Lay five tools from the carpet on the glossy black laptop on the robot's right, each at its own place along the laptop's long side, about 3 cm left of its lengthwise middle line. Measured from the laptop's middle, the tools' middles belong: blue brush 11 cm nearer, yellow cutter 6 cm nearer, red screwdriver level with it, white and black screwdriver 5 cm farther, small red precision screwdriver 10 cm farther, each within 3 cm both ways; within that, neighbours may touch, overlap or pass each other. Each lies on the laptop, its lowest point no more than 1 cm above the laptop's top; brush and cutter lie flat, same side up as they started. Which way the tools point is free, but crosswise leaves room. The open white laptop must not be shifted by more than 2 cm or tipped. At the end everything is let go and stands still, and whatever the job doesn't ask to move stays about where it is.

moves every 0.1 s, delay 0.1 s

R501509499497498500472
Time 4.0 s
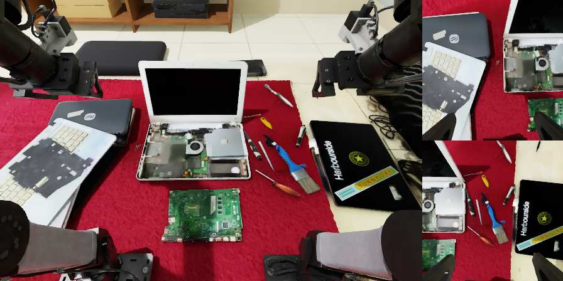C550 R566571341499587550600500503092 L430574342502589546600498499092

R502517499495496500472
R503537497489492499485
R505551497485489499500
R506566498481485498500
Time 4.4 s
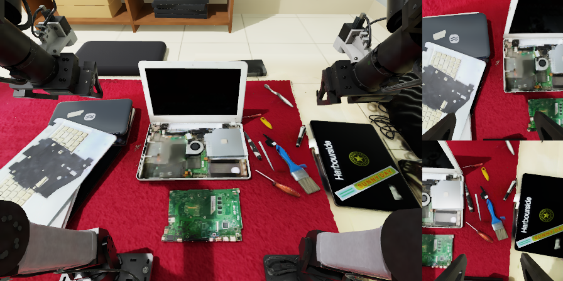C550 R567581339497592540600500508065 L430574342502589546600498499092

R508574499480482497500
R508578499481481496500
R510578499482481495500
R511572500486483493500
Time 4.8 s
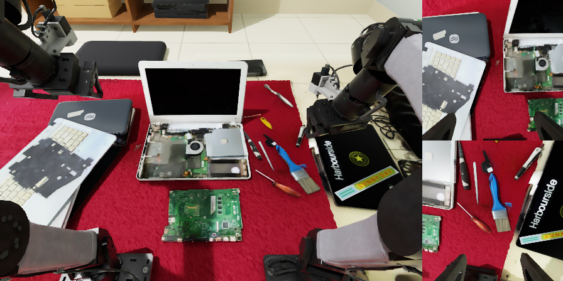C550 R567603338492598518597503522065 L430574342502589546600498499092

R511567501488485493500
R510558502492488493500
R509551503494490494500
R507542503496492495500
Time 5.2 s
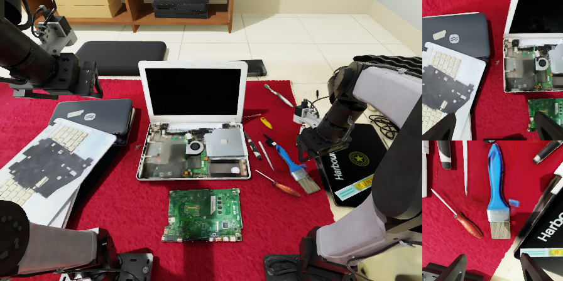C550 R570625337495600503594504534065 L430574342502589546600498499092

R505536502497494496500
R503527502498495497500
R501521500499497498500
R500513500499497498500
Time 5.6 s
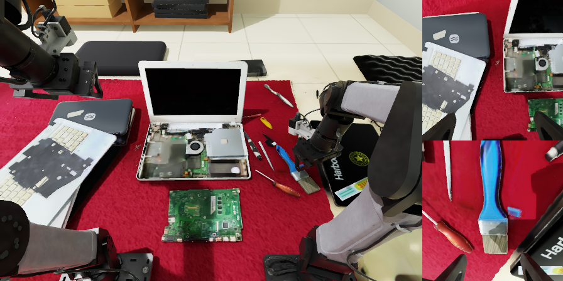C550 R572635338498600501593502538065 L430574342502589546600498499092

R499508498498498499500
R499505497497498499500
R498504495497498499500
R498504494497498499500
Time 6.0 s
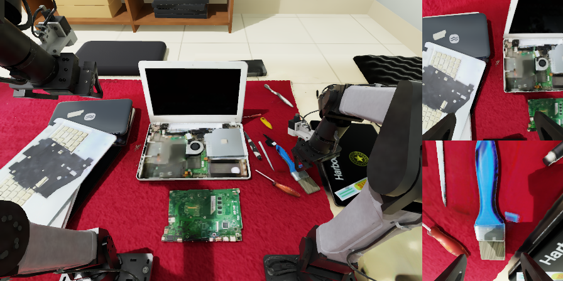C550 R572637339499600502592500538065 L430574342502589546600498499092

R497504494497498500500
R498503494497498500500
R499502495497499500500
R499502496
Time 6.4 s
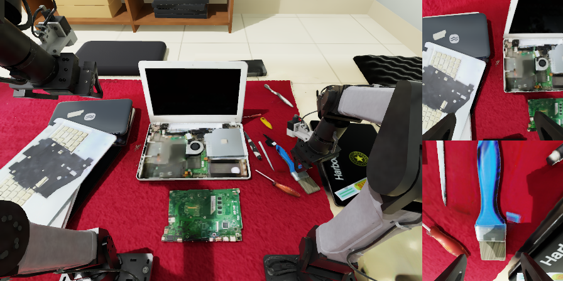C550 R572638338499600501592500539065 L430574342502589546600498499092

R499501496
R499500496
R499499497
R499499497
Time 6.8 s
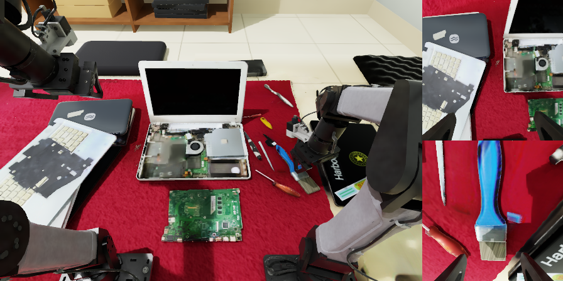C550 R572638338500600500592500540065 L430574342502589546600498499092

R499499498
hold
hold
hold
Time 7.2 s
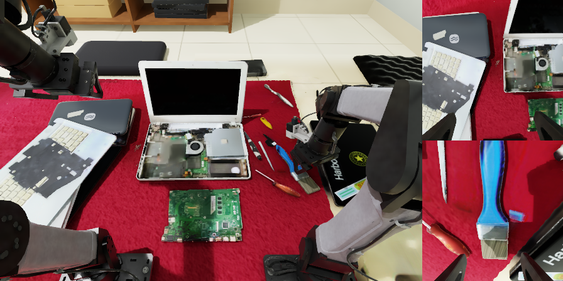C550 R572638337499600499592501540065 L430574342502589546600498499092

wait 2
R500509501
R500518500
R500527500
R501531502
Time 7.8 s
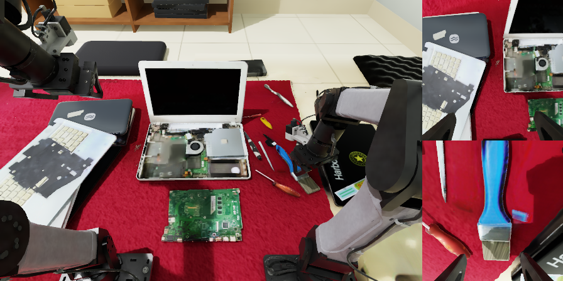C550 R571641336499600497592502540065 L430574342502589546600498499092

R502525507504499499500
R503519510506500499500
R503511511506500499500
R503506510505500499500
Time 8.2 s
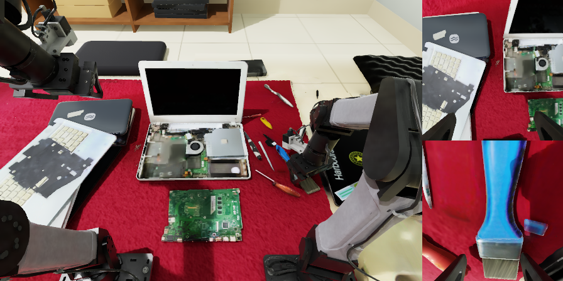C550 R571648334499600496592503540065 L430574342502589546600498499092

R503504509504500499500
R502503507503500499500
R502503506503500499500
R502502505503500500500
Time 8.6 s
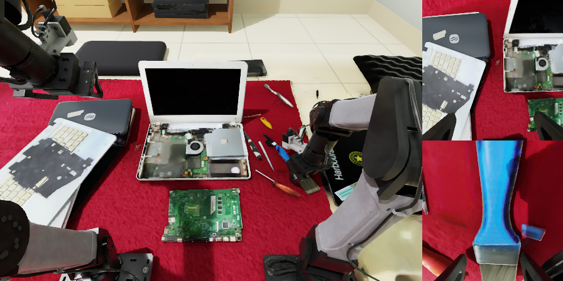C550 R571649335499600497592502540065 L430574342502589546600498499092

R502502504
R501502502
hold
hold
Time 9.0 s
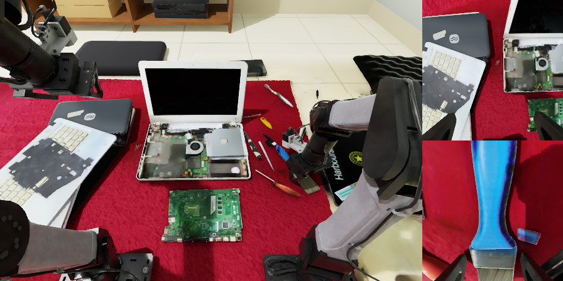C550 R571649337500600500591501540065 L430574342502589546600498499092

hold
hold
R500500499500500500460
R500500499500500500460
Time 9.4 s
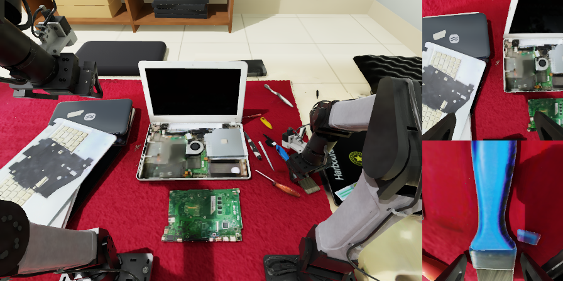C550 R571649337500600500591501541055 L430574342502589546600498499092

R500500500500500500460
R500500500500500500460
R500500500500500500460
R500489500
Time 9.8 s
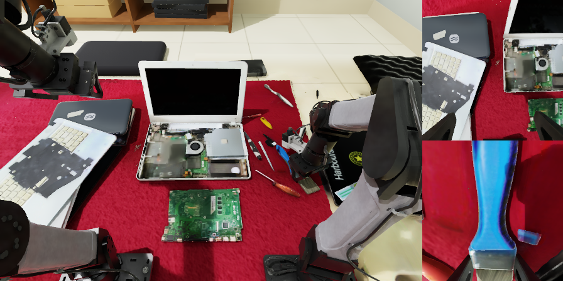C550 R571649337500600500591501541046 L430574342502589546600498499092

R500479500
R503460499500507500490
R507441498500515500490
R516438498502531499490
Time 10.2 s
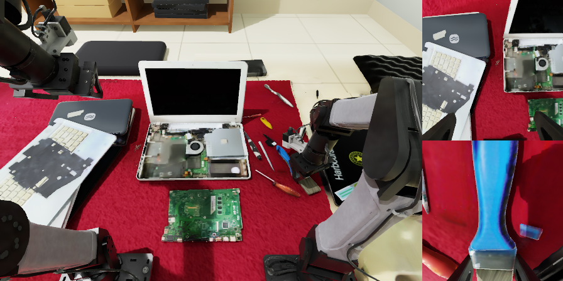C550 R571646336499600498592502540046 L430574342502589546600498499092

R523447492501545499490
R525464484499555500490
R524473482498559501490
R525476486500561500490
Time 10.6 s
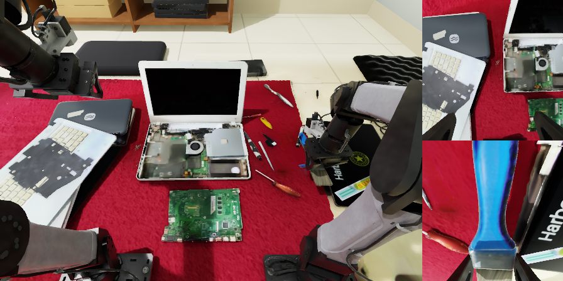C550 R578635335499600499600501502046 L430574342502589546600498499092

R526477491502562499490
R527479493503562498490
R527482493503562498490
R527486494503562498490
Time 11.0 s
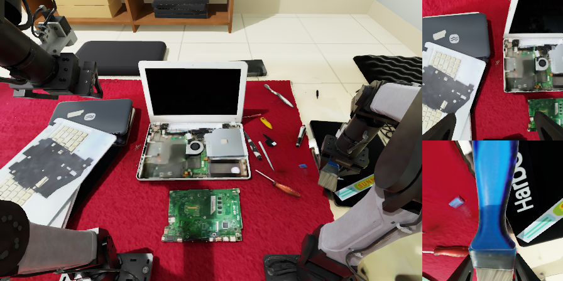C550 R586633331498600497584500446046 L430574342502589546600498499092

R527489494503562498490
R526494495503560498490
R526499497502558498490
R525508499502553498490
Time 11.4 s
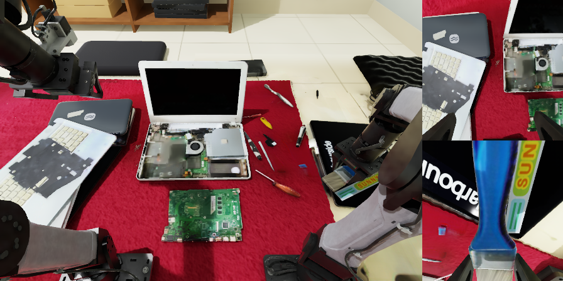C550 R594633327498600497542499409046 L430574342502589546600498499092

R524516501502548498490
R518524503503535498490
R511530503503523498490
R506527504502513498490
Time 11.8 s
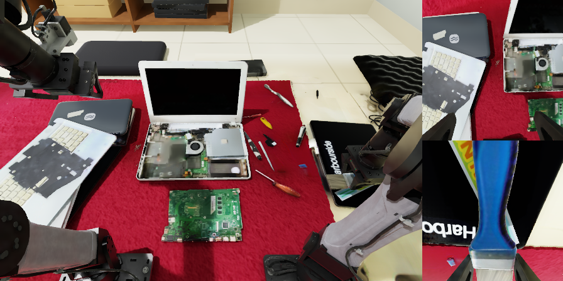C550 R599640325498600497500497400046 L430574342502589546600498499092

R506520506503509498490
R508509507504506497490
R506503506503505498490
R505500504502504499490
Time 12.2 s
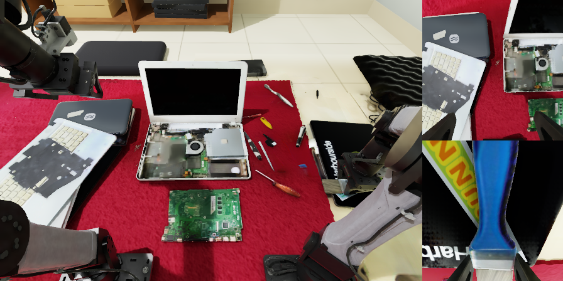C550 R600646326499600499496499400046 L430574342502589546600498499092

R504499503501504499490
R503499502501504500490
R503498502501504500490
R503498501501503500490
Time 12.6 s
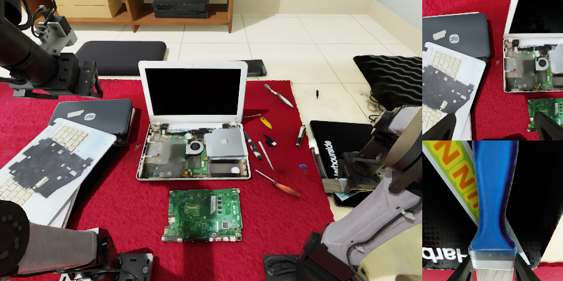C550 R600646326499600499495499400046 L430574342502589546600498499092

R502498502
R502498502
R501498503
R501498503
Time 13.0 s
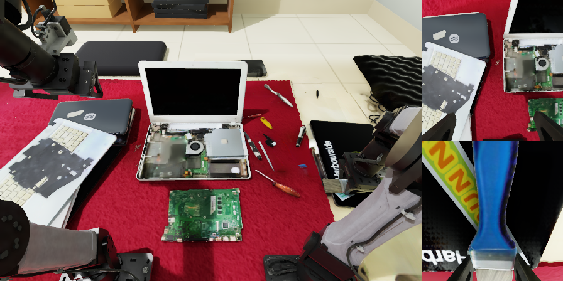C550 R600646326499600499493499400046 L430574342502589546600498499092

R501498502
R501498502
R502498502
R501498502501500499515
R501499501500500499515
R500500500500500500513
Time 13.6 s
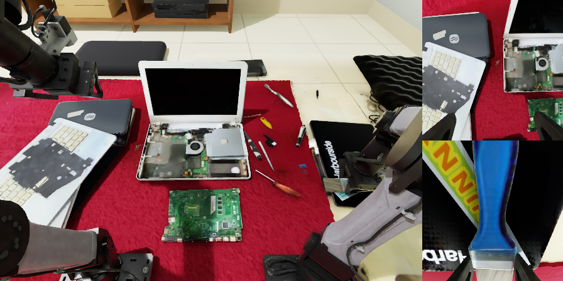C550 R601646326499600499492499400053 L430574342502589546600498499092

hold
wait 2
R500491500
R500481500
R494467508500493500500
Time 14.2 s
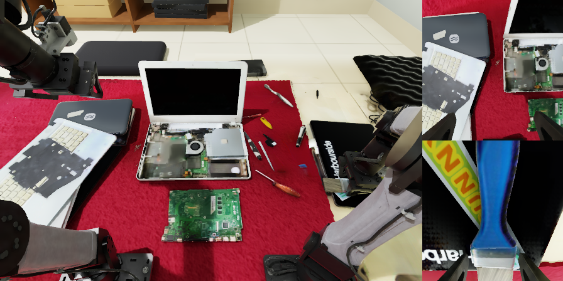C550 R602644327500600500492500400060 L430574342502589546600498499092

R485456513499485500500
R470457528499470500500
R457464540498457500500
R449477546497449500477
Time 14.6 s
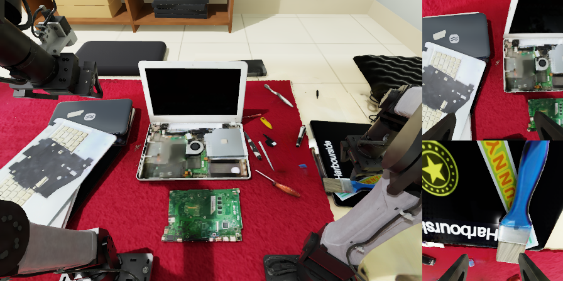C550 R600634336502600504507504400060 L430574342502589546600498499092

R450487545496446500477
R453498544494445500487
R455501544495445500500
R456501547496444500500
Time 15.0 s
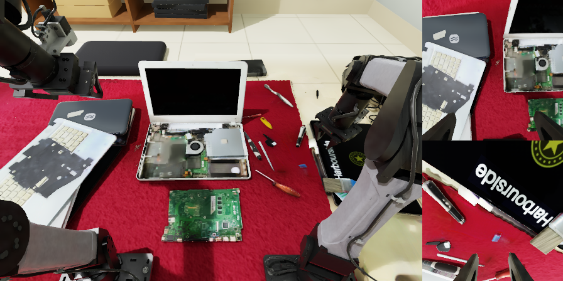C550 R584628358502600507561504421037 L430574342502589546600498499092

R456501548497443499500
R455504548497442499500
R454506546496442500500
R456509542496444500500
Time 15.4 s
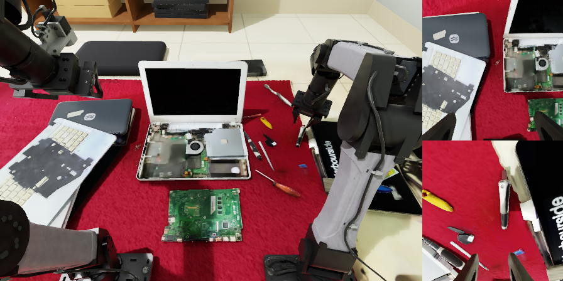C550 R573627375501600509590503457037 L430574342502589546600498499092

R459511538495447500500
R463514529495452500500
R466515524494457501500
R472520513493465501500
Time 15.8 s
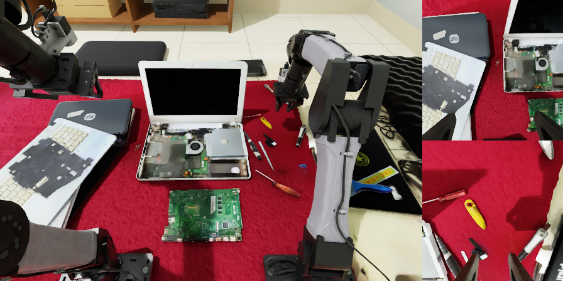C550 R561630394498599511600501508037 L430574342502589546600498499092

R476524507493471501500
R482525495493480501500
R487524491494486501500
R489517491495491501500
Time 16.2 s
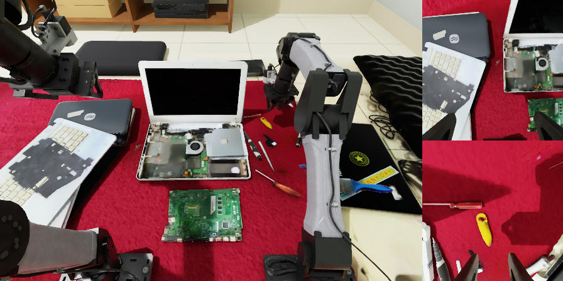C550 R558635398496600508596502527037 L430574342502589546600498499092

R490513493496493501500
R490507497498495501500
R490507497498495501500
R490507498499495501500
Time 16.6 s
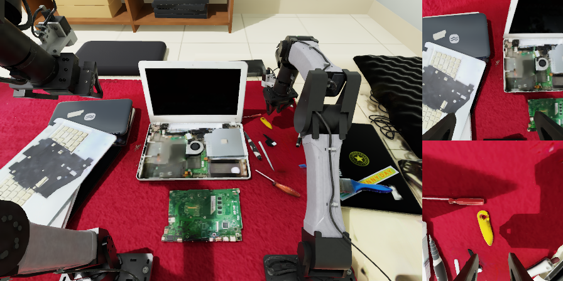C550 R558636396496600506596502529037 L430574342502589546600498499092

R490507498499495501500
R491507497499496501500
R494505497499497501500
R497502499
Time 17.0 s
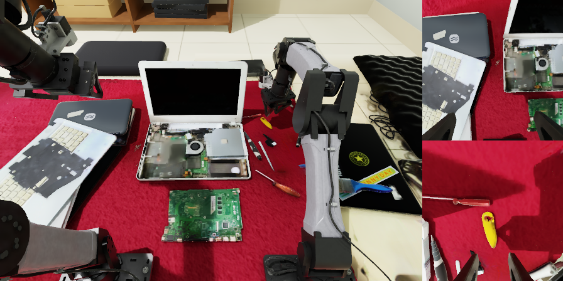C550 R556638396495600504595503532037 L430574342502589546600498499092

hold
R501498501
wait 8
R499508501
R498517502
R497526501
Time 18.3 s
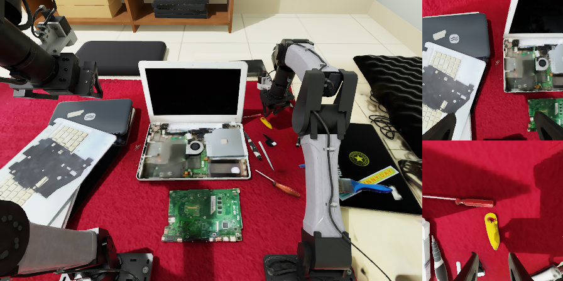C550 R555639396495600504594504533037 L430574342502589546600498499092

R497529502
R497525502
R497521503
R497517501
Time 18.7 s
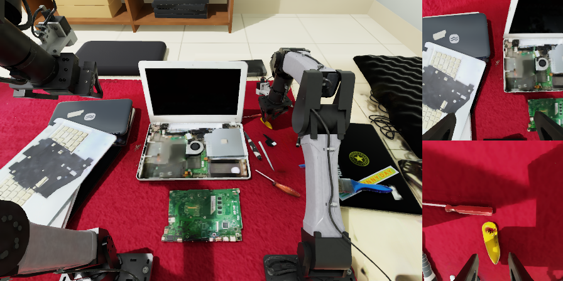C550 R555645396495600505594503533037 L430574342502589546600498499092

R497513500
R497512498
R497512496
R497512495497500500500
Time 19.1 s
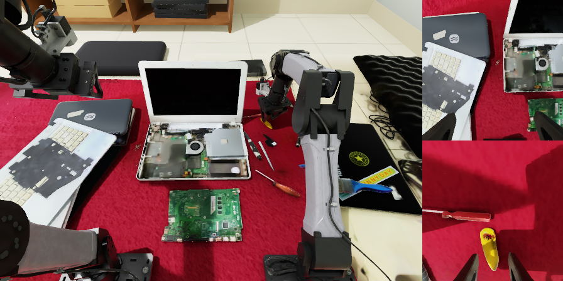C550 R555646397495600507594503533037 L430574342502589546600498499092

R497512495497500500500
R497511495497500500500
R497509496
R498506498
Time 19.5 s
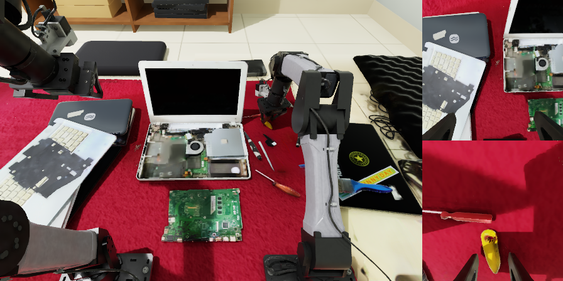C550 R555648397495600505594503534037 L430574342502589546600498499092

R500503499
hold
R501498501
R501498501
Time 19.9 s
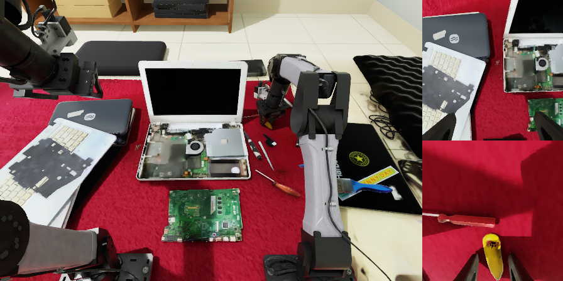C550 R554649396495600504594504534037 L430574342502589546600498499092

R501498501
R501498501
R501498501
R501498501
R501498501
R500498501
R501498501
R501498501500500500463
R501498501500500500464
R500498501500500500485
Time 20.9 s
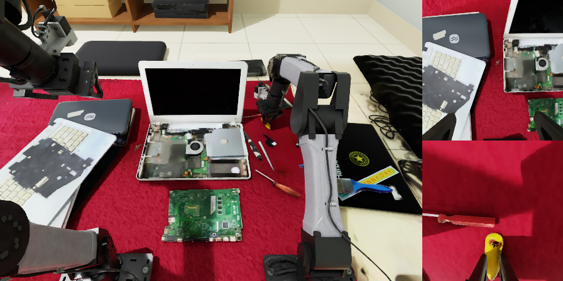C550 R554649396495600504594504533015 L430574342502589546600498499092

R500499500500500500487
R501500500500500500487
R501500500500500500487
R501490500
R501480499
R507463492499507500490
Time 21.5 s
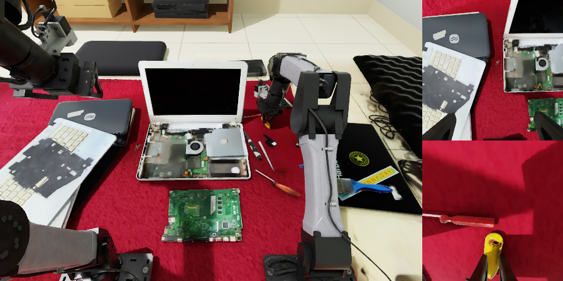C550 R554648397495600505594503533014 L430574342502589546600498499092

R514452482498513500490
R530453463497528501490
R545450452500542500490
R558453444502552499490
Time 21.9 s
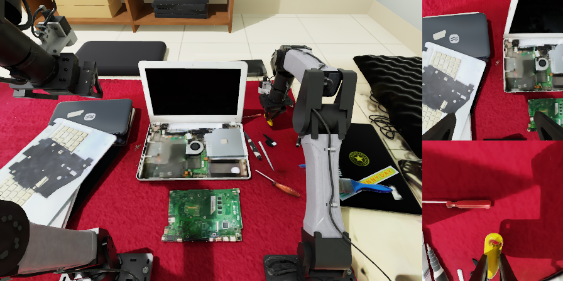C550 R559639388495600500599505515014 L430574342502589546600498499092

R562461451506557497490
R560475455506557496490
R558485455505557496490
R559489454504557495490
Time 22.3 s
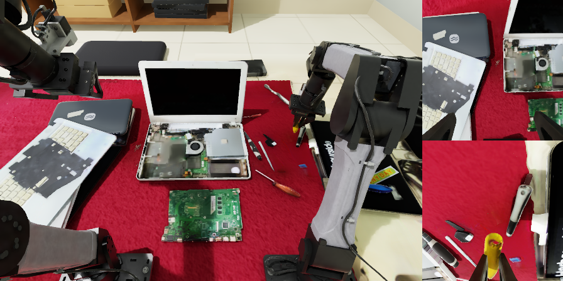C550 R577632371495600502591505459014 L430574342502589546600498499092

R560490453505558494490
R561492452505558494490
R561494451504558493490
R558499453503555493490
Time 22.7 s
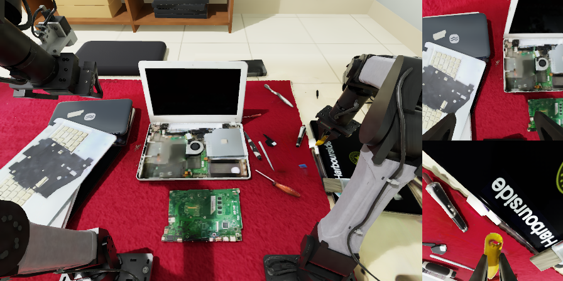C550 R592632357497600503559504419014 L430574342502589546600498499092

R554503454502552493490
R547509459502545494490
R542514463502540493490
R529519476502527493490
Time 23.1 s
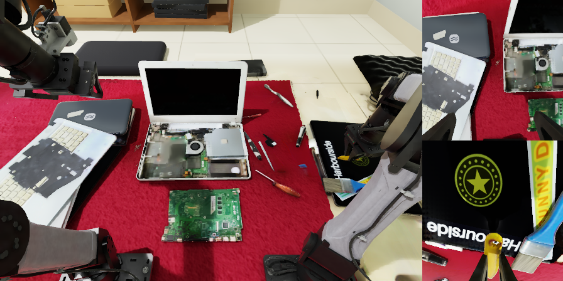C550 R609637341500600502507502400014 L430574342502589546600498499092

R518523486502516493490
R511519495502508493490
R509517497501504494490
R507511497500502495490
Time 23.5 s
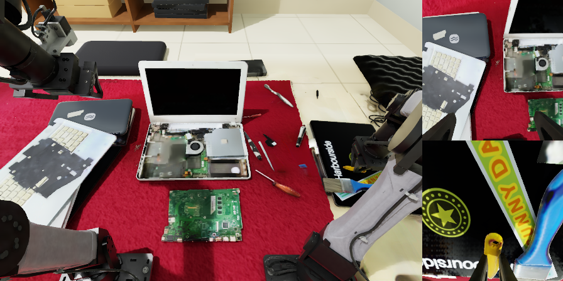C550 R612643339502600504494504400014 L430574342502589546600498499092

R505509495498501496490
R503507493497501496490
R502507492497501497490
R502506491497501497490
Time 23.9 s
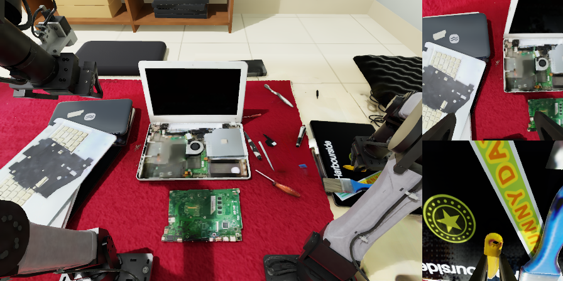C550 R614644340504600506493506400014 L430574342502589546600498499092

R502506490497501497490
R501504492497501498490
R502501496
R502499499
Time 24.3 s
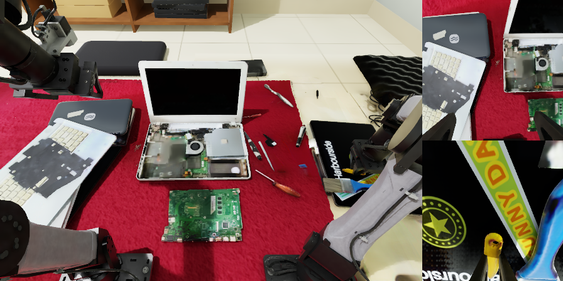C550 R614646338505600503493503400014 L430574342502589546600498499092

hold
hold
hold
hold
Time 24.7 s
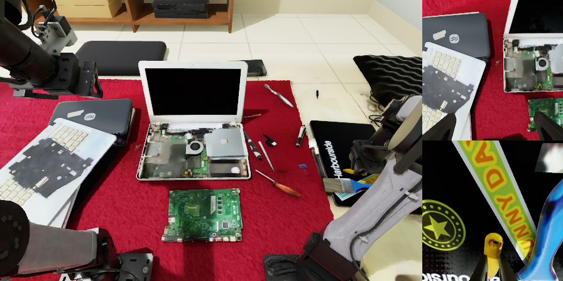C550 R614646338506600503492503400014 L430574342502589546600498499092

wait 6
R500498500500500500517
R500498500500500500517
R500498500500500500515
hold
hold
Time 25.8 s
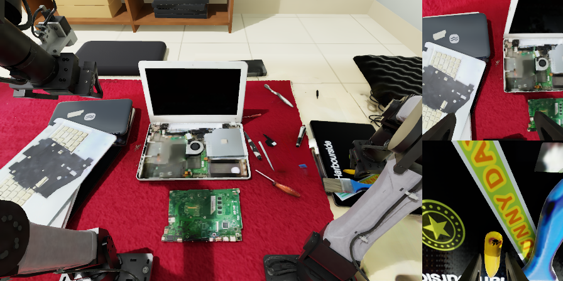C550 R614646338506600503492503400030 L430574342502589546600498499092

hold
R500489500
R500479500
R489462498500502500500
R480447497501504500500
R455450491501509501500
R432460486499513503500
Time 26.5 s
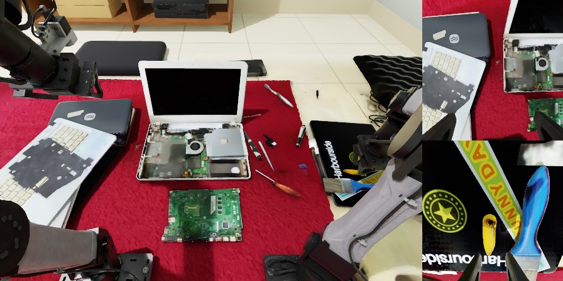C550 R611636337507600503489504401030 L430574342502589546600498499092

R414479479497516505507
R408494471494519507507
R415504470494521507500
R422506474496523506500
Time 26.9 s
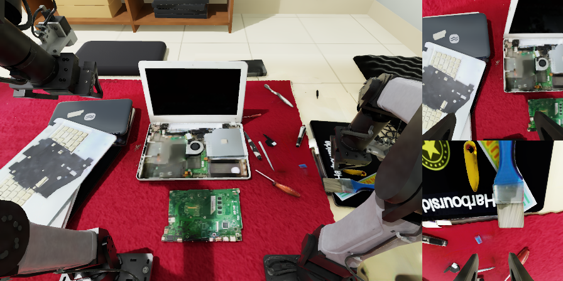C550 R585628333505600504480505402037 L430574342502589546600498499092

R433510478497522505500
R441513481497521505500
R457520485497517505500
R468524490498514504500
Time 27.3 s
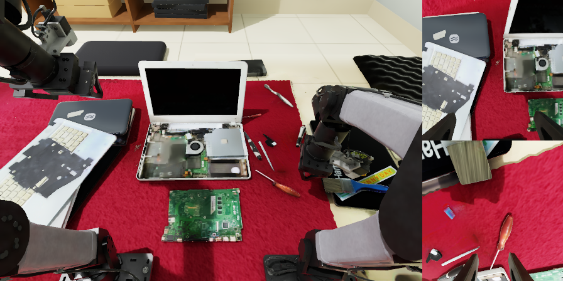C550 R564630327503600500465501406037 L430574342502589546600498499092

R482522497500510503500
R489519502502507503500
R494512505502504503500
R494508504501502503500
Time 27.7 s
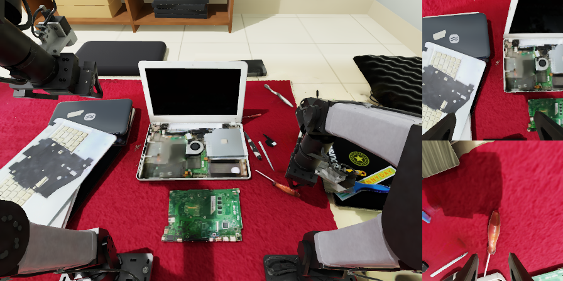C550 R559636324502600499456500410037 L430574342502589546600498499092

R494505503
R494505501
R495505500
R495505499499499503500
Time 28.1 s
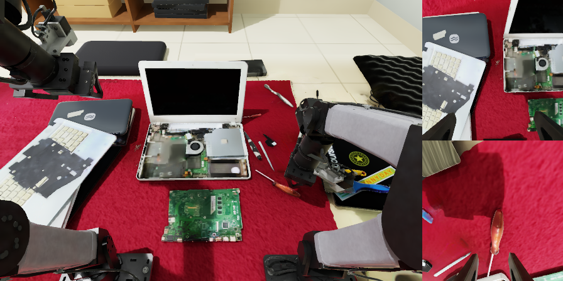C550 R559637325502600501455502411037 L430574342502589546600498499092

R495505498
R496504498
R498503499
hold
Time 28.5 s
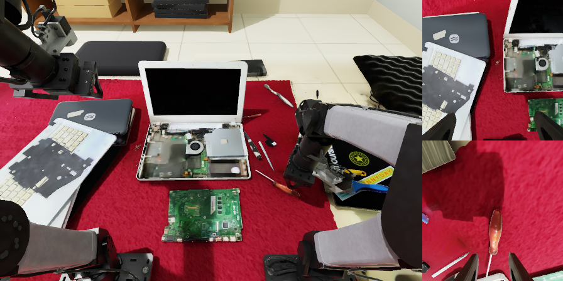C550 R559638325500600500455500411037 L430574342502589546600498499092

hold
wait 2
R498509500499500499500
R496519500499501499500
R496526501
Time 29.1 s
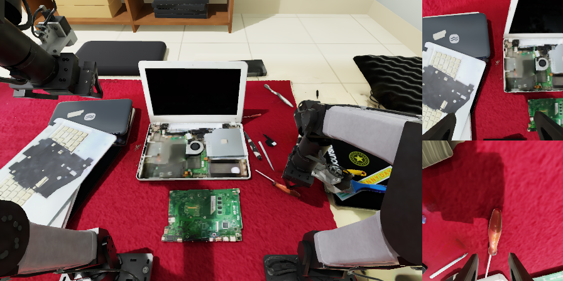C550 R557640324500600499456499410037 L430574342502589546600498499092

R498528503501503500500
R500521507503503500500
R501516508504503500500
R501508509504503500500
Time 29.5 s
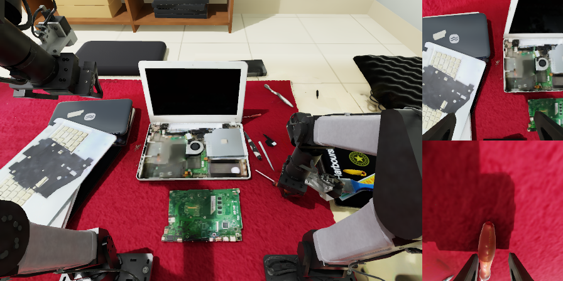C550 R557648323500600497456497410037 L430574342502589546600498499092

R501504507503502500500
R501501505
R501500502
hold
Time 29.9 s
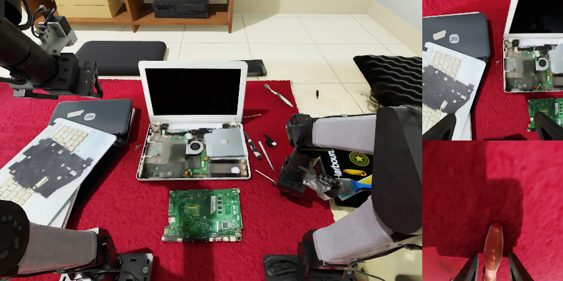C550 R557649325500600500456500410037 L430574342502589546600498499092

hold
hold
R501500500500502500463
R501500500500502500463
R501500500500501500484
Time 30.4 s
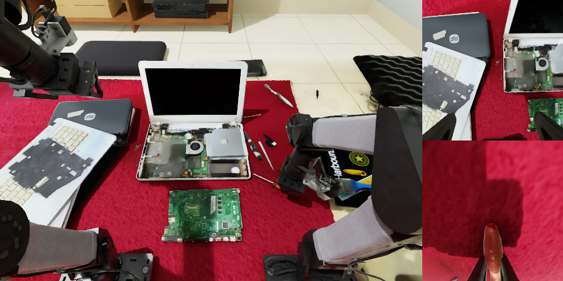C550 R557649325500600500455500411017 L430574342502589546600498499092

R501500500500501500484
R501500500500500500484
R500489500
R500479500
R509459504500498500490
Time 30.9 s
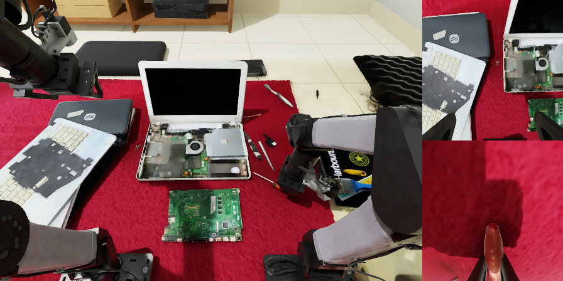C550 R557649325500600499454499411017 L430574342502589546600498499092

R519440510501497500490
R544439520501492500490
R564450521499486499490
R577468519496481500490
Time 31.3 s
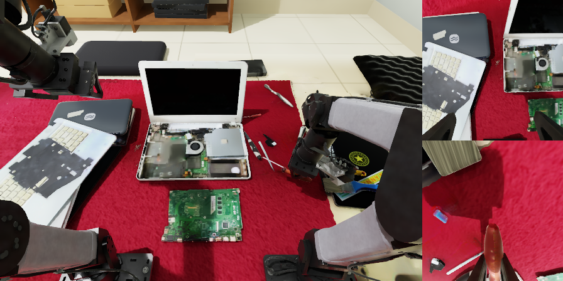C550 R565635332500600504453503412017 L430574342502589546600498499092

R579482521494476500490
R579491524495474500490
R580494528497473500490
R577499527498474500490
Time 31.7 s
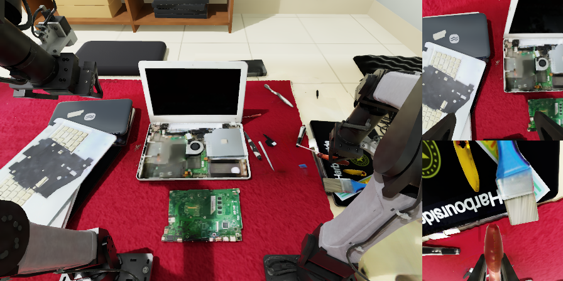C550 R592630341500600501464501407017 L430574342502589546600498499092

R574503526498475500490
R562511521498477500490
R552517517498480500490
R532524508498484501490
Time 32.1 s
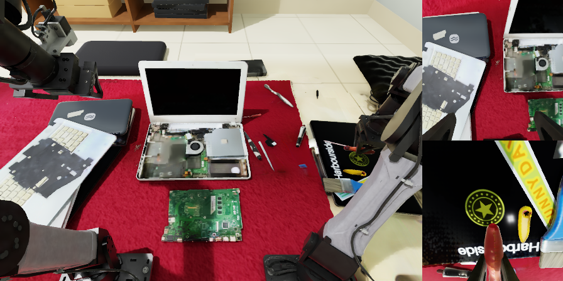C550 R618636352500600501482501402017 L430574342502589546600498499092

R518528503498489500490
R509523501500492500490
R507519504501495498490
R506513503501496498490
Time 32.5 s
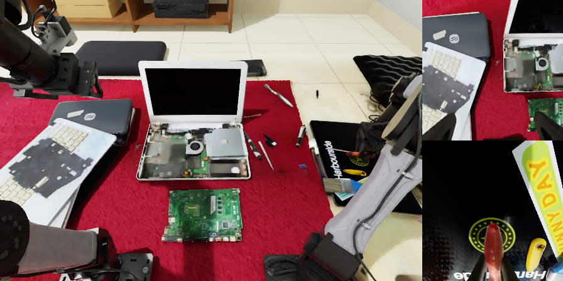C550 R621642352498600499489499401017 L430574342502589546600498499092

R506508502501497499490
R506505502501497499490
R505503501501497499490
R505503501
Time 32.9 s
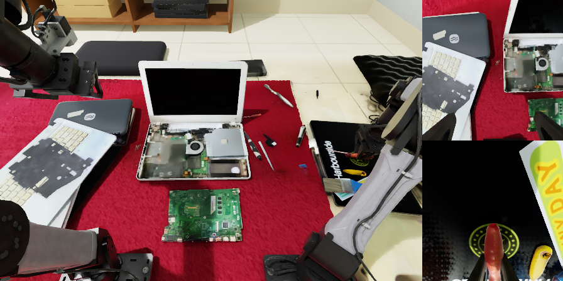C550 R622644352499600500490500400017 L430574342502589546600498499092

R504503500
R504503500
R503503499
R502502499
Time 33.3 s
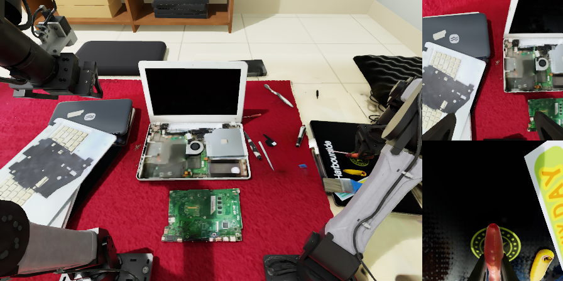C550 R623645352499600500492500400017 L430574342502589546600498499092

hold
hold
hold
hold
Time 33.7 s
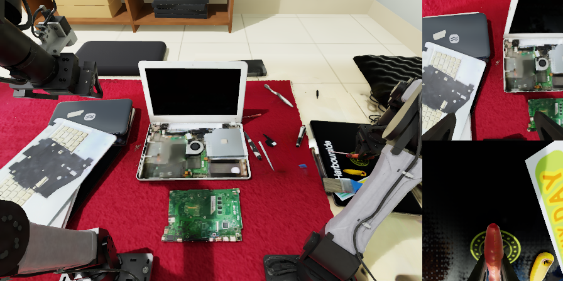C550 R623645352499600500493500400017 L430574342502589546600498499092

R500500500499501500518
R499500500499501500518
R500500500499500500515
hold
hold
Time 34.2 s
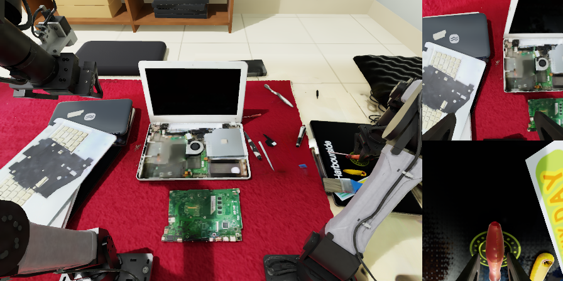C550 R623645352499600500493500400033 L430574342502589546600498499092

hold
R500488500
R500478500
R492462506500493499500
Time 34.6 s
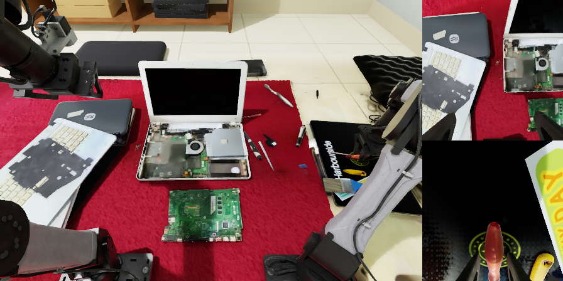C550 R623645352498600500493499400033 L430574342502589546600498499092

R483449512500486499500
R464451522500471499500
R446455532500457499500
R434466535500448500500
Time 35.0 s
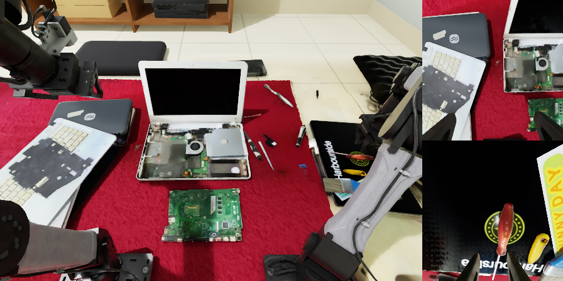C550 R617636359498600499513499401033 L430574342502589546600498499092

R434471536500445499500
R442479533501447499500
R448486532501450499500
R455498527500455500500
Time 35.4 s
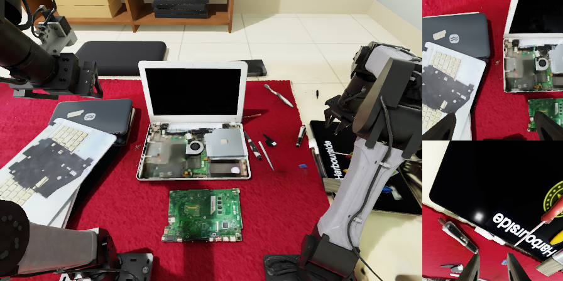C550 R596629372499600501562501421033 L430574342502589546600498499092

R460507524498459500500
R469515517498468500500
R476517513499475500500
R486515508500484499500
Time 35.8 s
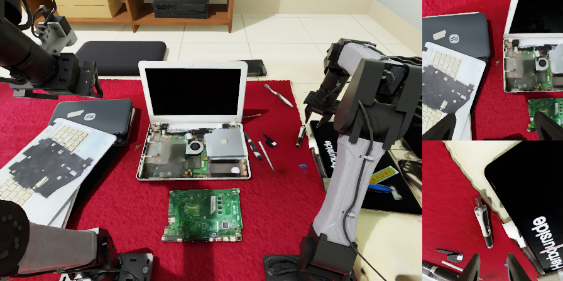C550 R586633378499600498583500444033 L430574342502589546600498499092

R493515507502490499500
R496512505502494499500
R497509504501496499500
R497504505502497499500
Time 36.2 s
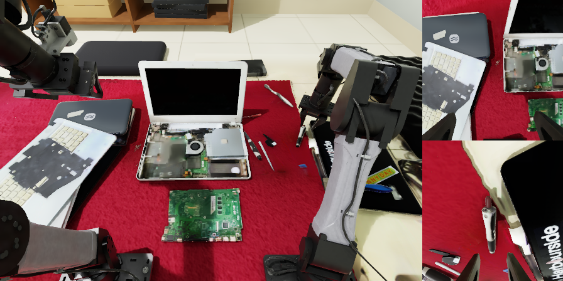C550 R584637379499600498588500452033 L430574342502589546600498499092

R497503504501497499500
R497503504501497499500
R497503503
R497503503
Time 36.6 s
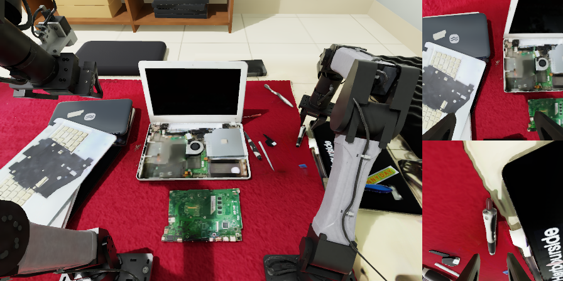C550 R585637379499600499588501453033 L430574342502589546600498499092

R497503502
R498502500
hold
hold
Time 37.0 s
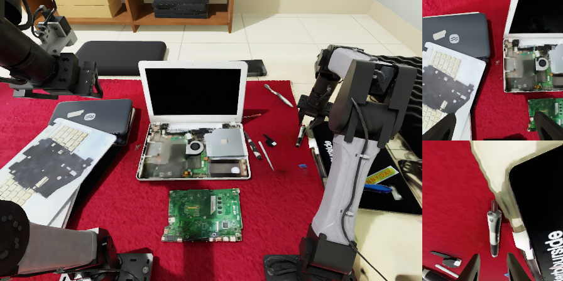C550 R583637380499600499589500455033 L430574342502589546600498499092

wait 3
R502506503
R503512505
R504520507
R504523508
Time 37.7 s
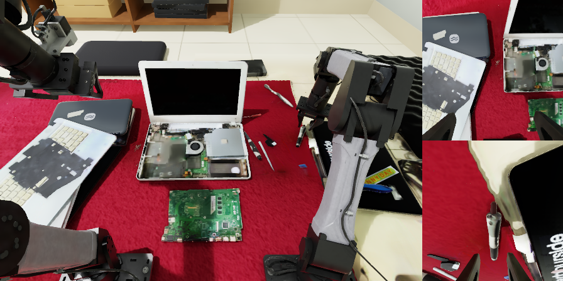C550 R584640380499600498589500455033 L430574342502589546600498499092

R504522507
R504520505
R503515504
R503511503
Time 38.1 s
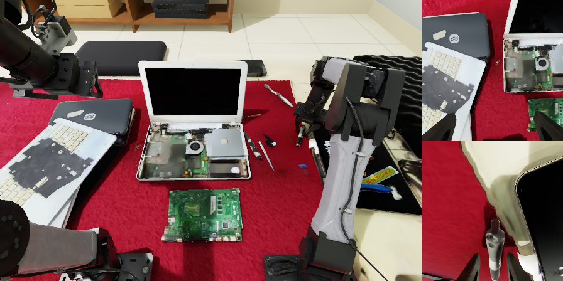C550 R584647381499600498589500455033 L430574342502589546600498499092

R503506503
R503503502
R503502502
R503501500
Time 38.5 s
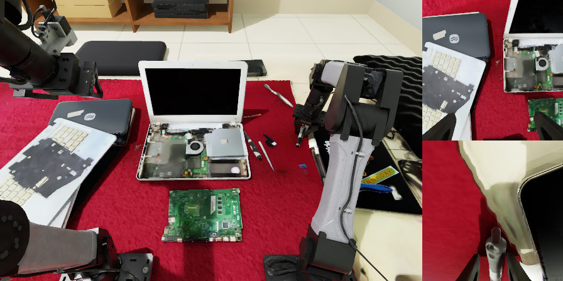C550 R584649382500600499589500455033 L430574342502589546600498499092

R503501500
R503501500
R502501500
hold
hold
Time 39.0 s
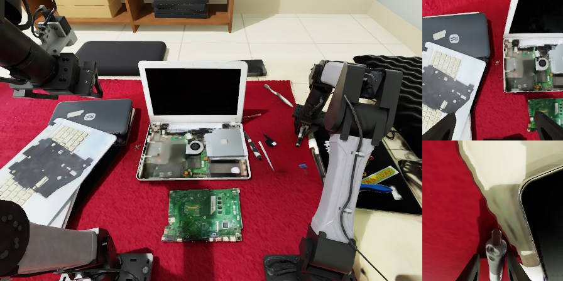C550 R584649382499600499589500455033 L430574342502589546600498499092

hold
hold
R500499501501501500467
R500499501500501500467
R500499500500501500484
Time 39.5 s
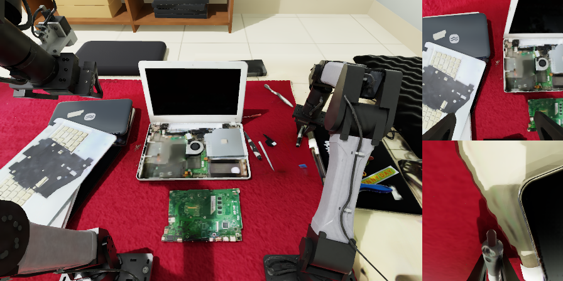C550 R584649382500600499589500455017 L430574342502589546600498499092

R500499500500501500483
R500499500500501500484
R500489500
R500478500
R507458497500507500490
R514439493500514500490
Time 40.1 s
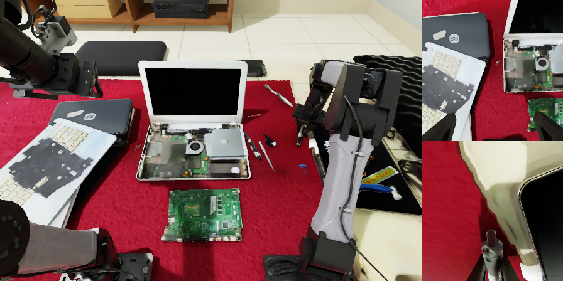C550 R584647383500600499589500455017 L430574342502589546600498499092

R530440482500530501490
R544448469499545501490
R552462460498555502490
R554466461500559501490
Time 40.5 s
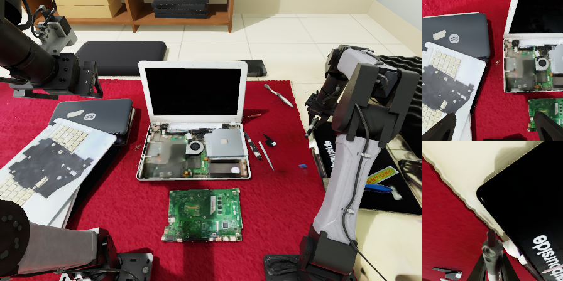C550 R594638380499600498574499433017 L430574342502589546600498499092

R548472468502558499490
R543479471503556499490
R536492474502550499490
R533503477502545499490
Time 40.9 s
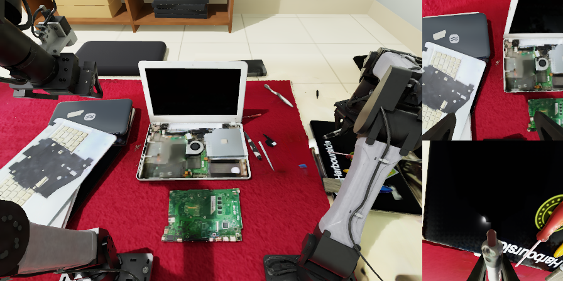C550 R611636370498600497527497404017 L430574342502589546600498499092

R522512488504532498490
R513517496504520497490
R505514502505511497490
R505508506505506497490
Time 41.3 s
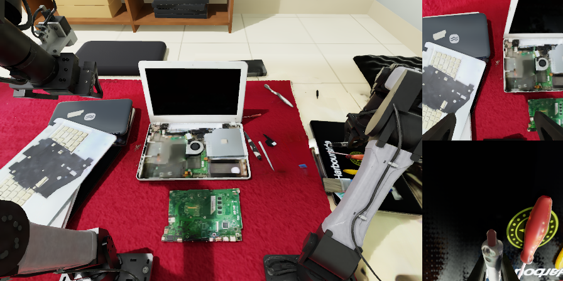C550 R618644363497600495497495400017 L430574342502589546600498499092

R504500506505504497490
R503497505504503498490
R502497504504502498490
R502497505503502498490
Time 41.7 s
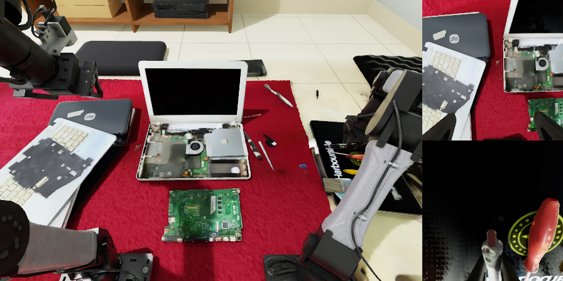C550 R618646363497600496494496400017 L430574342502589546600498499092

R502497505503502498490
R502497504503502498490
R502497504503502498490
R502497504503501499490
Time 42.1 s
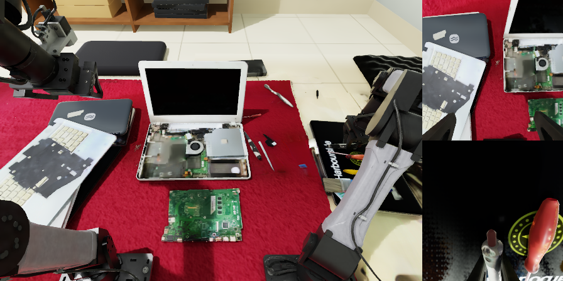C550 R618646363498600496493496400017 L430574342502589546600498499092

R502497504
R502497504
R501497504
R501497504
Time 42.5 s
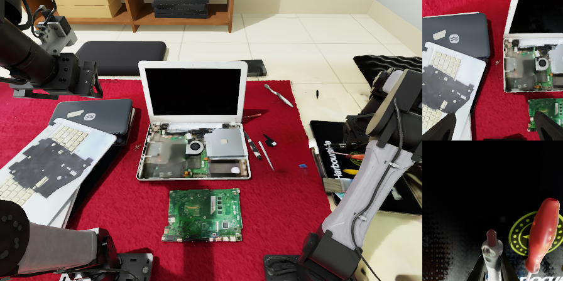C550 R618646364498600498493497400017 L430574342502589546600498499092

R501497501
R499497499
R498497498
R498497498
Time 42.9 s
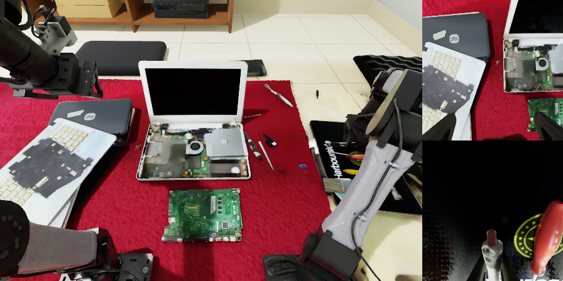C550 R619646365499600499492499400017 L430574342502589546600498499092

R498498498
R499498498
R499498499
R499498499
R498498499
R499498499
R499498499500500500514
R499498499500500500513
R499498499500500500511
R499498499
R499498499
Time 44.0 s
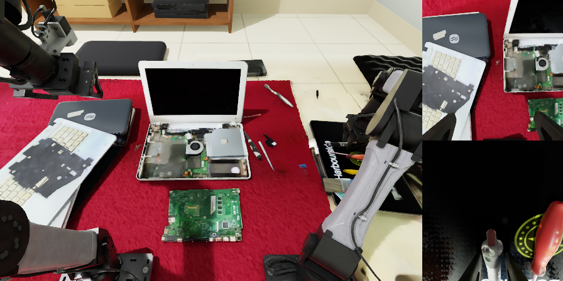C550 R619646365499600500492500400029 L430574342502589546600498499092

R499498499
R499490499
R499482499
R490469503499499501500
R481456509500498500500
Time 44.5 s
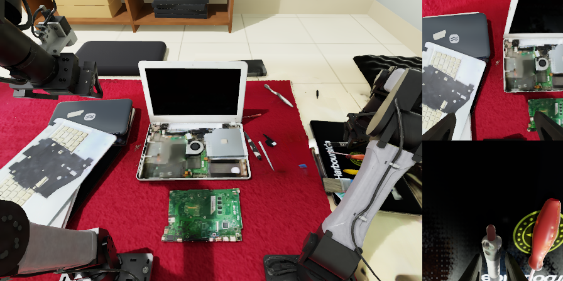C550 R619644365499600500492500400029 L430574342502589546600498499092

R459457520502495501500
R436465529502493501500
R421478535501492503493
R419488537501493503493
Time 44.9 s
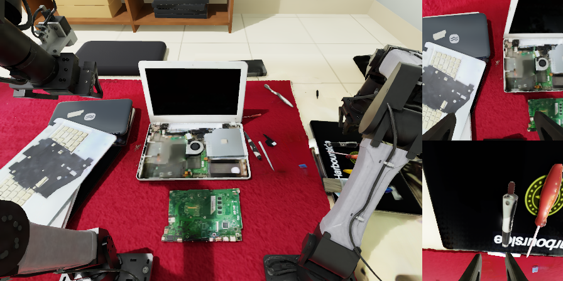C550 R604631374501600504502504400026 L430574342502589546600498499092

R423493537502494503500
R427498536502496503500
R428504537501496503500
R428513537499496503500
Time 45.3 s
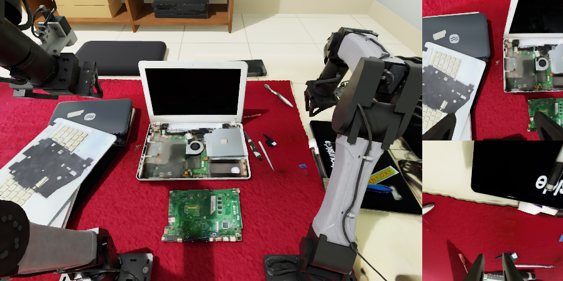C550 R579623388499599513513513402023 L430574342502589546600498499092

R431525533497496504500
R435531528496496504500
R445532522497498503500
R452531520499498502500
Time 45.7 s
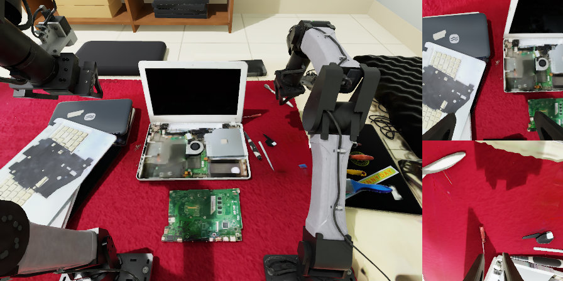C550 R557625400495598517522518404023 L430574342502589546600498499092

R464534514498500502500
R473538514498500502500
R485539512
R492538510
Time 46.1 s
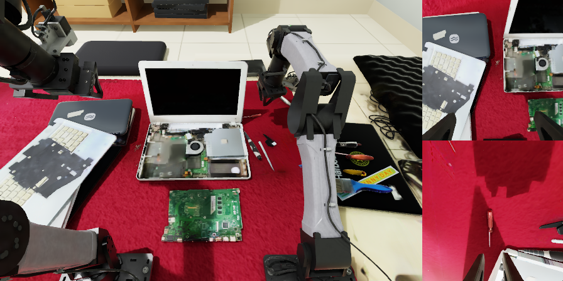C550 R549629401494599516524517404023 L430574342502589546600498499092

R495531508
R496529505497502500500
R496524505
R496523505
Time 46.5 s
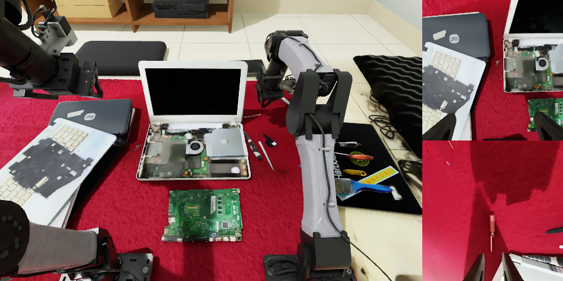C550 R548632403493598516524517404023 L430574342502589546600498499092

R495523505
R495523505
R496521503
R496513502
R498504503
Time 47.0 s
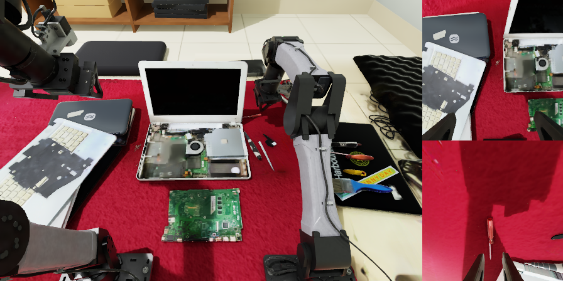C550 R547638403493599513522514404023 L430574342502589546600498499092

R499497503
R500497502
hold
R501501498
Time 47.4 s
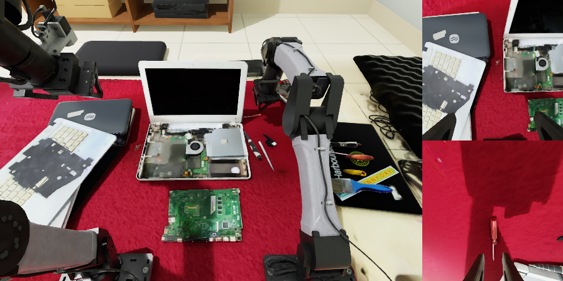C550 R547637404493599515522516404023 L430574342502589546600498499092

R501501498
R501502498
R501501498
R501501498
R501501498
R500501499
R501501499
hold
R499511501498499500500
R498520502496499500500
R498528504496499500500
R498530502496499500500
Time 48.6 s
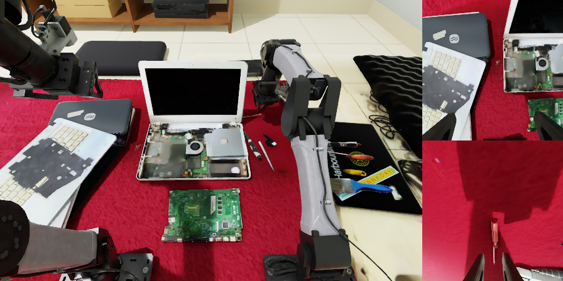C550 R547642406493599514522515404023 L430574342502589546600498499092

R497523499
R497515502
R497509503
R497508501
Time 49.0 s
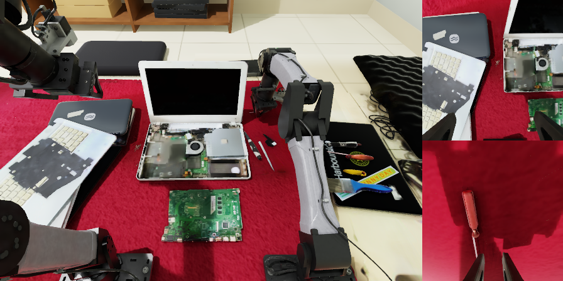C550 R547647406494599512522513403023 L430574342502589546600498499092

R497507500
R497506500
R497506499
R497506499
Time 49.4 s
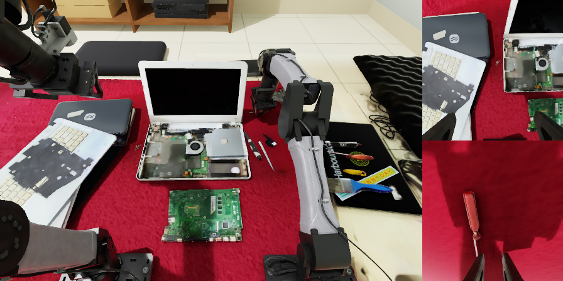C550 R547648406494599512522513403023 L430574342502589546600498499092

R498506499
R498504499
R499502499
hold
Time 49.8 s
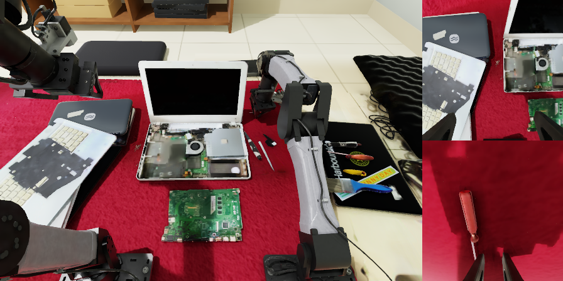C550 R546649406494599511522512403023 L430574342502589546600498499092

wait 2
R501491499501499500500
R501483498
R509473502506495495500
R517462507509491489500
R522461512512488485500
R529460520515486481500
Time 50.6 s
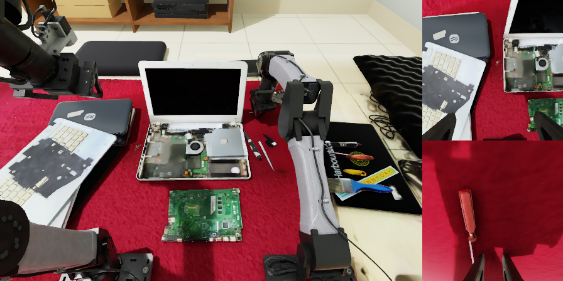C550 R547649405495599511528512405023 L430574342502589546600498499092

R527464521513488483500
R524467521511490485500
R519468517509494489500
R515473513507497492500
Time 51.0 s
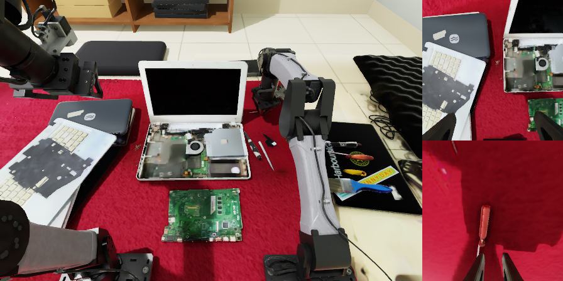C550 R551645409505598518541514410023 L430574342502589546600498499092

R513482507505499494500
R512485505503500495500
R511487504503501495500
R511487504503501495500
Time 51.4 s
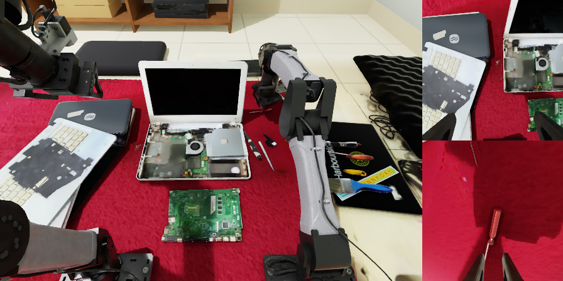C550 R552642411507597521544516412023 L430574342502589546600498499092

R510489503502501496500
R508490502502501497500
R505491502
R502497499
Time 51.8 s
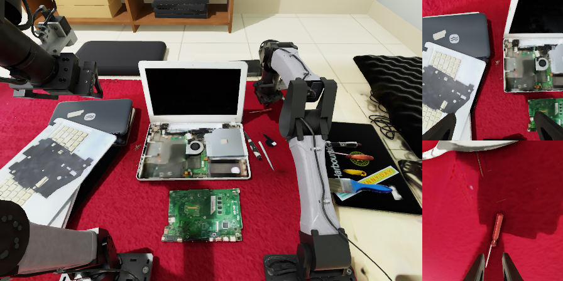C550 R554641412510597523544517412023 L430574342502589546600498499092

R500497499
R499498499
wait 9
R503505502501501501500
R506512503501502501500
R506519505
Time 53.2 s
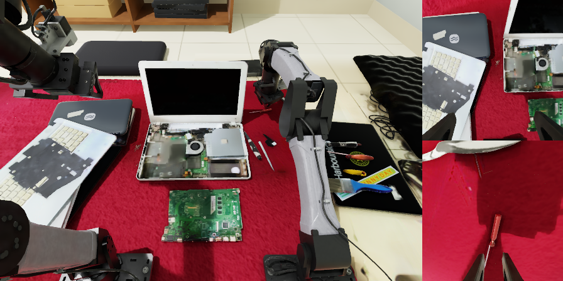C550 R554641411511597522544515412023 L430574342502589546600498499092

R507521508
R507518510
R506521508
R504522505
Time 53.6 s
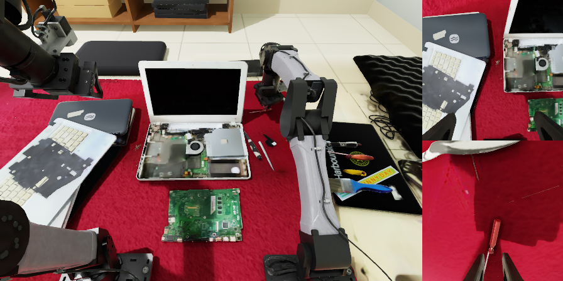C550 R555643412511597523543516411023 L430574342502589546600498499092

R503519504
R503519503
R503519502
R503519502
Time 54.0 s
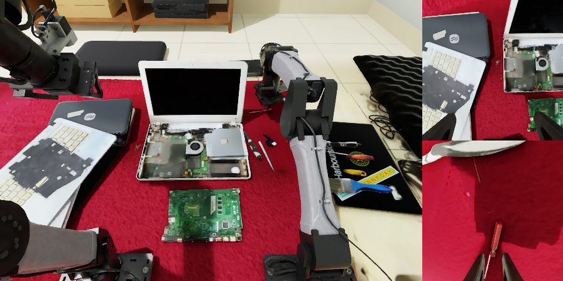C550 R555643413511596524543517411023 L430574342502589546600498499092

R503519502
R503519501
R502518499
R500512498
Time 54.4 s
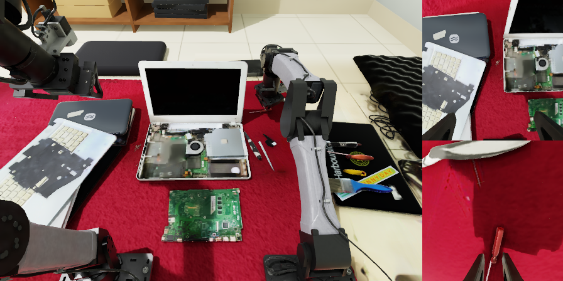C550 R556646414511596524543517411023 L430574342502589546600498499092

R498505498
R498500500
R498498500
R498497500
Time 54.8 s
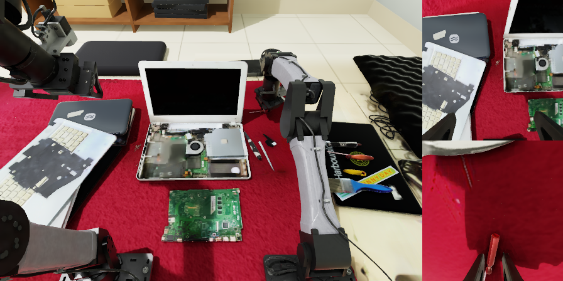C550 R557649413511597523542516411023 L430574342502589546600498499092

R498498500
R498498500
R498498500
R498498500
R498498500
R498498500
R499498500
R499498500500500500477
R499498500500500500477
R500498500500500499492
R500498499499500499493
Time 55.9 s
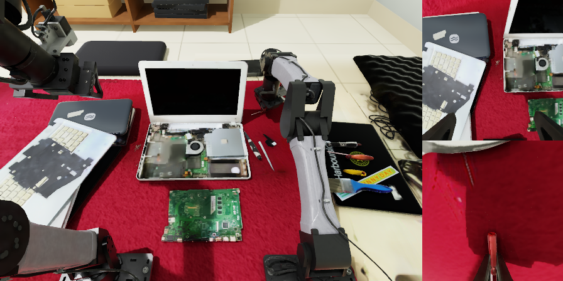C550 R556649413510597523542517411008 L430574342502589546600498499092

R500498499499500499493
R501498500500500499493
R501489500502500499493
R501480499503500499493
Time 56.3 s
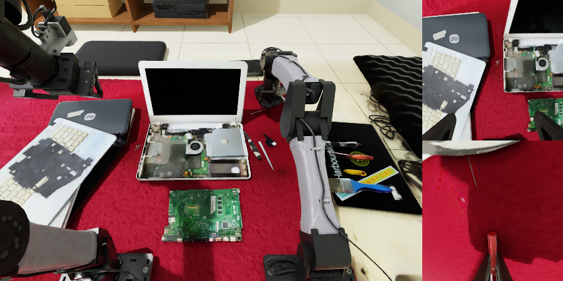C550 R556648414510597524542518411008 L430574342502589546600498499092

R512462493503503499493
R523442488504505499493
R547436476503511499493
R570439464502516499493
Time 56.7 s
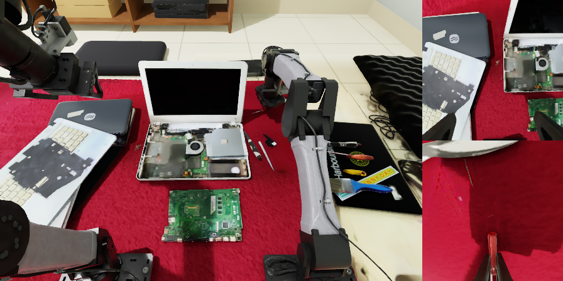C550 R558644412511597523541517411008 L430574342502589546600498499092

R586455453500520499493
R590470451499521499493
R585481453501521499493
R580486457503520498493
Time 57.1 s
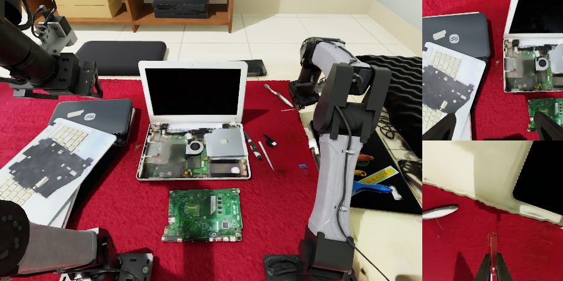C550 R585634397514598516522513403008 L430574342502589546600498499092

R575488461505518498493
R574488467507517496493
R565494473507514496493
R556501477507512496493
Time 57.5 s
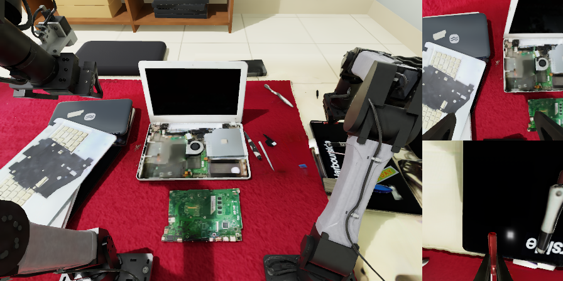C550 R609636381516598510500510401008 L430574342502589546600498499092

R536509488506507496493
R521514497506503496493
R510510504506500496493
R506508507506499496493
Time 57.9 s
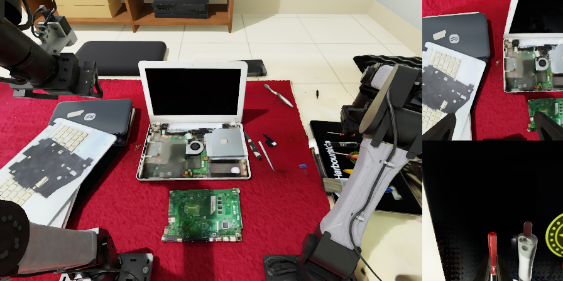C550 R620644374518598509490511401008 L430574342502589546600498499092

R505502507505499496493
R504498506504499497493
R503497504503499497493
R502497502502499498493
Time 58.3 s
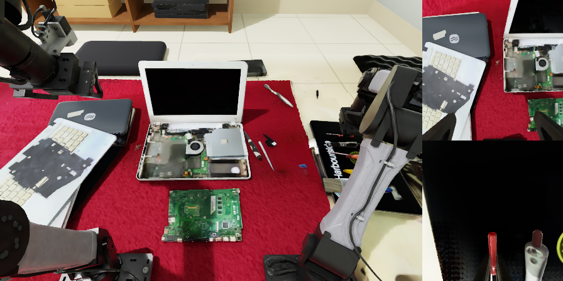C550 R621645376519597512491514401008 L430574342502589546600498499092

R501497502502499498493
R501497501
R501497501
R501497500
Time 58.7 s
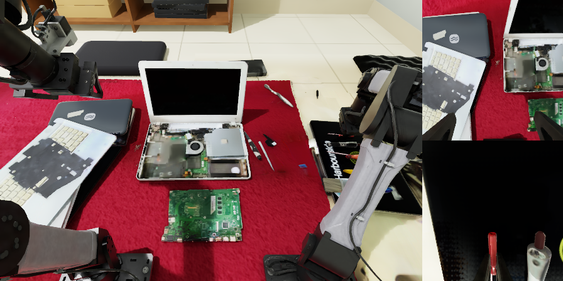C550 R621646376520597513491515402008 L430574342502589546600498499092

R501497500
R501497500
R501497500
R500497500
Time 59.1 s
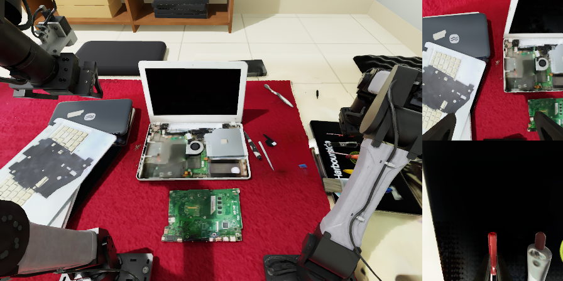C550 R621646376520597514492516402008 L430574342502589546600498499092

R500497500
R501497500500500500514
R501497500500500500514
R500497500500500500512
R500497500
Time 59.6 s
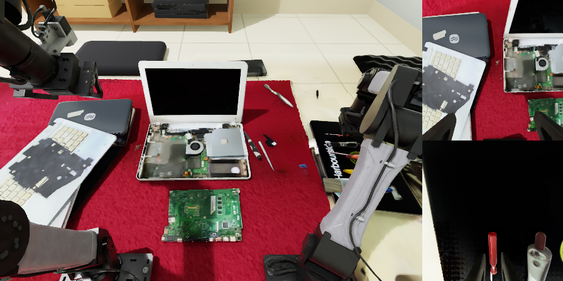C550 R621646376520597514492516402020 L430574342502589546600498499092

R500497500
R500497500
R500489500
R500481500
R500463498500500499500
R499447496499500499500
R496437488496500499540
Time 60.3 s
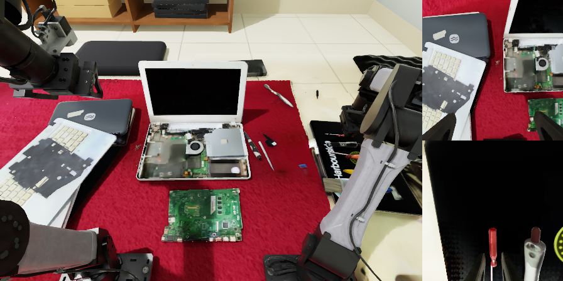C550 R622639376520597514492516402021 L430574342502589546600498499092

R492435480493500500540
R487446470489500501540
R484457465486500503532
R483470465485500503522
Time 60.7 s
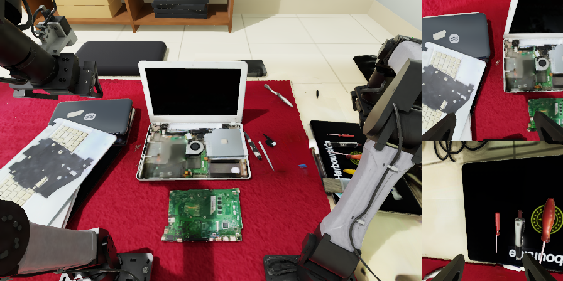C550 R621621373522597513492515401077 L430574342502589546600498499092

R483476468486500503507
R485483473488500502500
R487485479490500501500
R490488486494500500500
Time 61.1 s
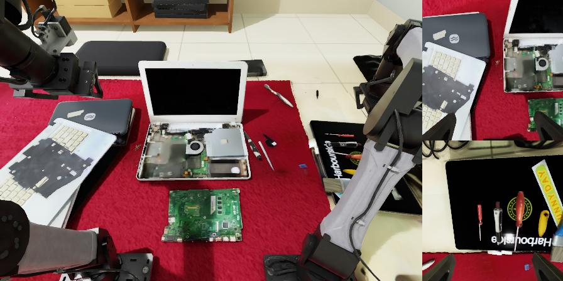C550 R618615366520598502492504400092 L430574342502589546600498499092

R493491491496500500500
R495494494
R496495496
R496496497
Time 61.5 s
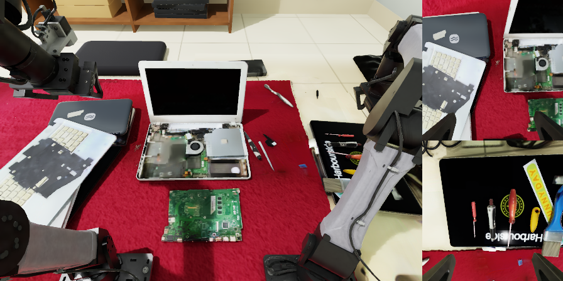C550 R617613364519598499492501400091 L430574342502589546600498499092

R497495498
R497497498
R498498499
hold
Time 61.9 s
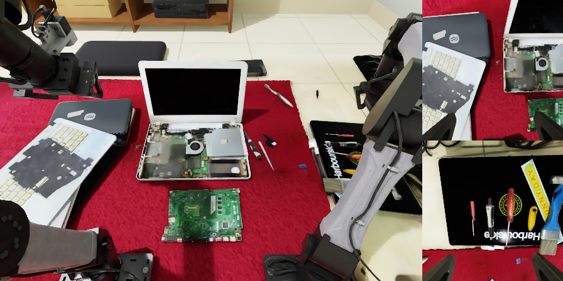C550 R616612363520598498493500400091 L430574342502589546600498499092

hold
hold
hold
hold
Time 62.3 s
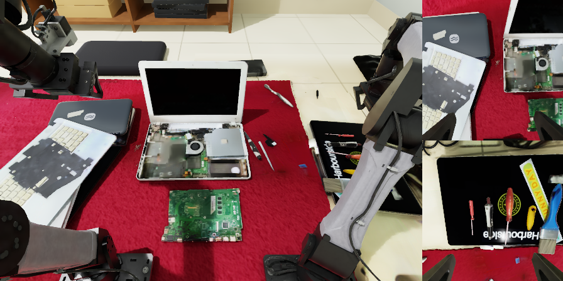C550 R616612363520598497492499400091 L430574342502589546600498499092

hold
hold
hold
hold
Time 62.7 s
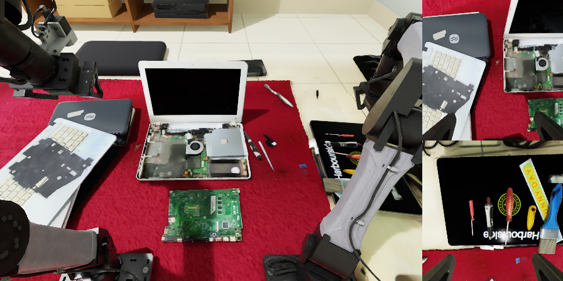C550 R616612363520598497492499400092 L430574342502589546600498499092

hold
hold
hold
hold
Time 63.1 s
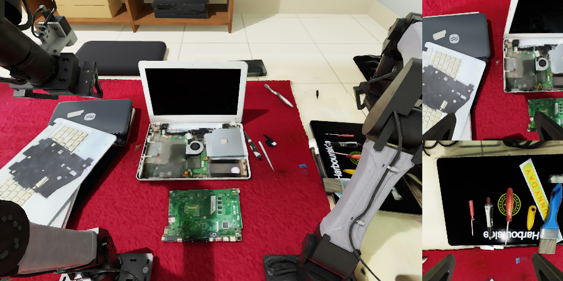C550 R616612363520598497492499400092 L430574342502589546600498499092

hold
hold
hold
hold
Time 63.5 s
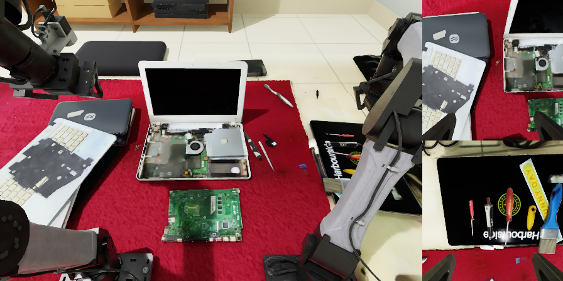C550 R616612363520598497492499400092 L430574342502589546600498499092

done
